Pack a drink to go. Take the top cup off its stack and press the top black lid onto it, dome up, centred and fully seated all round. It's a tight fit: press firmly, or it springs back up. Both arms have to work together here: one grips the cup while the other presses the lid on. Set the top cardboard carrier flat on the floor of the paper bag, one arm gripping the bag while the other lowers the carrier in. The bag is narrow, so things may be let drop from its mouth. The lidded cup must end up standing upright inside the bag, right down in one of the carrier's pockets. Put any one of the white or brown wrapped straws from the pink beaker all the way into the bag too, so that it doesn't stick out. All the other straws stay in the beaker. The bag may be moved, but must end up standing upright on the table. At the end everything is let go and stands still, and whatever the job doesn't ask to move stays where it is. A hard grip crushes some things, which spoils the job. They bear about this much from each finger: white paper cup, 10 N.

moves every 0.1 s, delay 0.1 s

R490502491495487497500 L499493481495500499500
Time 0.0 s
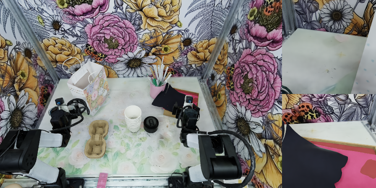C551 R564687382518523596598497482094 L392689385479520596597492523095

R480503483490474495500 L498486461491500499500
R466509471484459493500 L505487441483503499500
R452518464479449492500 L510498432475506499500
R443529456475442492500 L532517439467515501500
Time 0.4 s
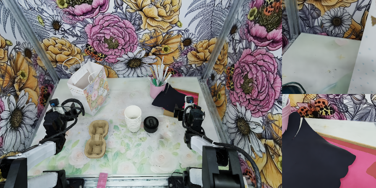C551 R561685376495531595599490509094 L393675372480519596597492522095

R439530451473439493500 L551529447463524504500
R445520449476442494500 L570518463470532506500
R450511449480445495500 L575505472477536507500
R455508449481448495500 L577496477483537507500
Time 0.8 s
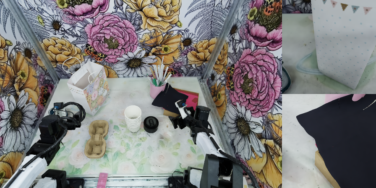C551 R550689368458552575583488555094 L410676361502540592600496499095

R459508449480450496500 L577488479487538507500
R464504460483457497500 L578486479488538506500
R468499471486463498500 L578485479489539506500
R475498477491475500500 L577483479490539506500
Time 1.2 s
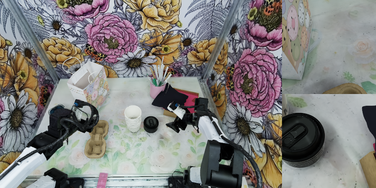C551 R542690361438566542551493586094 L436672356535553578592498460095

R483497481494485502500 L577482478490539505500
R490498482495492503500 L573481478491538505500
R492496487496495504500 L569480479492536504500
R492495491497496504500 L558482484494529503500
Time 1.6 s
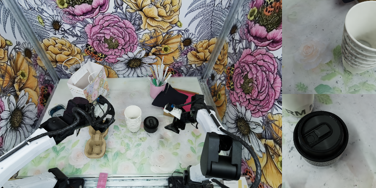C551 R539691359435569530538495593094 L461667353558562553570496429095

R493494493498497504500 L548484488496523502500
R494495495498498504500 L528489491497515501500
R495497497499499503500 L513493493499509501500
R497498498 L503496493499505500500
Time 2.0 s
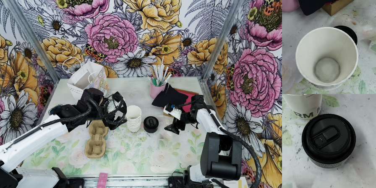C551 R538690357432568527535498594094 L476663351566565537554493416095

L501496495500504500500
L501495496500503500500
L501495496
L502494497
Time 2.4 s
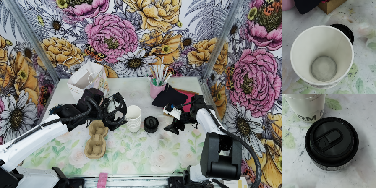C551 R537689357431567526535499594094 L476663350566566535552493415095

L501495499
L501497499
hold
hold
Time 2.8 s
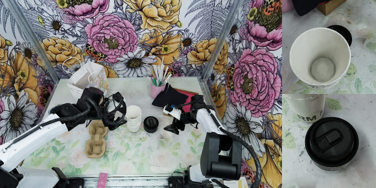C551 R537689357431567526535499594094 L476662350567566534551493414095

hold
R488504506 L505510505
R475509511501500501500 L509521511500499500500
R466512518501501502500 L513530517501498499500
R466515524501504503500 L515538520501497499500
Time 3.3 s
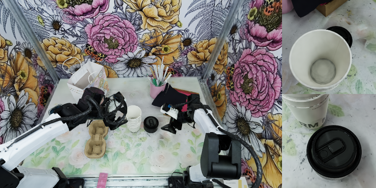C551 R531690357429566525532499595094 L478664351567566534551493414095

R467516530502506503500 L517535521501496499500
R467516531503507502500 L520527523502496498500
R473519526503506501500 L522517522502496498500
R480522520503505500500 L521513520501496499500
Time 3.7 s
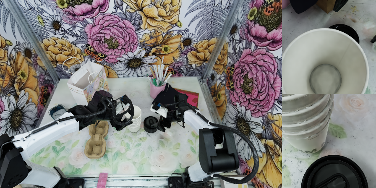C551 R517694363426563525532499595094 L484675357567567534551493414095

R492525514502504499500 L521506518501496499500
R499526509502503498500 L522498519502496498500
R502526505501503498500 L515495515502496497500
R503527502500503498500 L508497511501496498500
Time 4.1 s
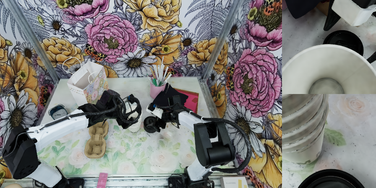C551 R514700365426562526533500594094 L489677360566567533551493414095

R503521502500502498500 L502500507501496499500
R503514503500502498500 L501500507501497499500
R503508504501502498500 L501501506501497499500
R503507504501502498500 L501500506501497499500
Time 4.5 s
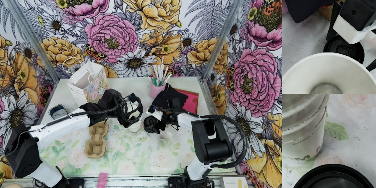C551 R514704364426563526534501594094 L490677361566567534551493414095

R503507503501502498500 L501501506500497499500
R503507503500502498500 L501501504
R503507502 L500501502
R502506501
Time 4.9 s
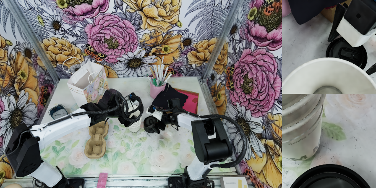C551 R515705365427563527534500594094 L490677362566566536553493415095

R501503500
hold
hold
hold
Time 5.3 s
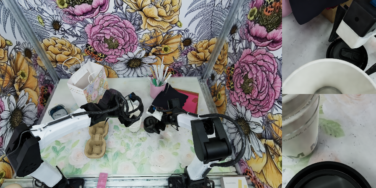C551 R515706365428564528535499594094 L490677362566566536553493416095

hold
L500500500500500500492
L500500500500500500492
L500500500500500500495
hold
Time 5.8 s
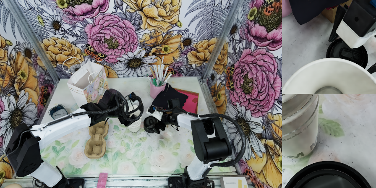C551 R515706365428564528536499593094 L490677362566566536553493416088

hold
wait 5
R500500499500500500468 L500479500
R500500499500500500468 L500458500
R500500499500500500482 L498444498499500501500
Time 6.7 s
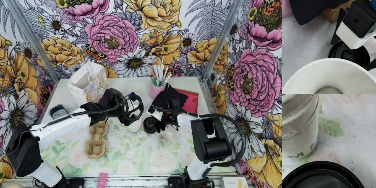C551 R515706365428564528535500593075 L491674363566566536553493416088

R500499500500500500493 L493445493497500503500
R500499500500500500493 L490452488494499506500
R500499500500500500493 L490457486492498508500
L506472472494499506500
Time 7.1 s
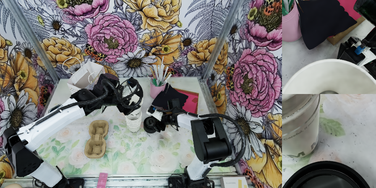C551 R515706365428564527535500593070 L492647364568561540554495416088

L521490456495500505500
L533514440495502505500
L536517436496502504500
L537518440498501501500
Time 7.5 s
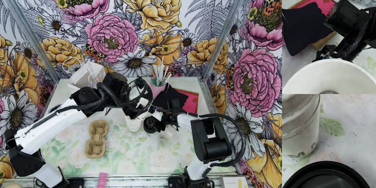C551 R515706365428564527535500593069 L503643349569563534549494413088

L537516444500501499500
L536527456501500496500
L535538466502500495500
L526556484502499496500
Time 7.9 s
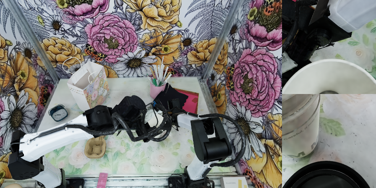C551 R515706365428564527535500593069 L518652326572564527541493409088

L519560498502498496500
L515563508502498495500
L514565511502498495500
L512565510502498496500
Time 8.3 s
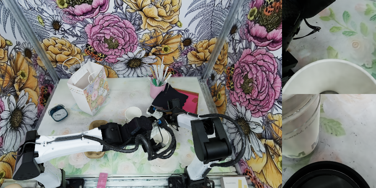C551 R515706365428564527535500593069 L521671324571565527541493409088

L510564510501498497500
L505554508501498499500
L500547506500498501500
L499527505
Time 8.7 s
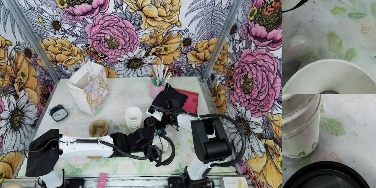C551 R515706365428564527535500593069 L522695325569567527542493409088

L499513505
L498506505
L497506505
L495508504
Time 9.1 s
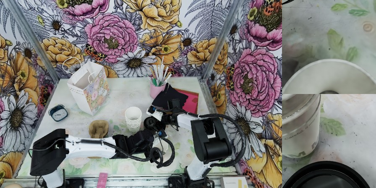C551 R515706365428564527535500593069 L523696325571565528542493409088

L495509504
L495509503
L496507501
L498505500
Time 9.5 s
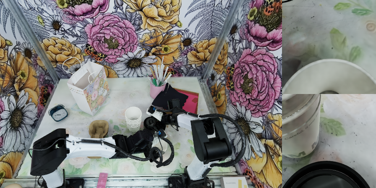C551 R515706365428564527535500593069 L522697326570565528543493410088

L499502500
hold
hold
R499487508504500500490 L499501500500500500507
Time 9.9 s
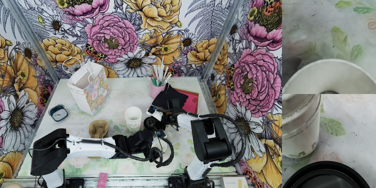C551 R515706365428564527535500593069 L522698326570566529543493410088

R498474514508500501490 L499501500500500500507
R501464510504500500504 L500501500500500500505
R506461502498500499500
R513465484493498499500 L501508499505501489500
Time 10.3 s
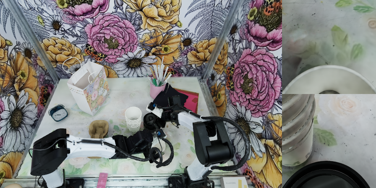C551 R515698368428562530536496593069 L522698326570566529543493410094

R519471467490496498500 L502516498510501478500
R525483449491494499500 L505509499516501464500
R528488440494492500490 L516487502521501451500
R528493434496492501490 L521481504521501450500
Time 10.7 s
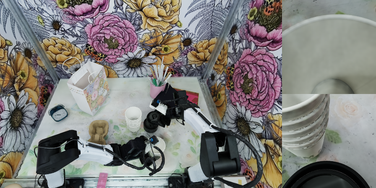C551 R522685360428564527533498594069 L517713326578553534543493410094

R527498429495491502504 L519484503521501453500
R525499430495491503500 L512482500517502463500
R523498432496492503490 L506477497512502474500
R515501434496494503490 L506466496509502482500
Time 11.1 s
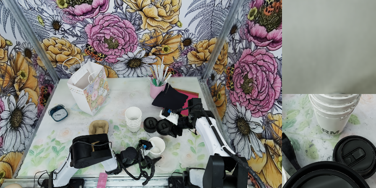C551 R533682343428565525530496595069 L521717328589522540542492410094

R506505434497495504504 L506470496506502489500
R499507446497496504500 L505480495505502493500
R497508459497498504490 L504487495504502496500
R496505475497499504490 L504489495504502498500
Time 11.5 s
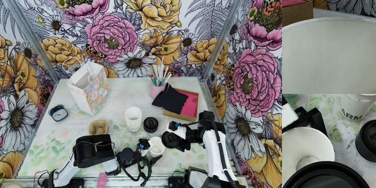C551 R536683329429565525529495596069 L522711328591513540541492409094

R496504485496499504504 L503493495503502499500
R496503491496499504500 L502495497
R497503493496499505500 L502495499
R497503494496500505500 L501496500
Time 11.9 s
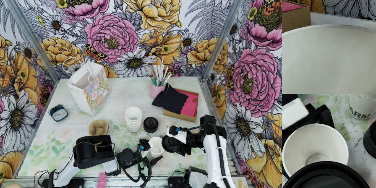C551 R536683325429565525528494596069 L523710327591512539540494409094

R497503495496500504500 L501496500
R497502495497500504490 L501496500
R498501497498500502490 L501496500
R499501498499500502504 L501497500
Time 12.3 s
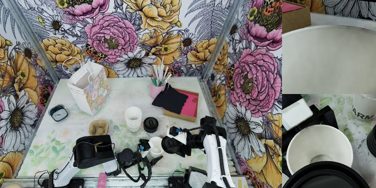C551 R536684324427564523528497596069 L523710327591512539540494409094

L501498500
hold
R500500500500500500490
hold
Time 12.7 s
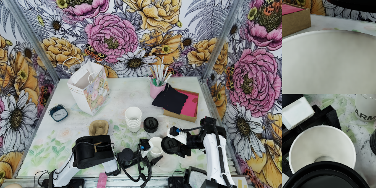C551 R536684323426563522528499596069 L523709327591511539540494409094

R500500500500500499504
L500500500499500500481
L500500500499500500481
R500500501500500499490 L500501500499500500489
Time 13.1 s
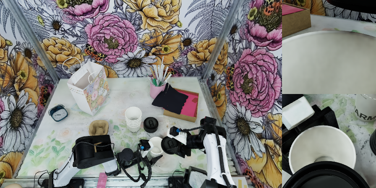C551 R536684323426563522528499596069 L523709327591511539540494409081

hold
R501500501500501499504
hold
hold
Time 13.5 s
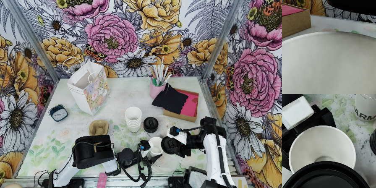C551 R536684323426563523529499596069 L523709327591511539540494409077

R501501501500500499490
hold
R501501501500500499504
hold
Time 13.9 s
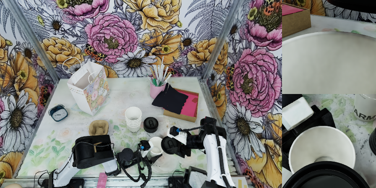C551 R536684323426563523529499596069 L523709327591511539540494409077

R489503502500499500500
R477506504500499500490
R469507509500501500490
R470507517500507500504
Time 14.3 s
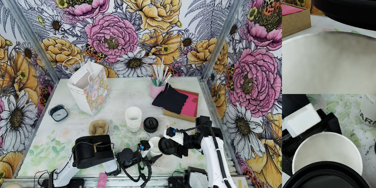C551 R529685322425564519523499597069 L523709327591511539540494409077

R473507519500508501500
R474507516500507501500
R484503515501506501500
R493500514502506501500
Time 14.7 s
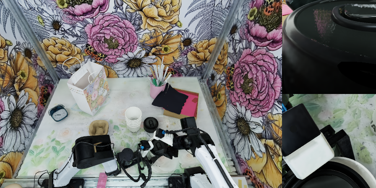C551 R521688322425564517523501597069 L523709327591511539540494409077

R500498513502506500500
R501498511503504500500
R501499511505503500500
R502499511505502499500
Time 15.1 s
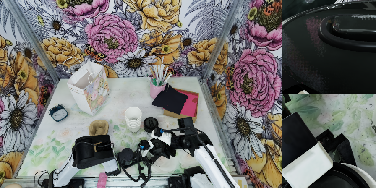C551 R519688323426564518527504596069 L523709328591511540541492409077

R501499510505502499500
R501499508505501499500
R501499506504501499500 L500501498
R502501504 L500502498
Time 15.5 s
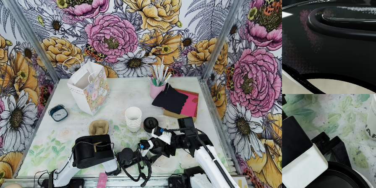C551 R519687325426563522528500596069 L523709328591510540541492409077

R500502498 L500502498
R499502494497499501500
R499501493496498501500
R499501494496499501500
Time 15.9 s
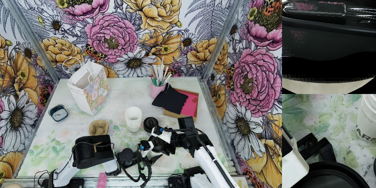C551 R520687327427564525529496596069 L523709327591511539540494408077

R498500494497498501500
R498499495
R498498496
R499498498
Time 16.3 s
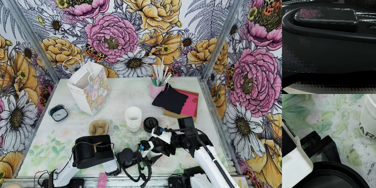C551 R520688326427564523529498596069 L523709327591511539540494408077

R499498499
R499498500
R500498501
R500498501
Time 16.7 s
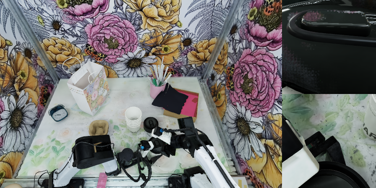C551 R520688325426564522528499596069 L523709327591511539540494408077

R500498502
R500498502
R500498502
R501503502
R501507502501501500500
R503513501500502499500
R504519499498502498500
R509527494494503495500
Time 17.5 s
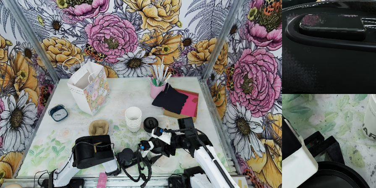C551 R520689325426564522528499596069 L523709327591511539540494408077

R513531489490504491500
R513534485488504490500
R514537483487504488500
R514535483487504489500
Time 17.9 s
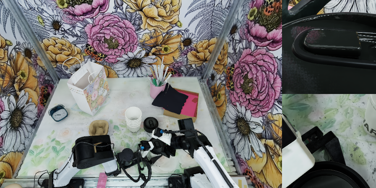C551 R520691325427564522528500596069 L523709327592511538539494408077

R513531485488504490500
R514531485488504489500
R513531485488504489500
R513531485488504489500
R514531485488504489500
R514531485488505489500
R514531485488505489500
R516535483487505488500
R518540480485505486500
R518540480485505486500
R517539480485505486500
R509518492494503494500
R499497504503501502500
R500498503503501502500
hold
R500502502
R500502502
R500502502
R500502501
R500502501
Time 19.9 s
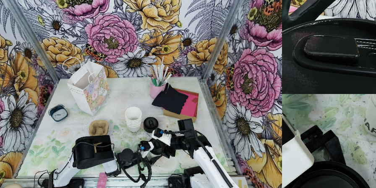C551 R520692325426564522528499596069 L523709327591511539540494408076

R500502501
R500502500
R501502500
R501502500
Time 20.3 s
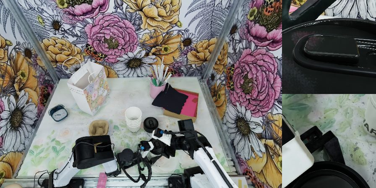C551 R520692325426563523529499596069 L523709327591511539540494409076

hold
hold
R501500500 L501499500501501500517
R502499500 L501499500501501500517
R502499499 L485495493499501504510
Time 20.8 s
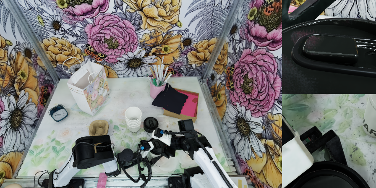C551 R520692325426563523529499596069 L523709327591511539540494408088

R502499499 L468491487497500508500
R501499498 L452490481494499515500
R501500498 L447484481493498517500
R501499498 L449486487491496521500
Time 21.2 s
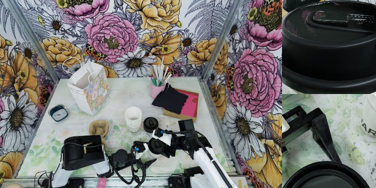C551 R520692326426563524530499596069 L513708323590521538540494408092

R501500498 L448496494489493527500
R501499498 L450493499489492529500
R500499498 L448489500489491529500
R501499498 L447480501489491528500
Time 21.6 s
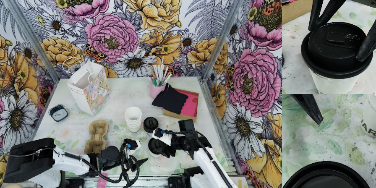C551 R520692326426563524529498596069 L501694319586535538543494410092

L447470504489491525500
L441466511490490522500
L435466516489490520500
L431475525490490516500
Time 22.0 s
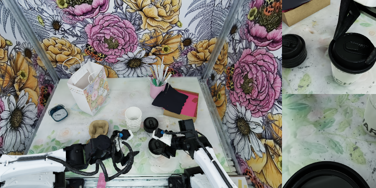C551 R520692325426563523529499596069 L486673323576548544553494415092

L431480530491491512500
L432489532492492510500
L437490530493495508500
L439487530494496506500
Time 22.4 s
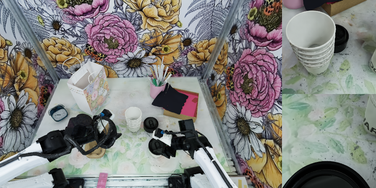C551 R521692325426563523529499596069 L464665339564556553568492427092

L440483531495496505500
L440481533496495504500
L441482534496495504500
L443484533495495504500
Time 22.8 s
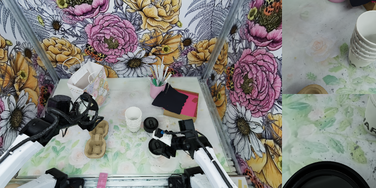C551 R521692325426563523529499596069 L444659353554560559578491438092

L445484532495495504500
L445483532495494503500
L443482533495493503500
L445482532496493503500
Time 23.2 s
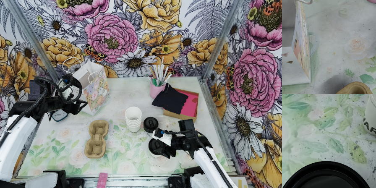C551 R521692325426563523529499596069 L422653368543564563586491451092

L448483531496493503500
L456484526497494502500
L462484523498494502500
L479490510498497501500
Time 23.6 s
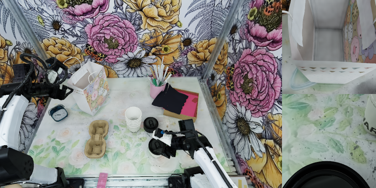C551 R521692325426564523529499596069 L402648382533567567592493462092

L493494499
L501498491
L502498491
L502497493
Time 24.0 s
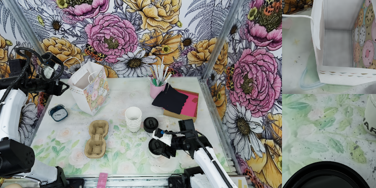C551 R521692325426564523529499596069 L398647385531568567593493464092

L502496493
L501495494
L501495495
L501495497
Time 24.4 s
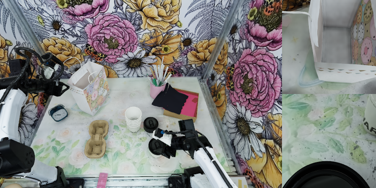C551 R521692325426564523529499596069 L399647384531569565593493464092

L501496497
L500496498
L500496499
hold
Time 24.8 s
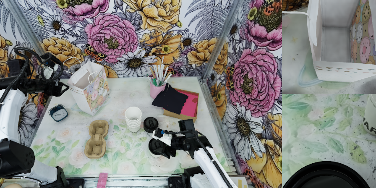C551 R521692325426564523529499596069 L399646383531569566593493463092

hold
hold
hold
R499500500500499500514
R499500500500499500513
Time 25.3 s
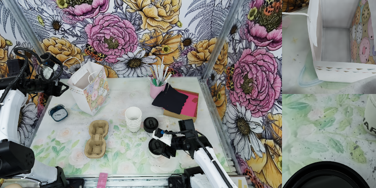C551 R521692325426564523529499596071 L399646383532568566593493463092

R499500500500500500509
R499499500
hold
hold
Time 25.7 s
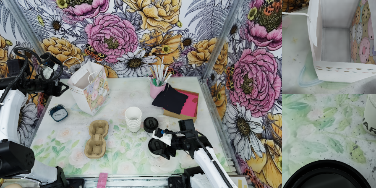C551 R521692325426564523529499596081 L399646383532568566593493463092

R501484500
R503468500
R500455502499505500500
R497455501496511499500
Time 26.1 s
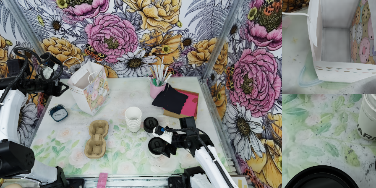C551 R521684327426563526530496595081 L399646383531568566593493463092

R488468508494525501500
R481477517494536503500
R478484523496542504500
R479484530499546505500
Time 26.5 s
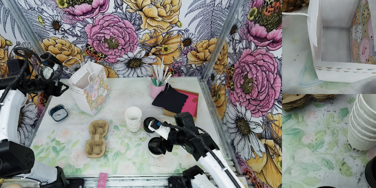C551 R514673326431563536543496590081 L399646383531568566593493463092

R470485532501549507500
R461481533504551510500
R447489529506550511500
R440497526507549511500
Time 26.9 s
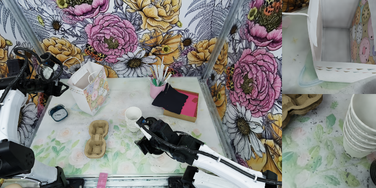C551 R500672327446565554569498572081 L399646383531568566593493463092

R439508521508545510500
R441515517509542508500
R444515514510540508500
R444518511510537506500
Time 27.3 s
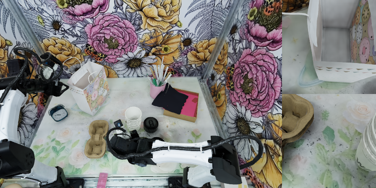C551 R475681328470564571590495543081 L399646383531568566593493463092

R451519509509533503500
R457520507508530500500
R465515505506523499500
R470512503506516499500
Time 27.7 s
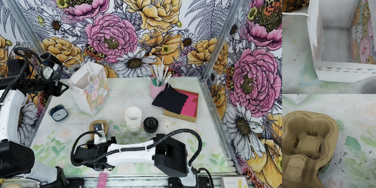C551 R451689330489560579599499514081 L399646383531568566593493463092

R491507501505510496500
R504503501505506495500
R512501501504504493500
R510501501504502494500
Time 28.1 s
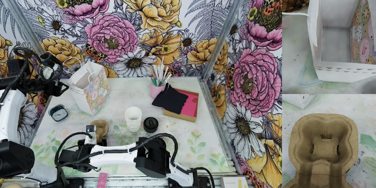C551 R443691330495560580600503504081 L399646383532568566593493463092

R508501501504501494500
R507502501505501494500
R506503500504501495500
R504503499503500496500
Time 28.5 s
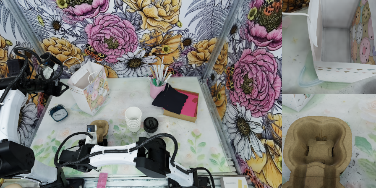C551 R445690330498558582600500503081 L399646383532568566593493463092

R502502499
hold
hold
hold
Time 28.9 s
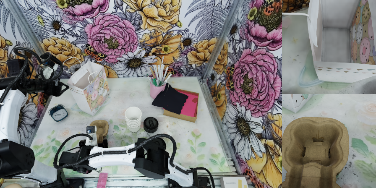C551 R445691330499556583600498502081 L399646383531568566593493463092

hold
hold
hold
hold
hold
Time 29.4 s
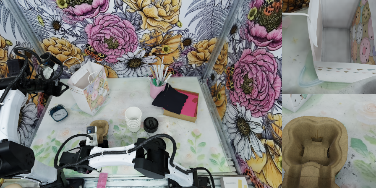C551 R446691330500556583600497502081 L399646383531568566593493463092

hold
hold
R494504512503501501460
R488509525507502501460
R483515532510503501475
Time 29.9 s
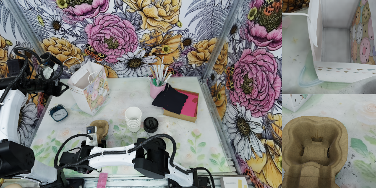C551 R445692330499555583600497503053 L399646383531568566593493463092

R480516536511503501495
R484512530509503503500
R487507520507502505500
R491505512505501505500
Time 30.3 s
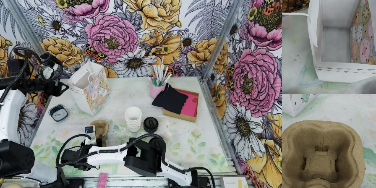C551 R441700338502549587600494501038 L399646383531568566593493463092

R494508508503501504500
R498514506
R501519506501501499500
R502515506
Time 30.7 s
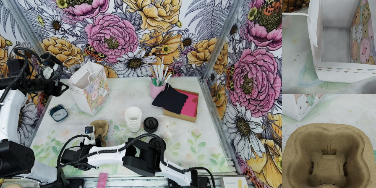C551 R439702339500547588600498501038 L399646383531568566593493463092

R502509505
R501506505
R502506505
R502506505
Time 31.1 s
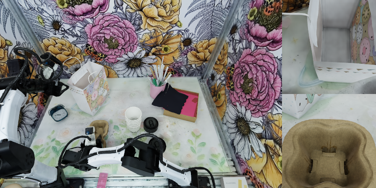C551 R439703339500546589600498501038 L399646383531568566593493463092

R502506505
R502506505
R502506504
R502506503
R502506502
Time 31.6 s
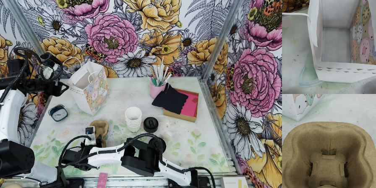C551 R439703340500545589600498500038 L399646383531568566593493463092

R502506500
R501505500
R501505500
R501505500
R501505500499500499480
R501505500499500500480
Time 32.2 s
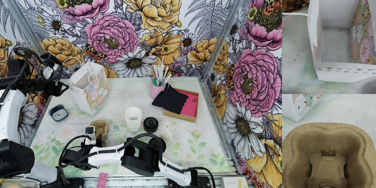C551 R439703340501544590600499500029 L399646383531568566593493463092

R500505499498500499489
R500506498498500499491
R500506498498500499491
R501506498497500500491
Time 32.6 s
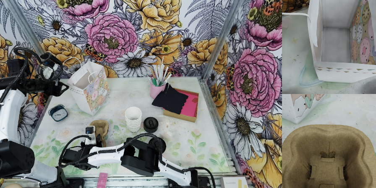C551 R439703340501544590600498500028 L399646383531568566593493463092

R501506498
R501506498
R501506498
R501506498
R501506498
R501506498
R501506498
R501506498
R496490499498499503490 L500500500500500500460
R492474500499499506490 L500500500500500500460
R493457499498499502490 L504500503502486500460
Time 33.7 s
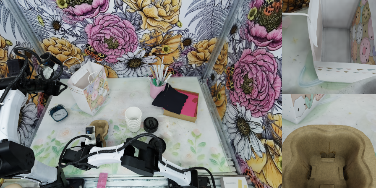C551 R439703340501544590600498500027 L399646383531568566593493463064

R494440499497499499490 L507501506503472500481
R496425499499498499490 L503500508504455499490
R501421498500496498490 L491493509507442499500
R516426496501493498490 L476490508510433500500
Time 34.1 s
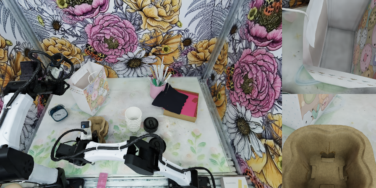C551 R437692341501547588600497501027 L404648384517569570598494483035

R526420495502491502490 L469495503510428501500
R537412495502490506490 L471501498508431502500
R538406495503489509490 L475505495506434504500
R538411495503488510490 L478503493505439505500
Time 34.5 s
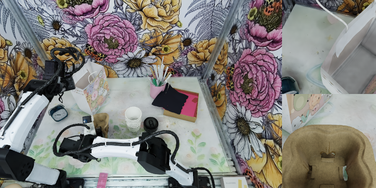C551 R447679340499550587599487509027 L405647388474565572592494538035

R538420494503488508490 L480501489504442507500
R536426494502486507490 L485501495506450505500
R534428494502485507490 L490503502508456503500
R533429496501480508490 L489510495502470504500
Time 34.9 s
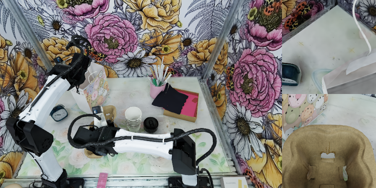C551 R461662340489552585597488520027 L406648394443562554563490577035

R532429498501475509490 L486515487496482505500
R531432502501469509490 L484516480493489505500
R528435504501463509490 L486513483494492505500
R527438507502461510490 L488515486494494505500
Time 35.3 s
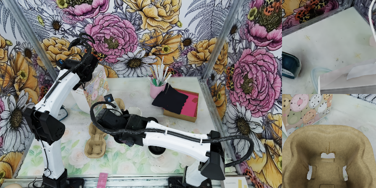C551 R475648343472556578591490539027 L406653395436563544548487587035

R526441508503460510490 L488517488493494505500
R524445510505470510490 L489514489493495505500
R521447510507479510490 L489508490495496505500
R508452499508485510490 L490507491494497505500
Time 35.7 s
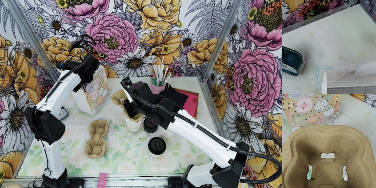C551 R488640354454559566580496560027 L405656394435564542545488589035

R500455490509488510490 L490507491494498506500
R495461486508491509490 L490506491494498506500
R497462488509494509490 L490506491494498506500
R499461490509496509490 L491503492495498505500
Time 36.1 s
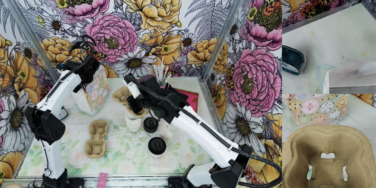C551 R489638355447560561574498567027 L405657393434564540544491589035

R500461491509497509490 L492501494497498504500
R500463492509498509490 L495500496498499503500
R500470495507499507490 L498501499
R499483499505500505490
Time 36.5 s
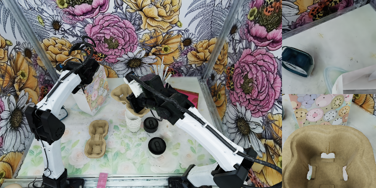C551 R490632354443553563573498568027 L403658391432563537543494590035

R497496501
R497504501
R498506501
R499507500
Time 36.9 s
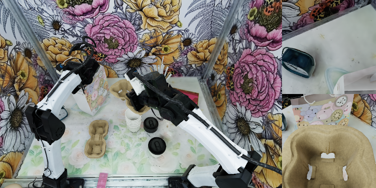C551 R490627354441548565573499568027 L403658391431563536543495590035

R499508500
R500507500
R500505501
R501503501
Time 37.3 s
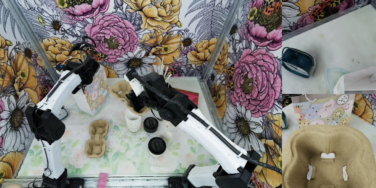C551 R489628353441549564573499569027 L403658391431563536543495590035

R500502501
R500502501
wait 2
L500499500501500500465
L500499500501500500465
L500499500501500500486
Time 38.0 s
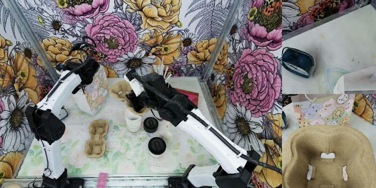C551 R489629353441549564573499569027 L403658391431563536543495590008

hold
hold
hold
hold
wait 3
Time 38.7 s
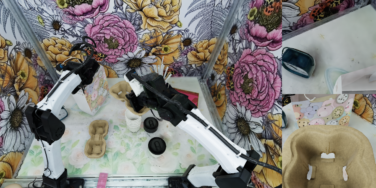C551 R489629354441550564573499568027 L403658391431563537543495590002

hold
L500487500500502500500
L500474500500505500500
L507472509501517500499
L512476516501529500500
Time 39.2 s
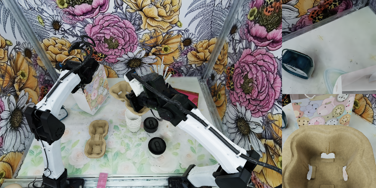C551 R489629354441550564573499568027 L403655392432562539545494589002

L517484518500539500500
L522480523503544498499
L524475525506544497500
L526477525506544497499
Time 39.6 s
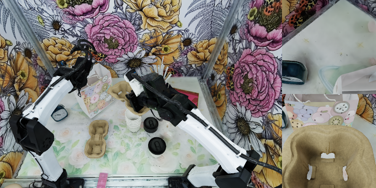C551 R489629354441550564573499568027 L405654393446564555571499571002

L527481523505543497499
L528482521505543497499
L530481519505542497499
L532480517506542497499
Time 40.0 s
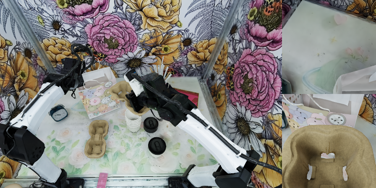C551 R489629354441550564573499568027 L409654397471567569591498541002

L535479515507542497499
L537480514508541497499
L539480513508541497499
L541479512508541497499
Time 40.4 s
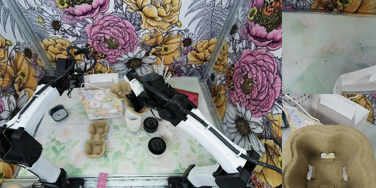C551 R489629354441550564573499568027 L415655400496568573600497508002

L543480512508540496499
L544482513508540496499
L545483515508540496499
L545484515508540496500
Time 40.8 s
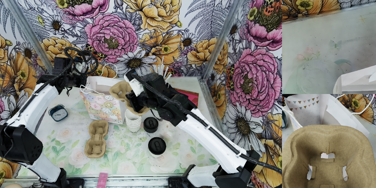C551 R489629354441550564573499568027 L425656403525568569596495471002

R490498511499500499490 L544483514508539496499
R480496522 L543483511507539496499
R473499529497500497490 L537487511507534496499
R473503529496500496490 L532491511507529496499
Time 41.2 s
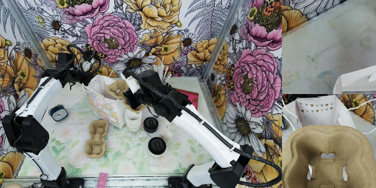C551 R485629358442551563573499568027 L434656408543566561584495446002

R478511524493500494490 L521500505505520496499
R482517520492500492490 L514506502503512496499
R484523517490500491490 L510503500503508496500
R484526517490500490490 L508502500502506497499
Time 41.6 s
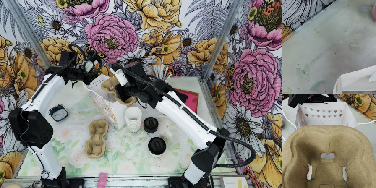C551 R475633367445558560573498569027 L438658410553564556575495434002

R485522517491500492490 L508500499502506497500
R485517517493500494490 L508499499502506497499
R493509509496500496490 L507499499502506497499
R499503502497500498490 L507499499501505498499
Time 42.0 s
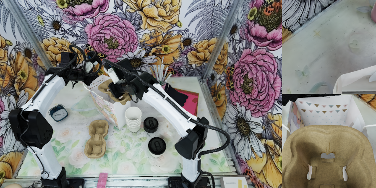C551 R469640374450566555573498569027 L438659411554563556575495434002

R504500497 L506499499501505498500
R503497498 L506499499501504498500
R503496498 L505499499501504498500
R503496499 L504499500
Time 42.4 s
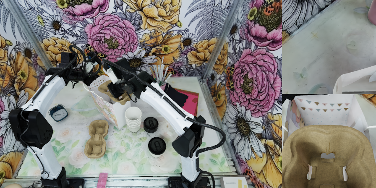C551 R468641374451568554573498569027 L439659410556563555573495432002

R502497499 L503499500
L501499501
hold
L500499501
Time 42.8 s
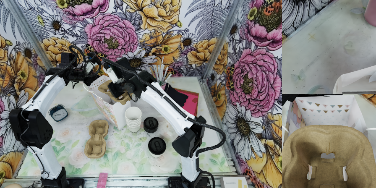C551 R469640374451569554573498569027 L440659410557562553571495430002

hold
hold
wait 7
R495504506499499499490 L502498500
R491510512498498498490 L504497498500500501499
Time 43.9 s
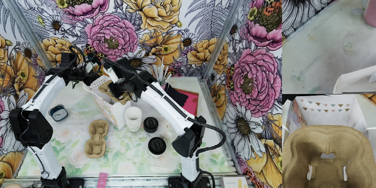C551 R469640374451568554573498569027 L440659410558561554571495430002

R488518516496498496490 L505496497501500502499
R488529516493497494490 L504496496
R488534515492496493490 L503495496
R489532513493496493490 L503494496501499503499
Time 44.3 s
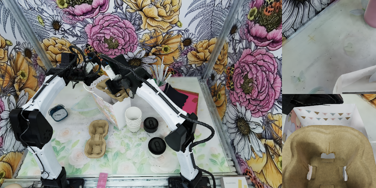C551 R465642379451570552572500569027 L440659410558561554571495430002

R490534511494497493490 L504493495502499503499
R491536509495498494490 L505492494502499503499
R490541508495498493490 L504492494502499503499
R489544510495498493490 L503492494502499503499
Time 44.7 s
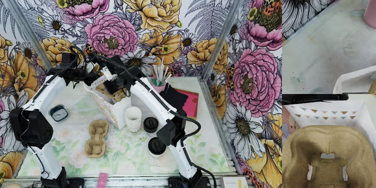C551 R461651384453574548572500570027 L441659410558561554571495430002

R487551511494498493490 L501492494502499503499
R487554510495498494490 L501493494502499503499
R490555508495498494490 L501492494502499503499
R491556506495498494490 L500492494502499503499
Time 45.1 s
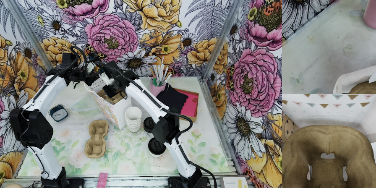C551 R459664386458580543571500570027 L442658410558561554571495430002

R490558507495498494490 L500493495501499503499
R490561506495498494490 L499495496
R490561506495498494490 L497496497
R490559505495498494490 L497497498
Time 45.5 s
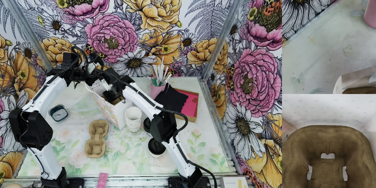C551 R457680389462584538571500570027 L442657409556562555571497430002

R490552505496498495490 L497498498
R492547503496498495490 L498498499
R494530501498497497490
R495516500499498498490
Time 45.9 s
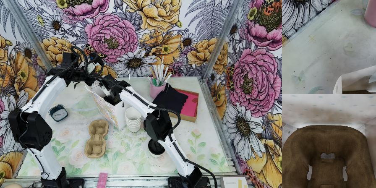C551 R455693390466588534571500570027 L442657409556562555572498430002

R495506500
R495505499
R497509498
R497511497
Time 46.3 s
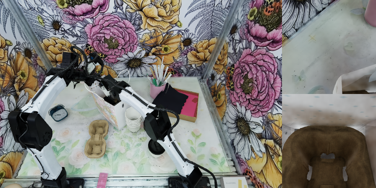C551 R455693391466587535571500570027 L442657409555562555572498430002

R498510498
R499508499
R500505500
R500502500
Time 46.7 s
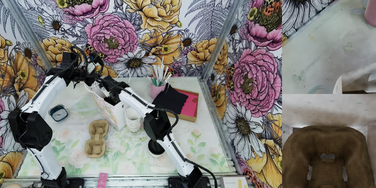C551 R454695391466588534571500571027 L442657408555563555572498430002

hold
hold
hold
R500499500501500500514
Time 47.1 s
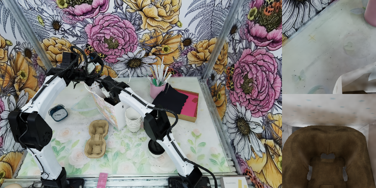C551 R454696391467588533571500571027 L442657408555563555572498430002

R500499500501500500510
R500499500501500500507
hold
R501500498
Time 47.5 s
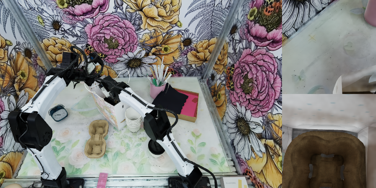C551 R454695391466588534570500571037 L442657408555563555572498430002

R501501498
R501499498
R500482498
R500467497
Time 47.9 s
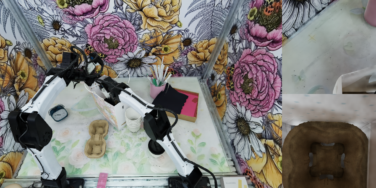C551 R454697391467588533570500571037 L442657408555563555572498430002

R504448492506501505500
R510442487509503507500
R517443479508503506500 L498501502
R513424484512502510500 L496501503
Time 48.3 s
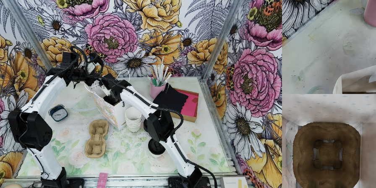C551 R457686387466587536571498571037 L442657408556562555571498430002

R512416486512502512500 L496502504500500499499
R516421483510502510500 L496503504
R524432474504502505500 L495505505499499499499
R532443466499502501500 L495506505
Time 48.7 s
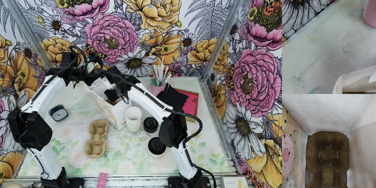C551 R461663383457577546571497570037 L442656408556562555571497430002

R536451461496501497500 L495507506498499499499
R537451460495501497500 L495508506
R528454469498501499500 L495509506
R520461478499501501500 L495510506498499499499
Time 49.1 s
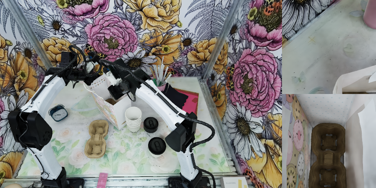C551 R470647374457578546571497570037 L441656409557561555571497430002

R513477486 L496509505
R508489490 L496508505
R506498493497501499500 L497508504
R504497494 L497507504
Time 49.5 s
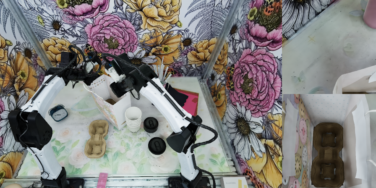C551 R473640371457577547571497570037 L441657409557561554571496430002

R503495496 L497507504
R502496497 L497508504
R501499498 L497507504
L498505503
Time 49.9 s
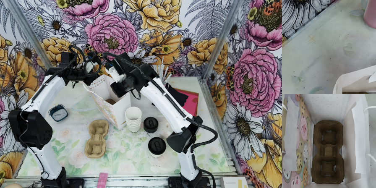C551 R474639370457578546572498570037 L440657410557561554571495430002

L499504501
hold
hold
hold
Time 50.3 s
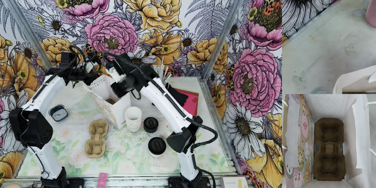C551 R474639369458578546572498569037 L440658411557561555571496430002

L500502499
L500502499
L500502499
L500502499
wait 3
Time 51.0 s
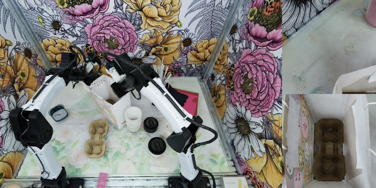C551 R474639369458578546572498569037 L440658410557562554572495430002

hold
R517512483501500500540 L500500499499500500528
R534524465502500501540 L500500499499500500528
R548527451504501503530 L500500499499500500519
R546508454510501509510
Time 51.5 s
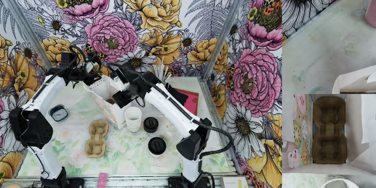C551 R483650361463583541572498569078 L440658410557561554572495431028

R541505460512501511505 L500487500
R542517460510501509500 L500474500
R546530456506501505500 L497463498498500500500
R549534453503502503500 L494461494496500500500
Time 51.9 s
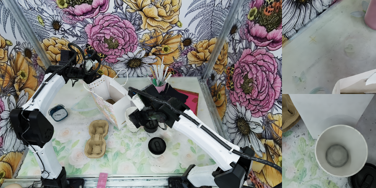C551 R502658341457577547572498569086 L440651412557561555572495430028

R551534451502502502500 L477472488496498499500
R552537450 L463484485496496499500
R551540450 L451495482496494499500
R551542450 L448489480499493499500
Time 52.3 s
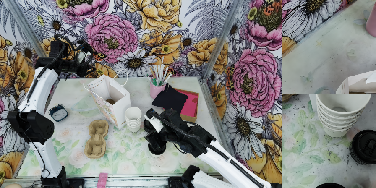C551 R519667325454573550572499569086 L430645411556562556576491435028

R543537458499501498500 L451480477503494500500
R536532465499501499500 L453475478505495500500
R524524479498501498500 L461478481506496500500
R514518489497501497500 L468484484504497501500
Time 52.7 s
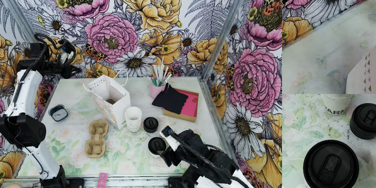C551 R530673314451570553573499568086 L414641407551560562581490443028

R506514495497500496500 L484491488
R502512497497499497500 L496492491503502501500
R502511498498500497500 L503491492503503501500
R502511498498500498500 L503491493503503502500
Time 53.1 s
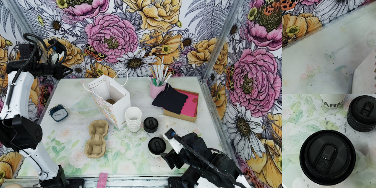C551 R532675313453570553574498567086 L407641405549560564583489446028

R502509499 L502491493503502502500
R501504499 L502491493503502502500
L502491494503501502500
L502492495
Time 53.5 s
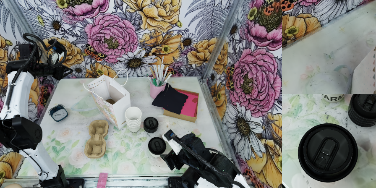C551 R532677313454572552574498568086 L408640404549559564583491445028

L501497497
L501503500
L501505501
L500504501
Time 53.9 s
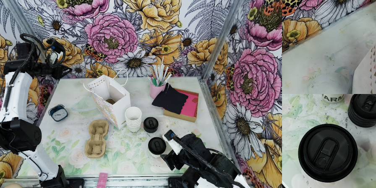C551 R532677312454572552574498568086 L408637403549558565582493444028

L499502502
L499502502
L499502502
L499502502
L499502502
L499502502
L499502501
L499502502
L499502501
L500501501
L500501501
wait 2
R491505510499500499500
R482509520
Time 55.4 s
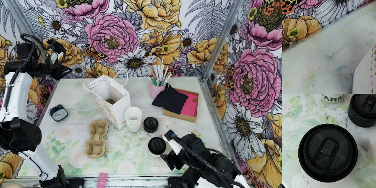C551 R532677313454572552574498568086 L408638403549559565583493444028

R472511531
R467508538
R469506534504500503500
R474507529505500504500
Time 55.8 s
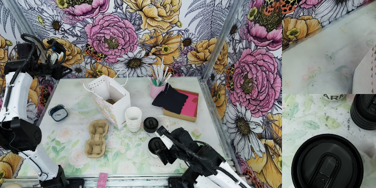C551 R526683319458577548574498568086 L408638403549559565583493444028

R483510518505500504500
R489511511504500504500
R494514506503500503500
R497515503501500502500
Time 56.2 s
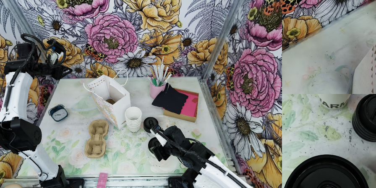C551 R522689324457576549574498568086 L408638403549559565583493444028

R497509503
R496502503
R497500502
R498500502
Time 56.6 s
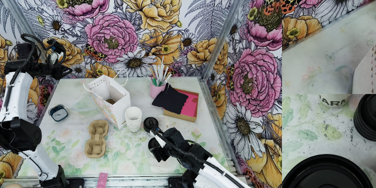C551 R521691324456575549574498568086 L408638403549559565583493444028

R499500502
R498500501
R498500501
hold
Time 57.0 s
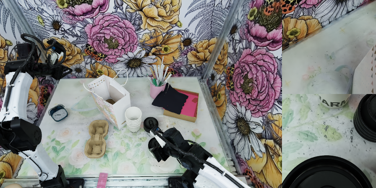C551 R521691324456575550574498568086 L408638403549559565583493444028

hold
hold
R500500500500500500477
R500500500500500499477
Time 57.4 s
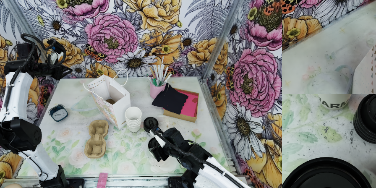C551 R521691325456574550574498568080 L408638403549559565583493444028

R500500500500500500487
R500500500500500500493
R501500500500500500493
R500500499500500500493
hold
R500500500500500500504
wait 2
R498478502
R496456504500500499490
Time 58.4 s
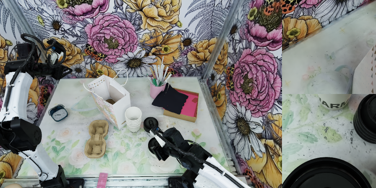C551 R521691325456575550574498568069 L408638403549559565583493444028

R495437506499500499504
R496430505
R498437501497500497500
R500442498495499495500
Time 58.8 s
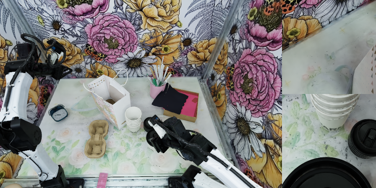C551 R518669328455573551574498568069 L408638403549559565583493444028

R494441504496499496500
R488439509498499498500
R480440517501499500500
R474441523502499502500
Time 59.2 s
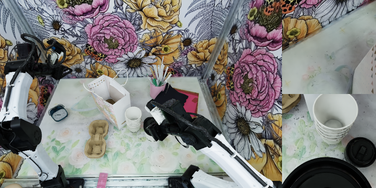C551 R512648333455574550573498568069 L408638403549559565583493444028

R469445529502499502500
R467446531503499503500
R465447533503499503500
R464448533503499503500
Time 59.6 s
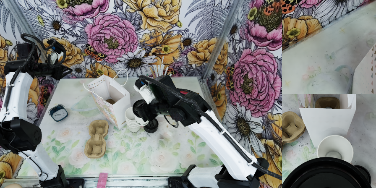C551 R502632343452570553573499568069 L408638403549559565583493444028

R460451537506499505500
R457456539508499507500
R457472541508499508500
R456482544509500509500
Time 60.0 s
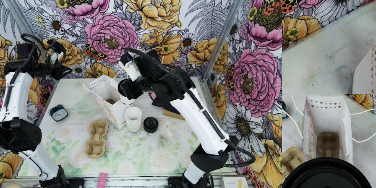C551 R485615359446561558572499569069 L408638403549559565583493444028

R458499543507500507500
R458505543507500506500
R464517537504500504500
R469525533501500501500
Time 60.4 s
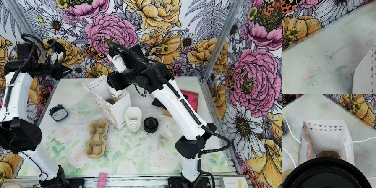C551 R474620370445558559573499569069 L408638403549559565583493444028

R473532528499500499500
R474539528497500497500
R475542528496500496500
R476543527496500496500
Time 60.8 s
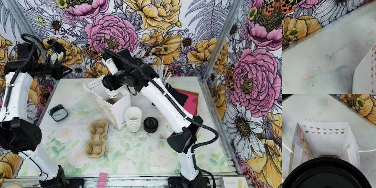C551 R466632378447563557573499569069 L408638403549559565583493444028

R479533524498500497500
R482522520499500499500
R489505514
R494496508
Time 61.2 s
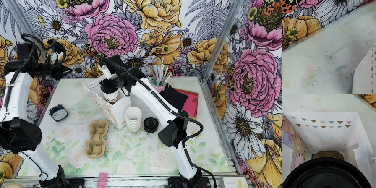C551 R460646385451569553572499569069 L408638403549559565583493444028

R498494503
R498495502
R499497502
R499497502
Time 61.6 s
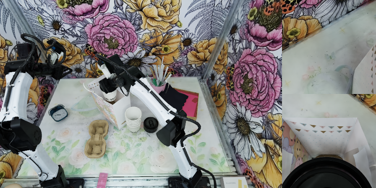C551 R459645385450568554572499569069 L408638403549559565583493444028

R499497502
R499499502
R499502502
R499503501
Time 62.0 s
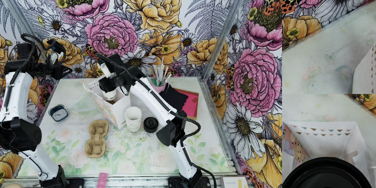C551 R459644386449567555573499569069 L408638403549559565583493444028

R499502500
hold
hold
hold
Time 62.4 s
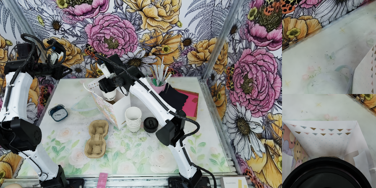C551 R459645386450567554573499569069 L408638403549559565583493444028

R495510504
R490522509499500499500
R485533514
R482540517499499498500
R480543518
R480541518499499498500
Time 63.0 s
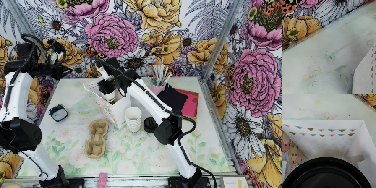C551 R455653390451569553572499569069 L408638403549559565583493444028

R482539515498499498500
R483537513
R487531509499499499500
R489526507499499499500
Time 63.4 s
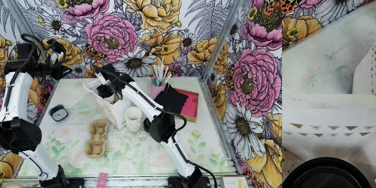C551 R451667394453573551572498569069 L408638403549559565583493444028

R489529506498498498500
R489534506497498497500
R490529504
R493522502500499500500
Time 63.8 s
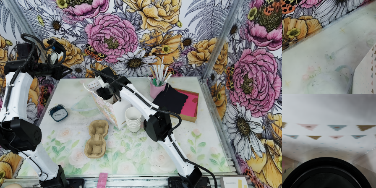C551 R448677397455575548572499569069 L408638403549559565583493444028

R494515501
R495515499
R497506498502499502500
R498502497502499502500
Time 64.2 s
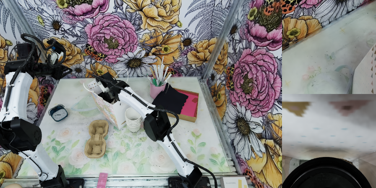C551 R448687397457577547572498569069 L408638403549559565583493444028

R500497495
R500497495
R500497495
R500497494
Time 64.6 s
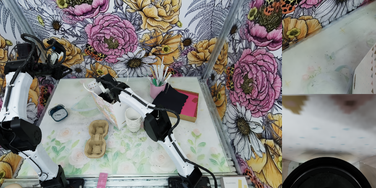C551 R447687397456576548572498569069 L408638403549559565583493444028

R501496494
R500497494
R500497495
R500496495
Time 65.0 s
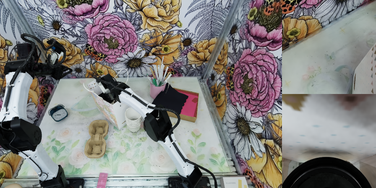C551 R448687397456576548572498569069 L408638403549559565583493444028

R500496496
R499496496
R499497498
R500497499
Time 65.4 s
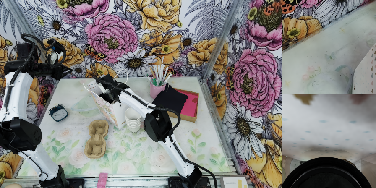C551 R447687396456576547572498570069 L408638403549559565583493444028

R501497500
R501497500
R501497500
R500497501
R500497501
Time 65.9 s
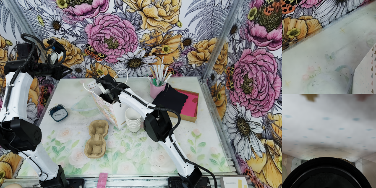C551 R448687396456576547572499570069 L408638403549559565583493444028

R500498501
R500498501
R500498501
R500498501
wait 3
R500499501501500500514
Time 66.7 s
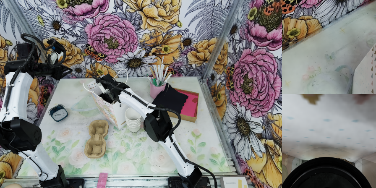C551 R448687396456576547572499570069 L408638403549559565583493444028

R500499501501500500505
hold
hold
R500502501
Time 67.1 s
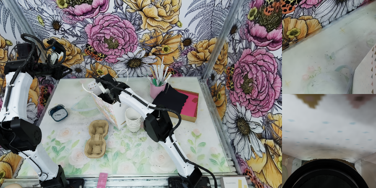C551 R448686396455576547571498570074 L408638403549559565583493444028

R500503501
R500503501
R499496501
R499489502
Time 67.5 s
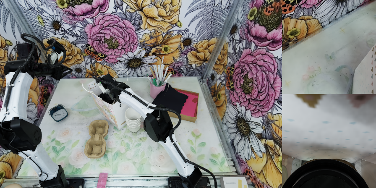C551 R448686396455576547571498570074 L408638403549559565583493444028

R498484502
R498484502
R500501500498500497500
R502519498495500495500
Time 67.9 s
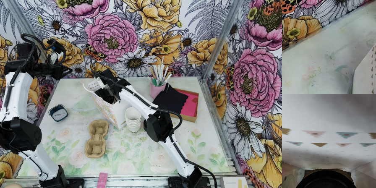C551 R446675397452571551571498570074 L408638403549559565583493444028

R502531497494500494500
R501531498494500494500
R501529499495500495500
R500529499495500495500
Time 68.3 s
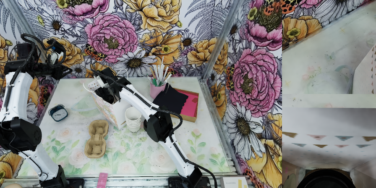C551 R447674396452572550571498570074 L408638403549559565583493444028

R500525500496500496500
R500516500497500497500
R500504500
R499494500
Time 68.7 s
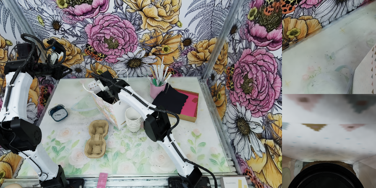C551 R447682396456577547571498570074 L408638403549559565583493444028

R499492500
R499494500
R499494500
R499494500
R499494500
R500495500
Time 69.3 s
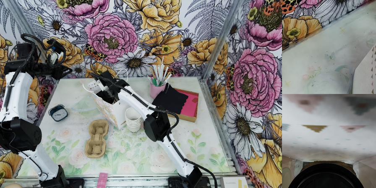C551 R447682396456577547571498570074 L408638403549559565583493444028

R500496500
R500497500
R500497500
R500497500
R500497500
R500497500
R500497500
R500497500
R500497500
R503480499503500503460
R506463499505501505460
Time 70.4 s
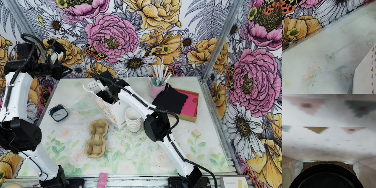C551 R447682396456576547571498570065 L408638403549559565583493444028

R508447498507501507463
R508437499509501508484
R511435495510501509492
R515436492511501510500
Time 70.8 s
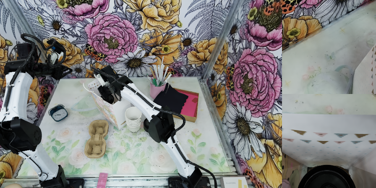C551 R449666394451570552571498570019 L408638403549559565583493444028

R523439483511501510500
R528440478511501511500
R536445472509501510500
R540449469508502509500
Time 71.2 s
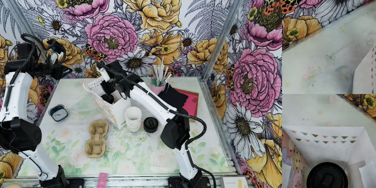C551 R457647386445560558571498570019 L408638403549559565583493444028

R554470482503508505500
R567489497499515501500
R577510517495521498500
R581525528491525496500
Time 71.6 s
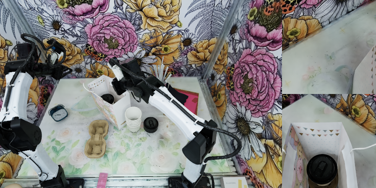C551 R474634378445552565576499566019 L408638403549559565583493444028

R581533530489526495500
R581534528488526495500
R582532525488525495500
R582528523489525496500
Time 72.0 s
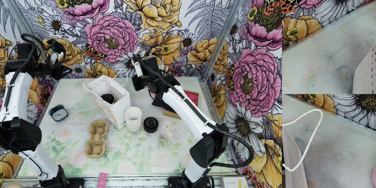C551 R502640388467560573591500541019 L408638403549559565583493444028

R580527521490524496500
R577527520490524496500
R564524517491520497500
R553522515492517498500
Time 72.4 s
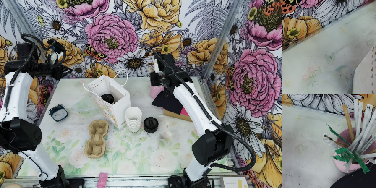C551 R525644395487565575598499519019 L408638403549559565583493444028

R531520511493510499500
R517518509493506499500
R507516507494504499500
R505514506495503499500
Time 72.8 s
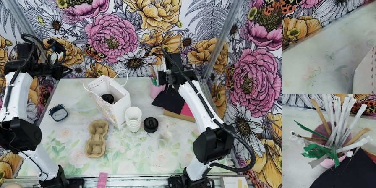C551 R532645396492567574599498512019 L408638403549559565583493444028

R506513505496503500500
R505513505496503500500
R505511505496503500500
R505508503497502500500
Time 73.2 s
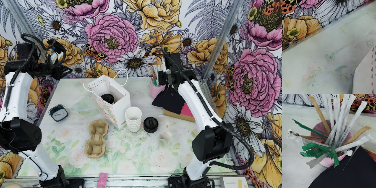C551 R532647397493568573599498511019 L408638403549559565583493444028

R503503501
R502499500
R500498500
hold
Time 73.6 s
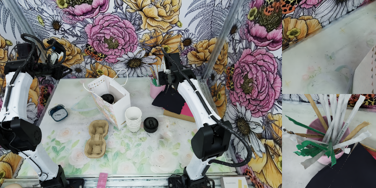C551 R533649398494570571600498510019 L408638403549559565583493444028

R500498500
hold
R500498500
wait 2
R514508507505495507500
R529517515509490514500
R537520522515484521500
R529510528521477526500
R513503531525475524500
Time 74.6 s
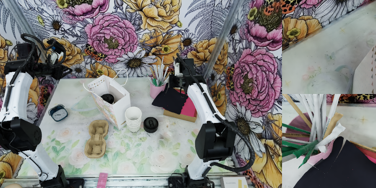C551 R550660403482566573598515511019 L408638403549559565583493444028

R505504531525475521500
R493521524516481513500
R485534515506487507500
R482523506503491503500
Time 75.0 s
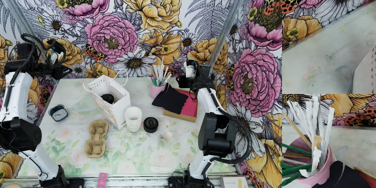C551 R555665411463550578593528525019 L408638403549559565583493444028

R486509503504493501500
R487502501504494501500
R487504499502495500500
R488507498501495500500
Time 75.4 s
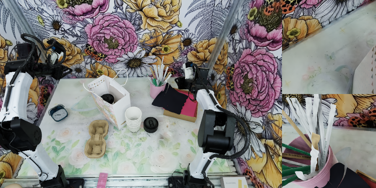C551 R554667412461548579591529528019 L408638403549559565583493444028

R488508498501495500500
R490507498500496500500
R494504499
R497502500
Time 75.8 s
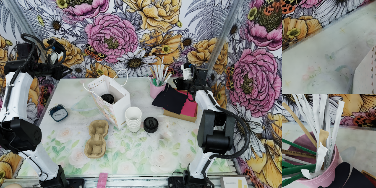C551 R552669412458547578590529532019 L408638403549559565583493444028

R500502500
R500503500
R500503500
R500502500
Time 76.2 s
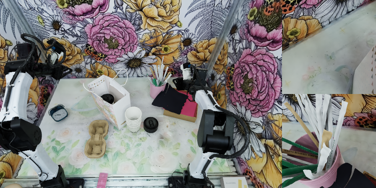C551 R551669412457547577590528533019 L408638403549559565583493444028

hold
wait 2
R496504506501504506500
R491506512502507511500
R489507518504509515500
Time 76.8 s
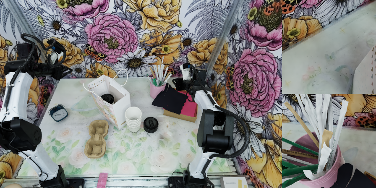C551 R550670412457546578590530532019 L408638403549559565583493444028

R491502524505511516500
R495497525506511512500
R497493525505509508500
R497494523504506504500
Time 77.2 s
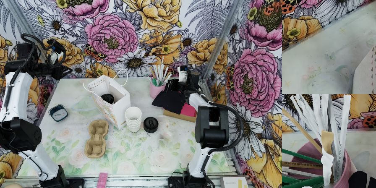C551 R545675417456540580587541527019 L408638403549559565583493444028

R497496522503504502500
R500491518504504501500
R502486513504503501500
R504484509504503500500
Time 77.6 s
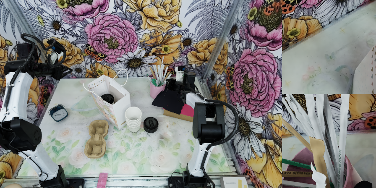C551 R542679421457540581586544525019 L408638403549559565583493444028

R505484508504503500500
R505486507504503500500
R505486507504503500500
R504487506503502500500
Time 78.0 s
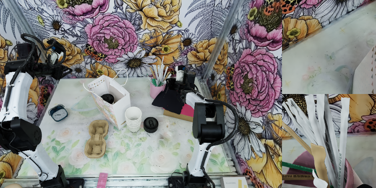C551 R542678422457539582587543525019 L408638403549559565583493444028

R503490505502502500500
R502496502
hold
hold
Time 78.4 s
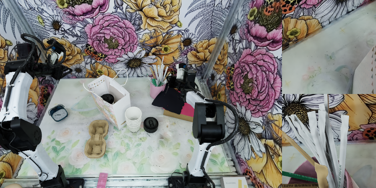C551 R543674423459537583587543524019 L408638403549559565583493444029

hold
hold
hold
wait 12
R500500499500500500495
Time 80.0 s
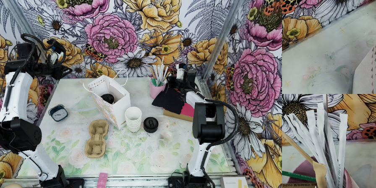C551 R543675423459537583587543524019 L408638403549559565583493444029

R500500500500500500495
R500499500500500500492
R500498500501500500494
R500498500501500500495
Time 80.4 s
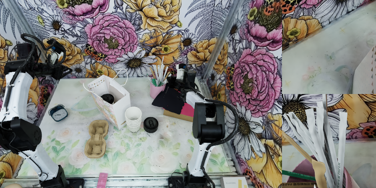C551 R543675423459537583587543524010 L408638403549559565583493444029

R500498500501500500495
R500498500501500500495
R500498500501500500495
hold
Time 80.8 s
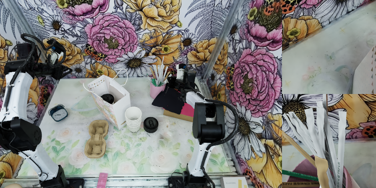C551 R543675423459537583587543524003 L408638403549559565583493444029

hold
hold
R500499500500500500506
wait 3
R508483500
R516468500
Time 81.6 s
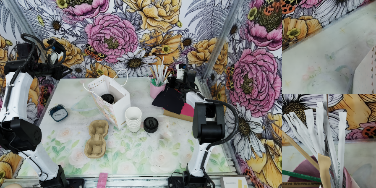C551 R543675423459537583587543524004 L408638403549559565583493444029

R519456497
R522446495499499500500
R520442491499498501500
R516442488499497502500
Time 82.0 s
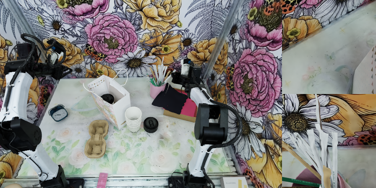C551 R549664424460537584587544522004 L408638403549559565583493444029

R516442485501497503500
R517440483503497504500
R516434480506497503500
R515428478508497503500
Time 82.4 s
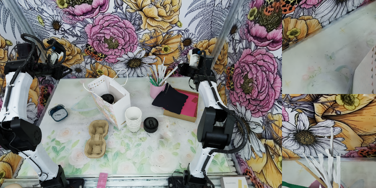C551 R556647422459533585586545524004 L408638403549559565583493444029

R508422471512496500500
R504418466514496499500
R494421459514496496500
R486423456515497493500
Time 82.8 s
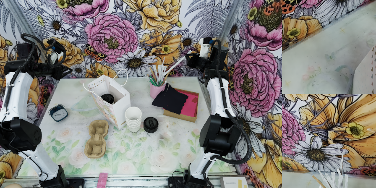C551 R560624415458522588586541531004 L408638403549559565583493444029

R470440452512498490500
R457456450509499488500
R445474450505499487500
R441490453501500487500
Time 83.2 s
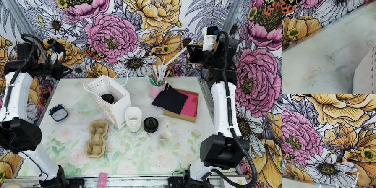C551 R551603400457510590588527539004 L408638403549559565583493444029

R445501458499503486500
R449505461498505486500
R449505461498505485500
R450503460498505485500
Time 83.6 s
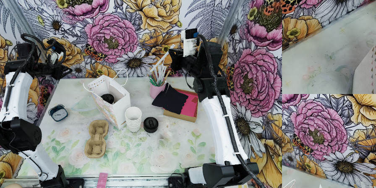C551 R528597383453511588588514546004 L408638403549559565583493444029

R446502464498501486500
R443499467498499486500
R439499478497494488500
R434504489494490488500
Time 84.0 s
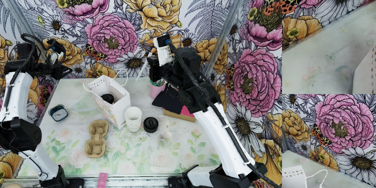C551 R506595368447515583585503553004 L408638403549559565583493444029

R433513504491488489500
R431518510489486489500
R440527514489488489500
R448534515489490489500
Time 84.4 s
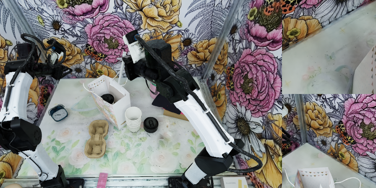C551 R483594368438524574577500564004 L408638403549559565583493444029

R463546514489494489500
R472551515489496489500
R480548512490498490500
R483542511491498492500
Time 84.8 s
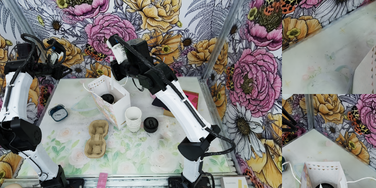C551 R472605374437536568573499568004 L408638403549559565583493444029

R487531507494498494500
R491520502496498496500
R494513499497498497500
R494510499498498498500
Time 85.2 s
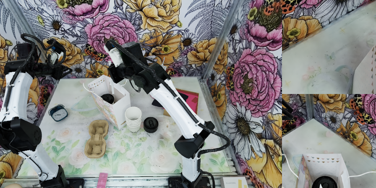C551 R469612376438542567573499568004 L408638403549559565583493444029

R494510499498498498500
R495509499498498498500
R495508499498499498500
R496508500
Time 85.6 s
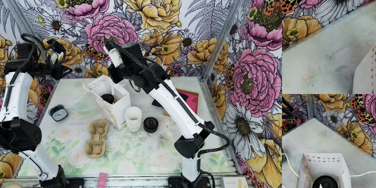C551 R469612376438543566572499569004 L408638403549559565583493444029

R497506500
hold
R501497500
R501495500
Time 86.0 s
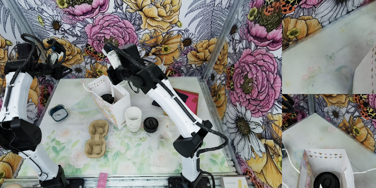C551 R468615376439546564572499570004 L408638403549559565583493444029

R501495500
R501496500
hold
hold
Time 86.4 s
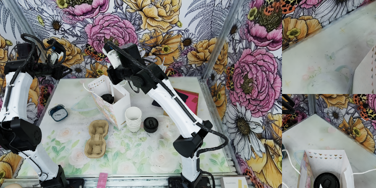C551 R468614376438545565572499570004 L408638403549559565583493444029

hold
R496516505497500497500
R491533510494500494500
R487549514491500491500
R485560516489500489500
R487560514489500489500
R489557512489500490500
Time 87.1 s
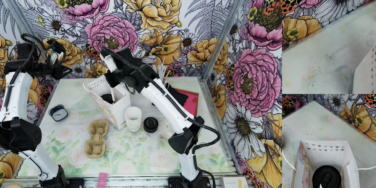C551 R463629380443556560572498570004 L408638403549559565583493444029

R490552510490500491500
R491550510491500491500
R492547509492500492500
R493543508493500493500
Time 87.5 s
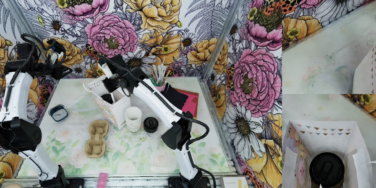C551 R460643383448566555572498570004 L408638403549559565583493444029

R494541507494500494500
R494542507493500493500
R493541507494500494500
R493540507494500494500
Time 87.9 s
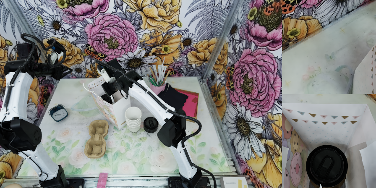C551 R458654386452572551571498570004 L408638403549559565583493444029

R497525503496500496500
R499512501498500498500
R500503500
hold
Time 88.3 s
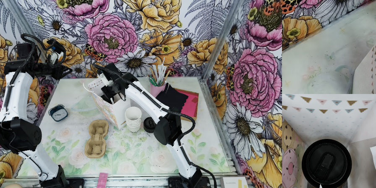C551 R456662387455576548571498570004 L408638403549559565583493444029

hold
hold
R501501499499500499530
R501502499499500499530
R501502500499500499518
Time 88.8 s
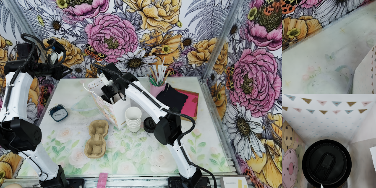C551 R456662387455575548571498570024 L408638403549559565583493444029

R500505499
R500505500
R500503500
hold
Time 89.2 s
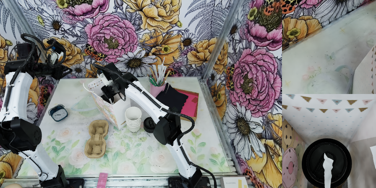C551 R456662387456576547571498570033 L408638403549559565583493444029

hold
R502484498503500502500
R504469497505500504500
R510457491506500505500
R515445486506500506500
R528443474503500503500
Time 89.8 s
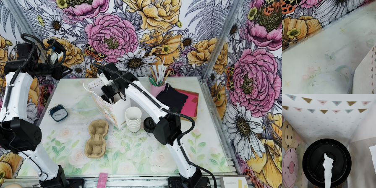C551 R457660386455576548571498570033 L408638403549559565583493444029

R538446466500500500500
R542453461498500498500
R543461461497501497500
R536470469498501498500
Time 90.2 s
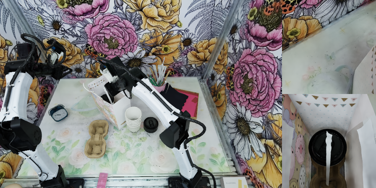C551 R465647378455575548571498570033 L408638403549559565583493444029

R529476476
R520486485
R513493491
R510493495
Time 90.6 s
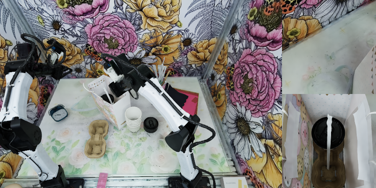C551 R472641372457577546571498570033 L408638403549559565583493444029

R509492497
R508491497
R506491497
R505492498
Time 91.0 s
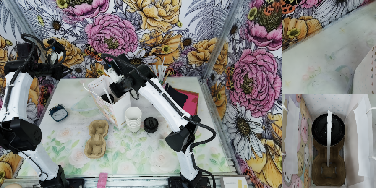C551 R472641371457577546571498570033 L408638403549559565583493444029

R503496499
R502501501
R501503502
R501503502
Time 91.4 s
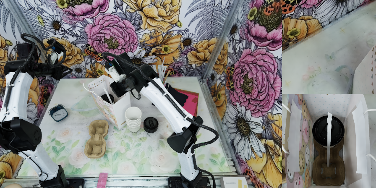C551 R473638370456576547571498570033 L408638403549559565583493444029

R501503501
R500503501
hold
R499497501
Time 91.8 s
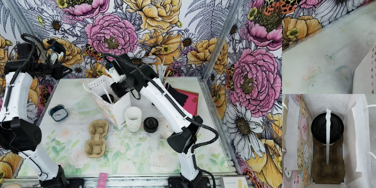C551 R474640370457577546571498570033 L408638403549559565583493444029

R499497501
R499497501
R499497501
R499497501
R499497501
R499497501
R499497501
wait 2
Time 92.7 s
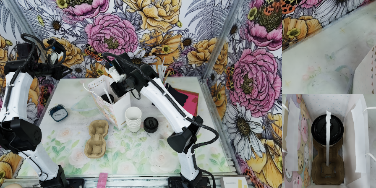C551 R474638370456576547571498570033 L408638403549559565583493444029

R500503500
R500503500
R499503500
R500503500
R500503500
R500503500
R500502500
hold
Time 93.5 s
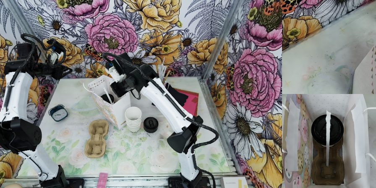C551 R474639370456577547571498570033 L408638403549559565583493444029

hold
hold
hold
hold
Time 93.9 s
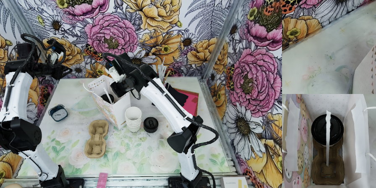C551 R474639370456577547571498570033 L408638403549559565583493444029

hold
hold
hold
hold
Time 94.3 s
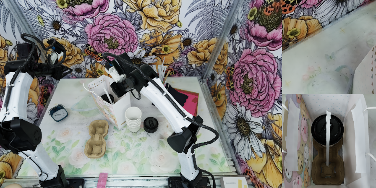C551 R474639370456577547571498570033 L408638403549559565583493444029

done
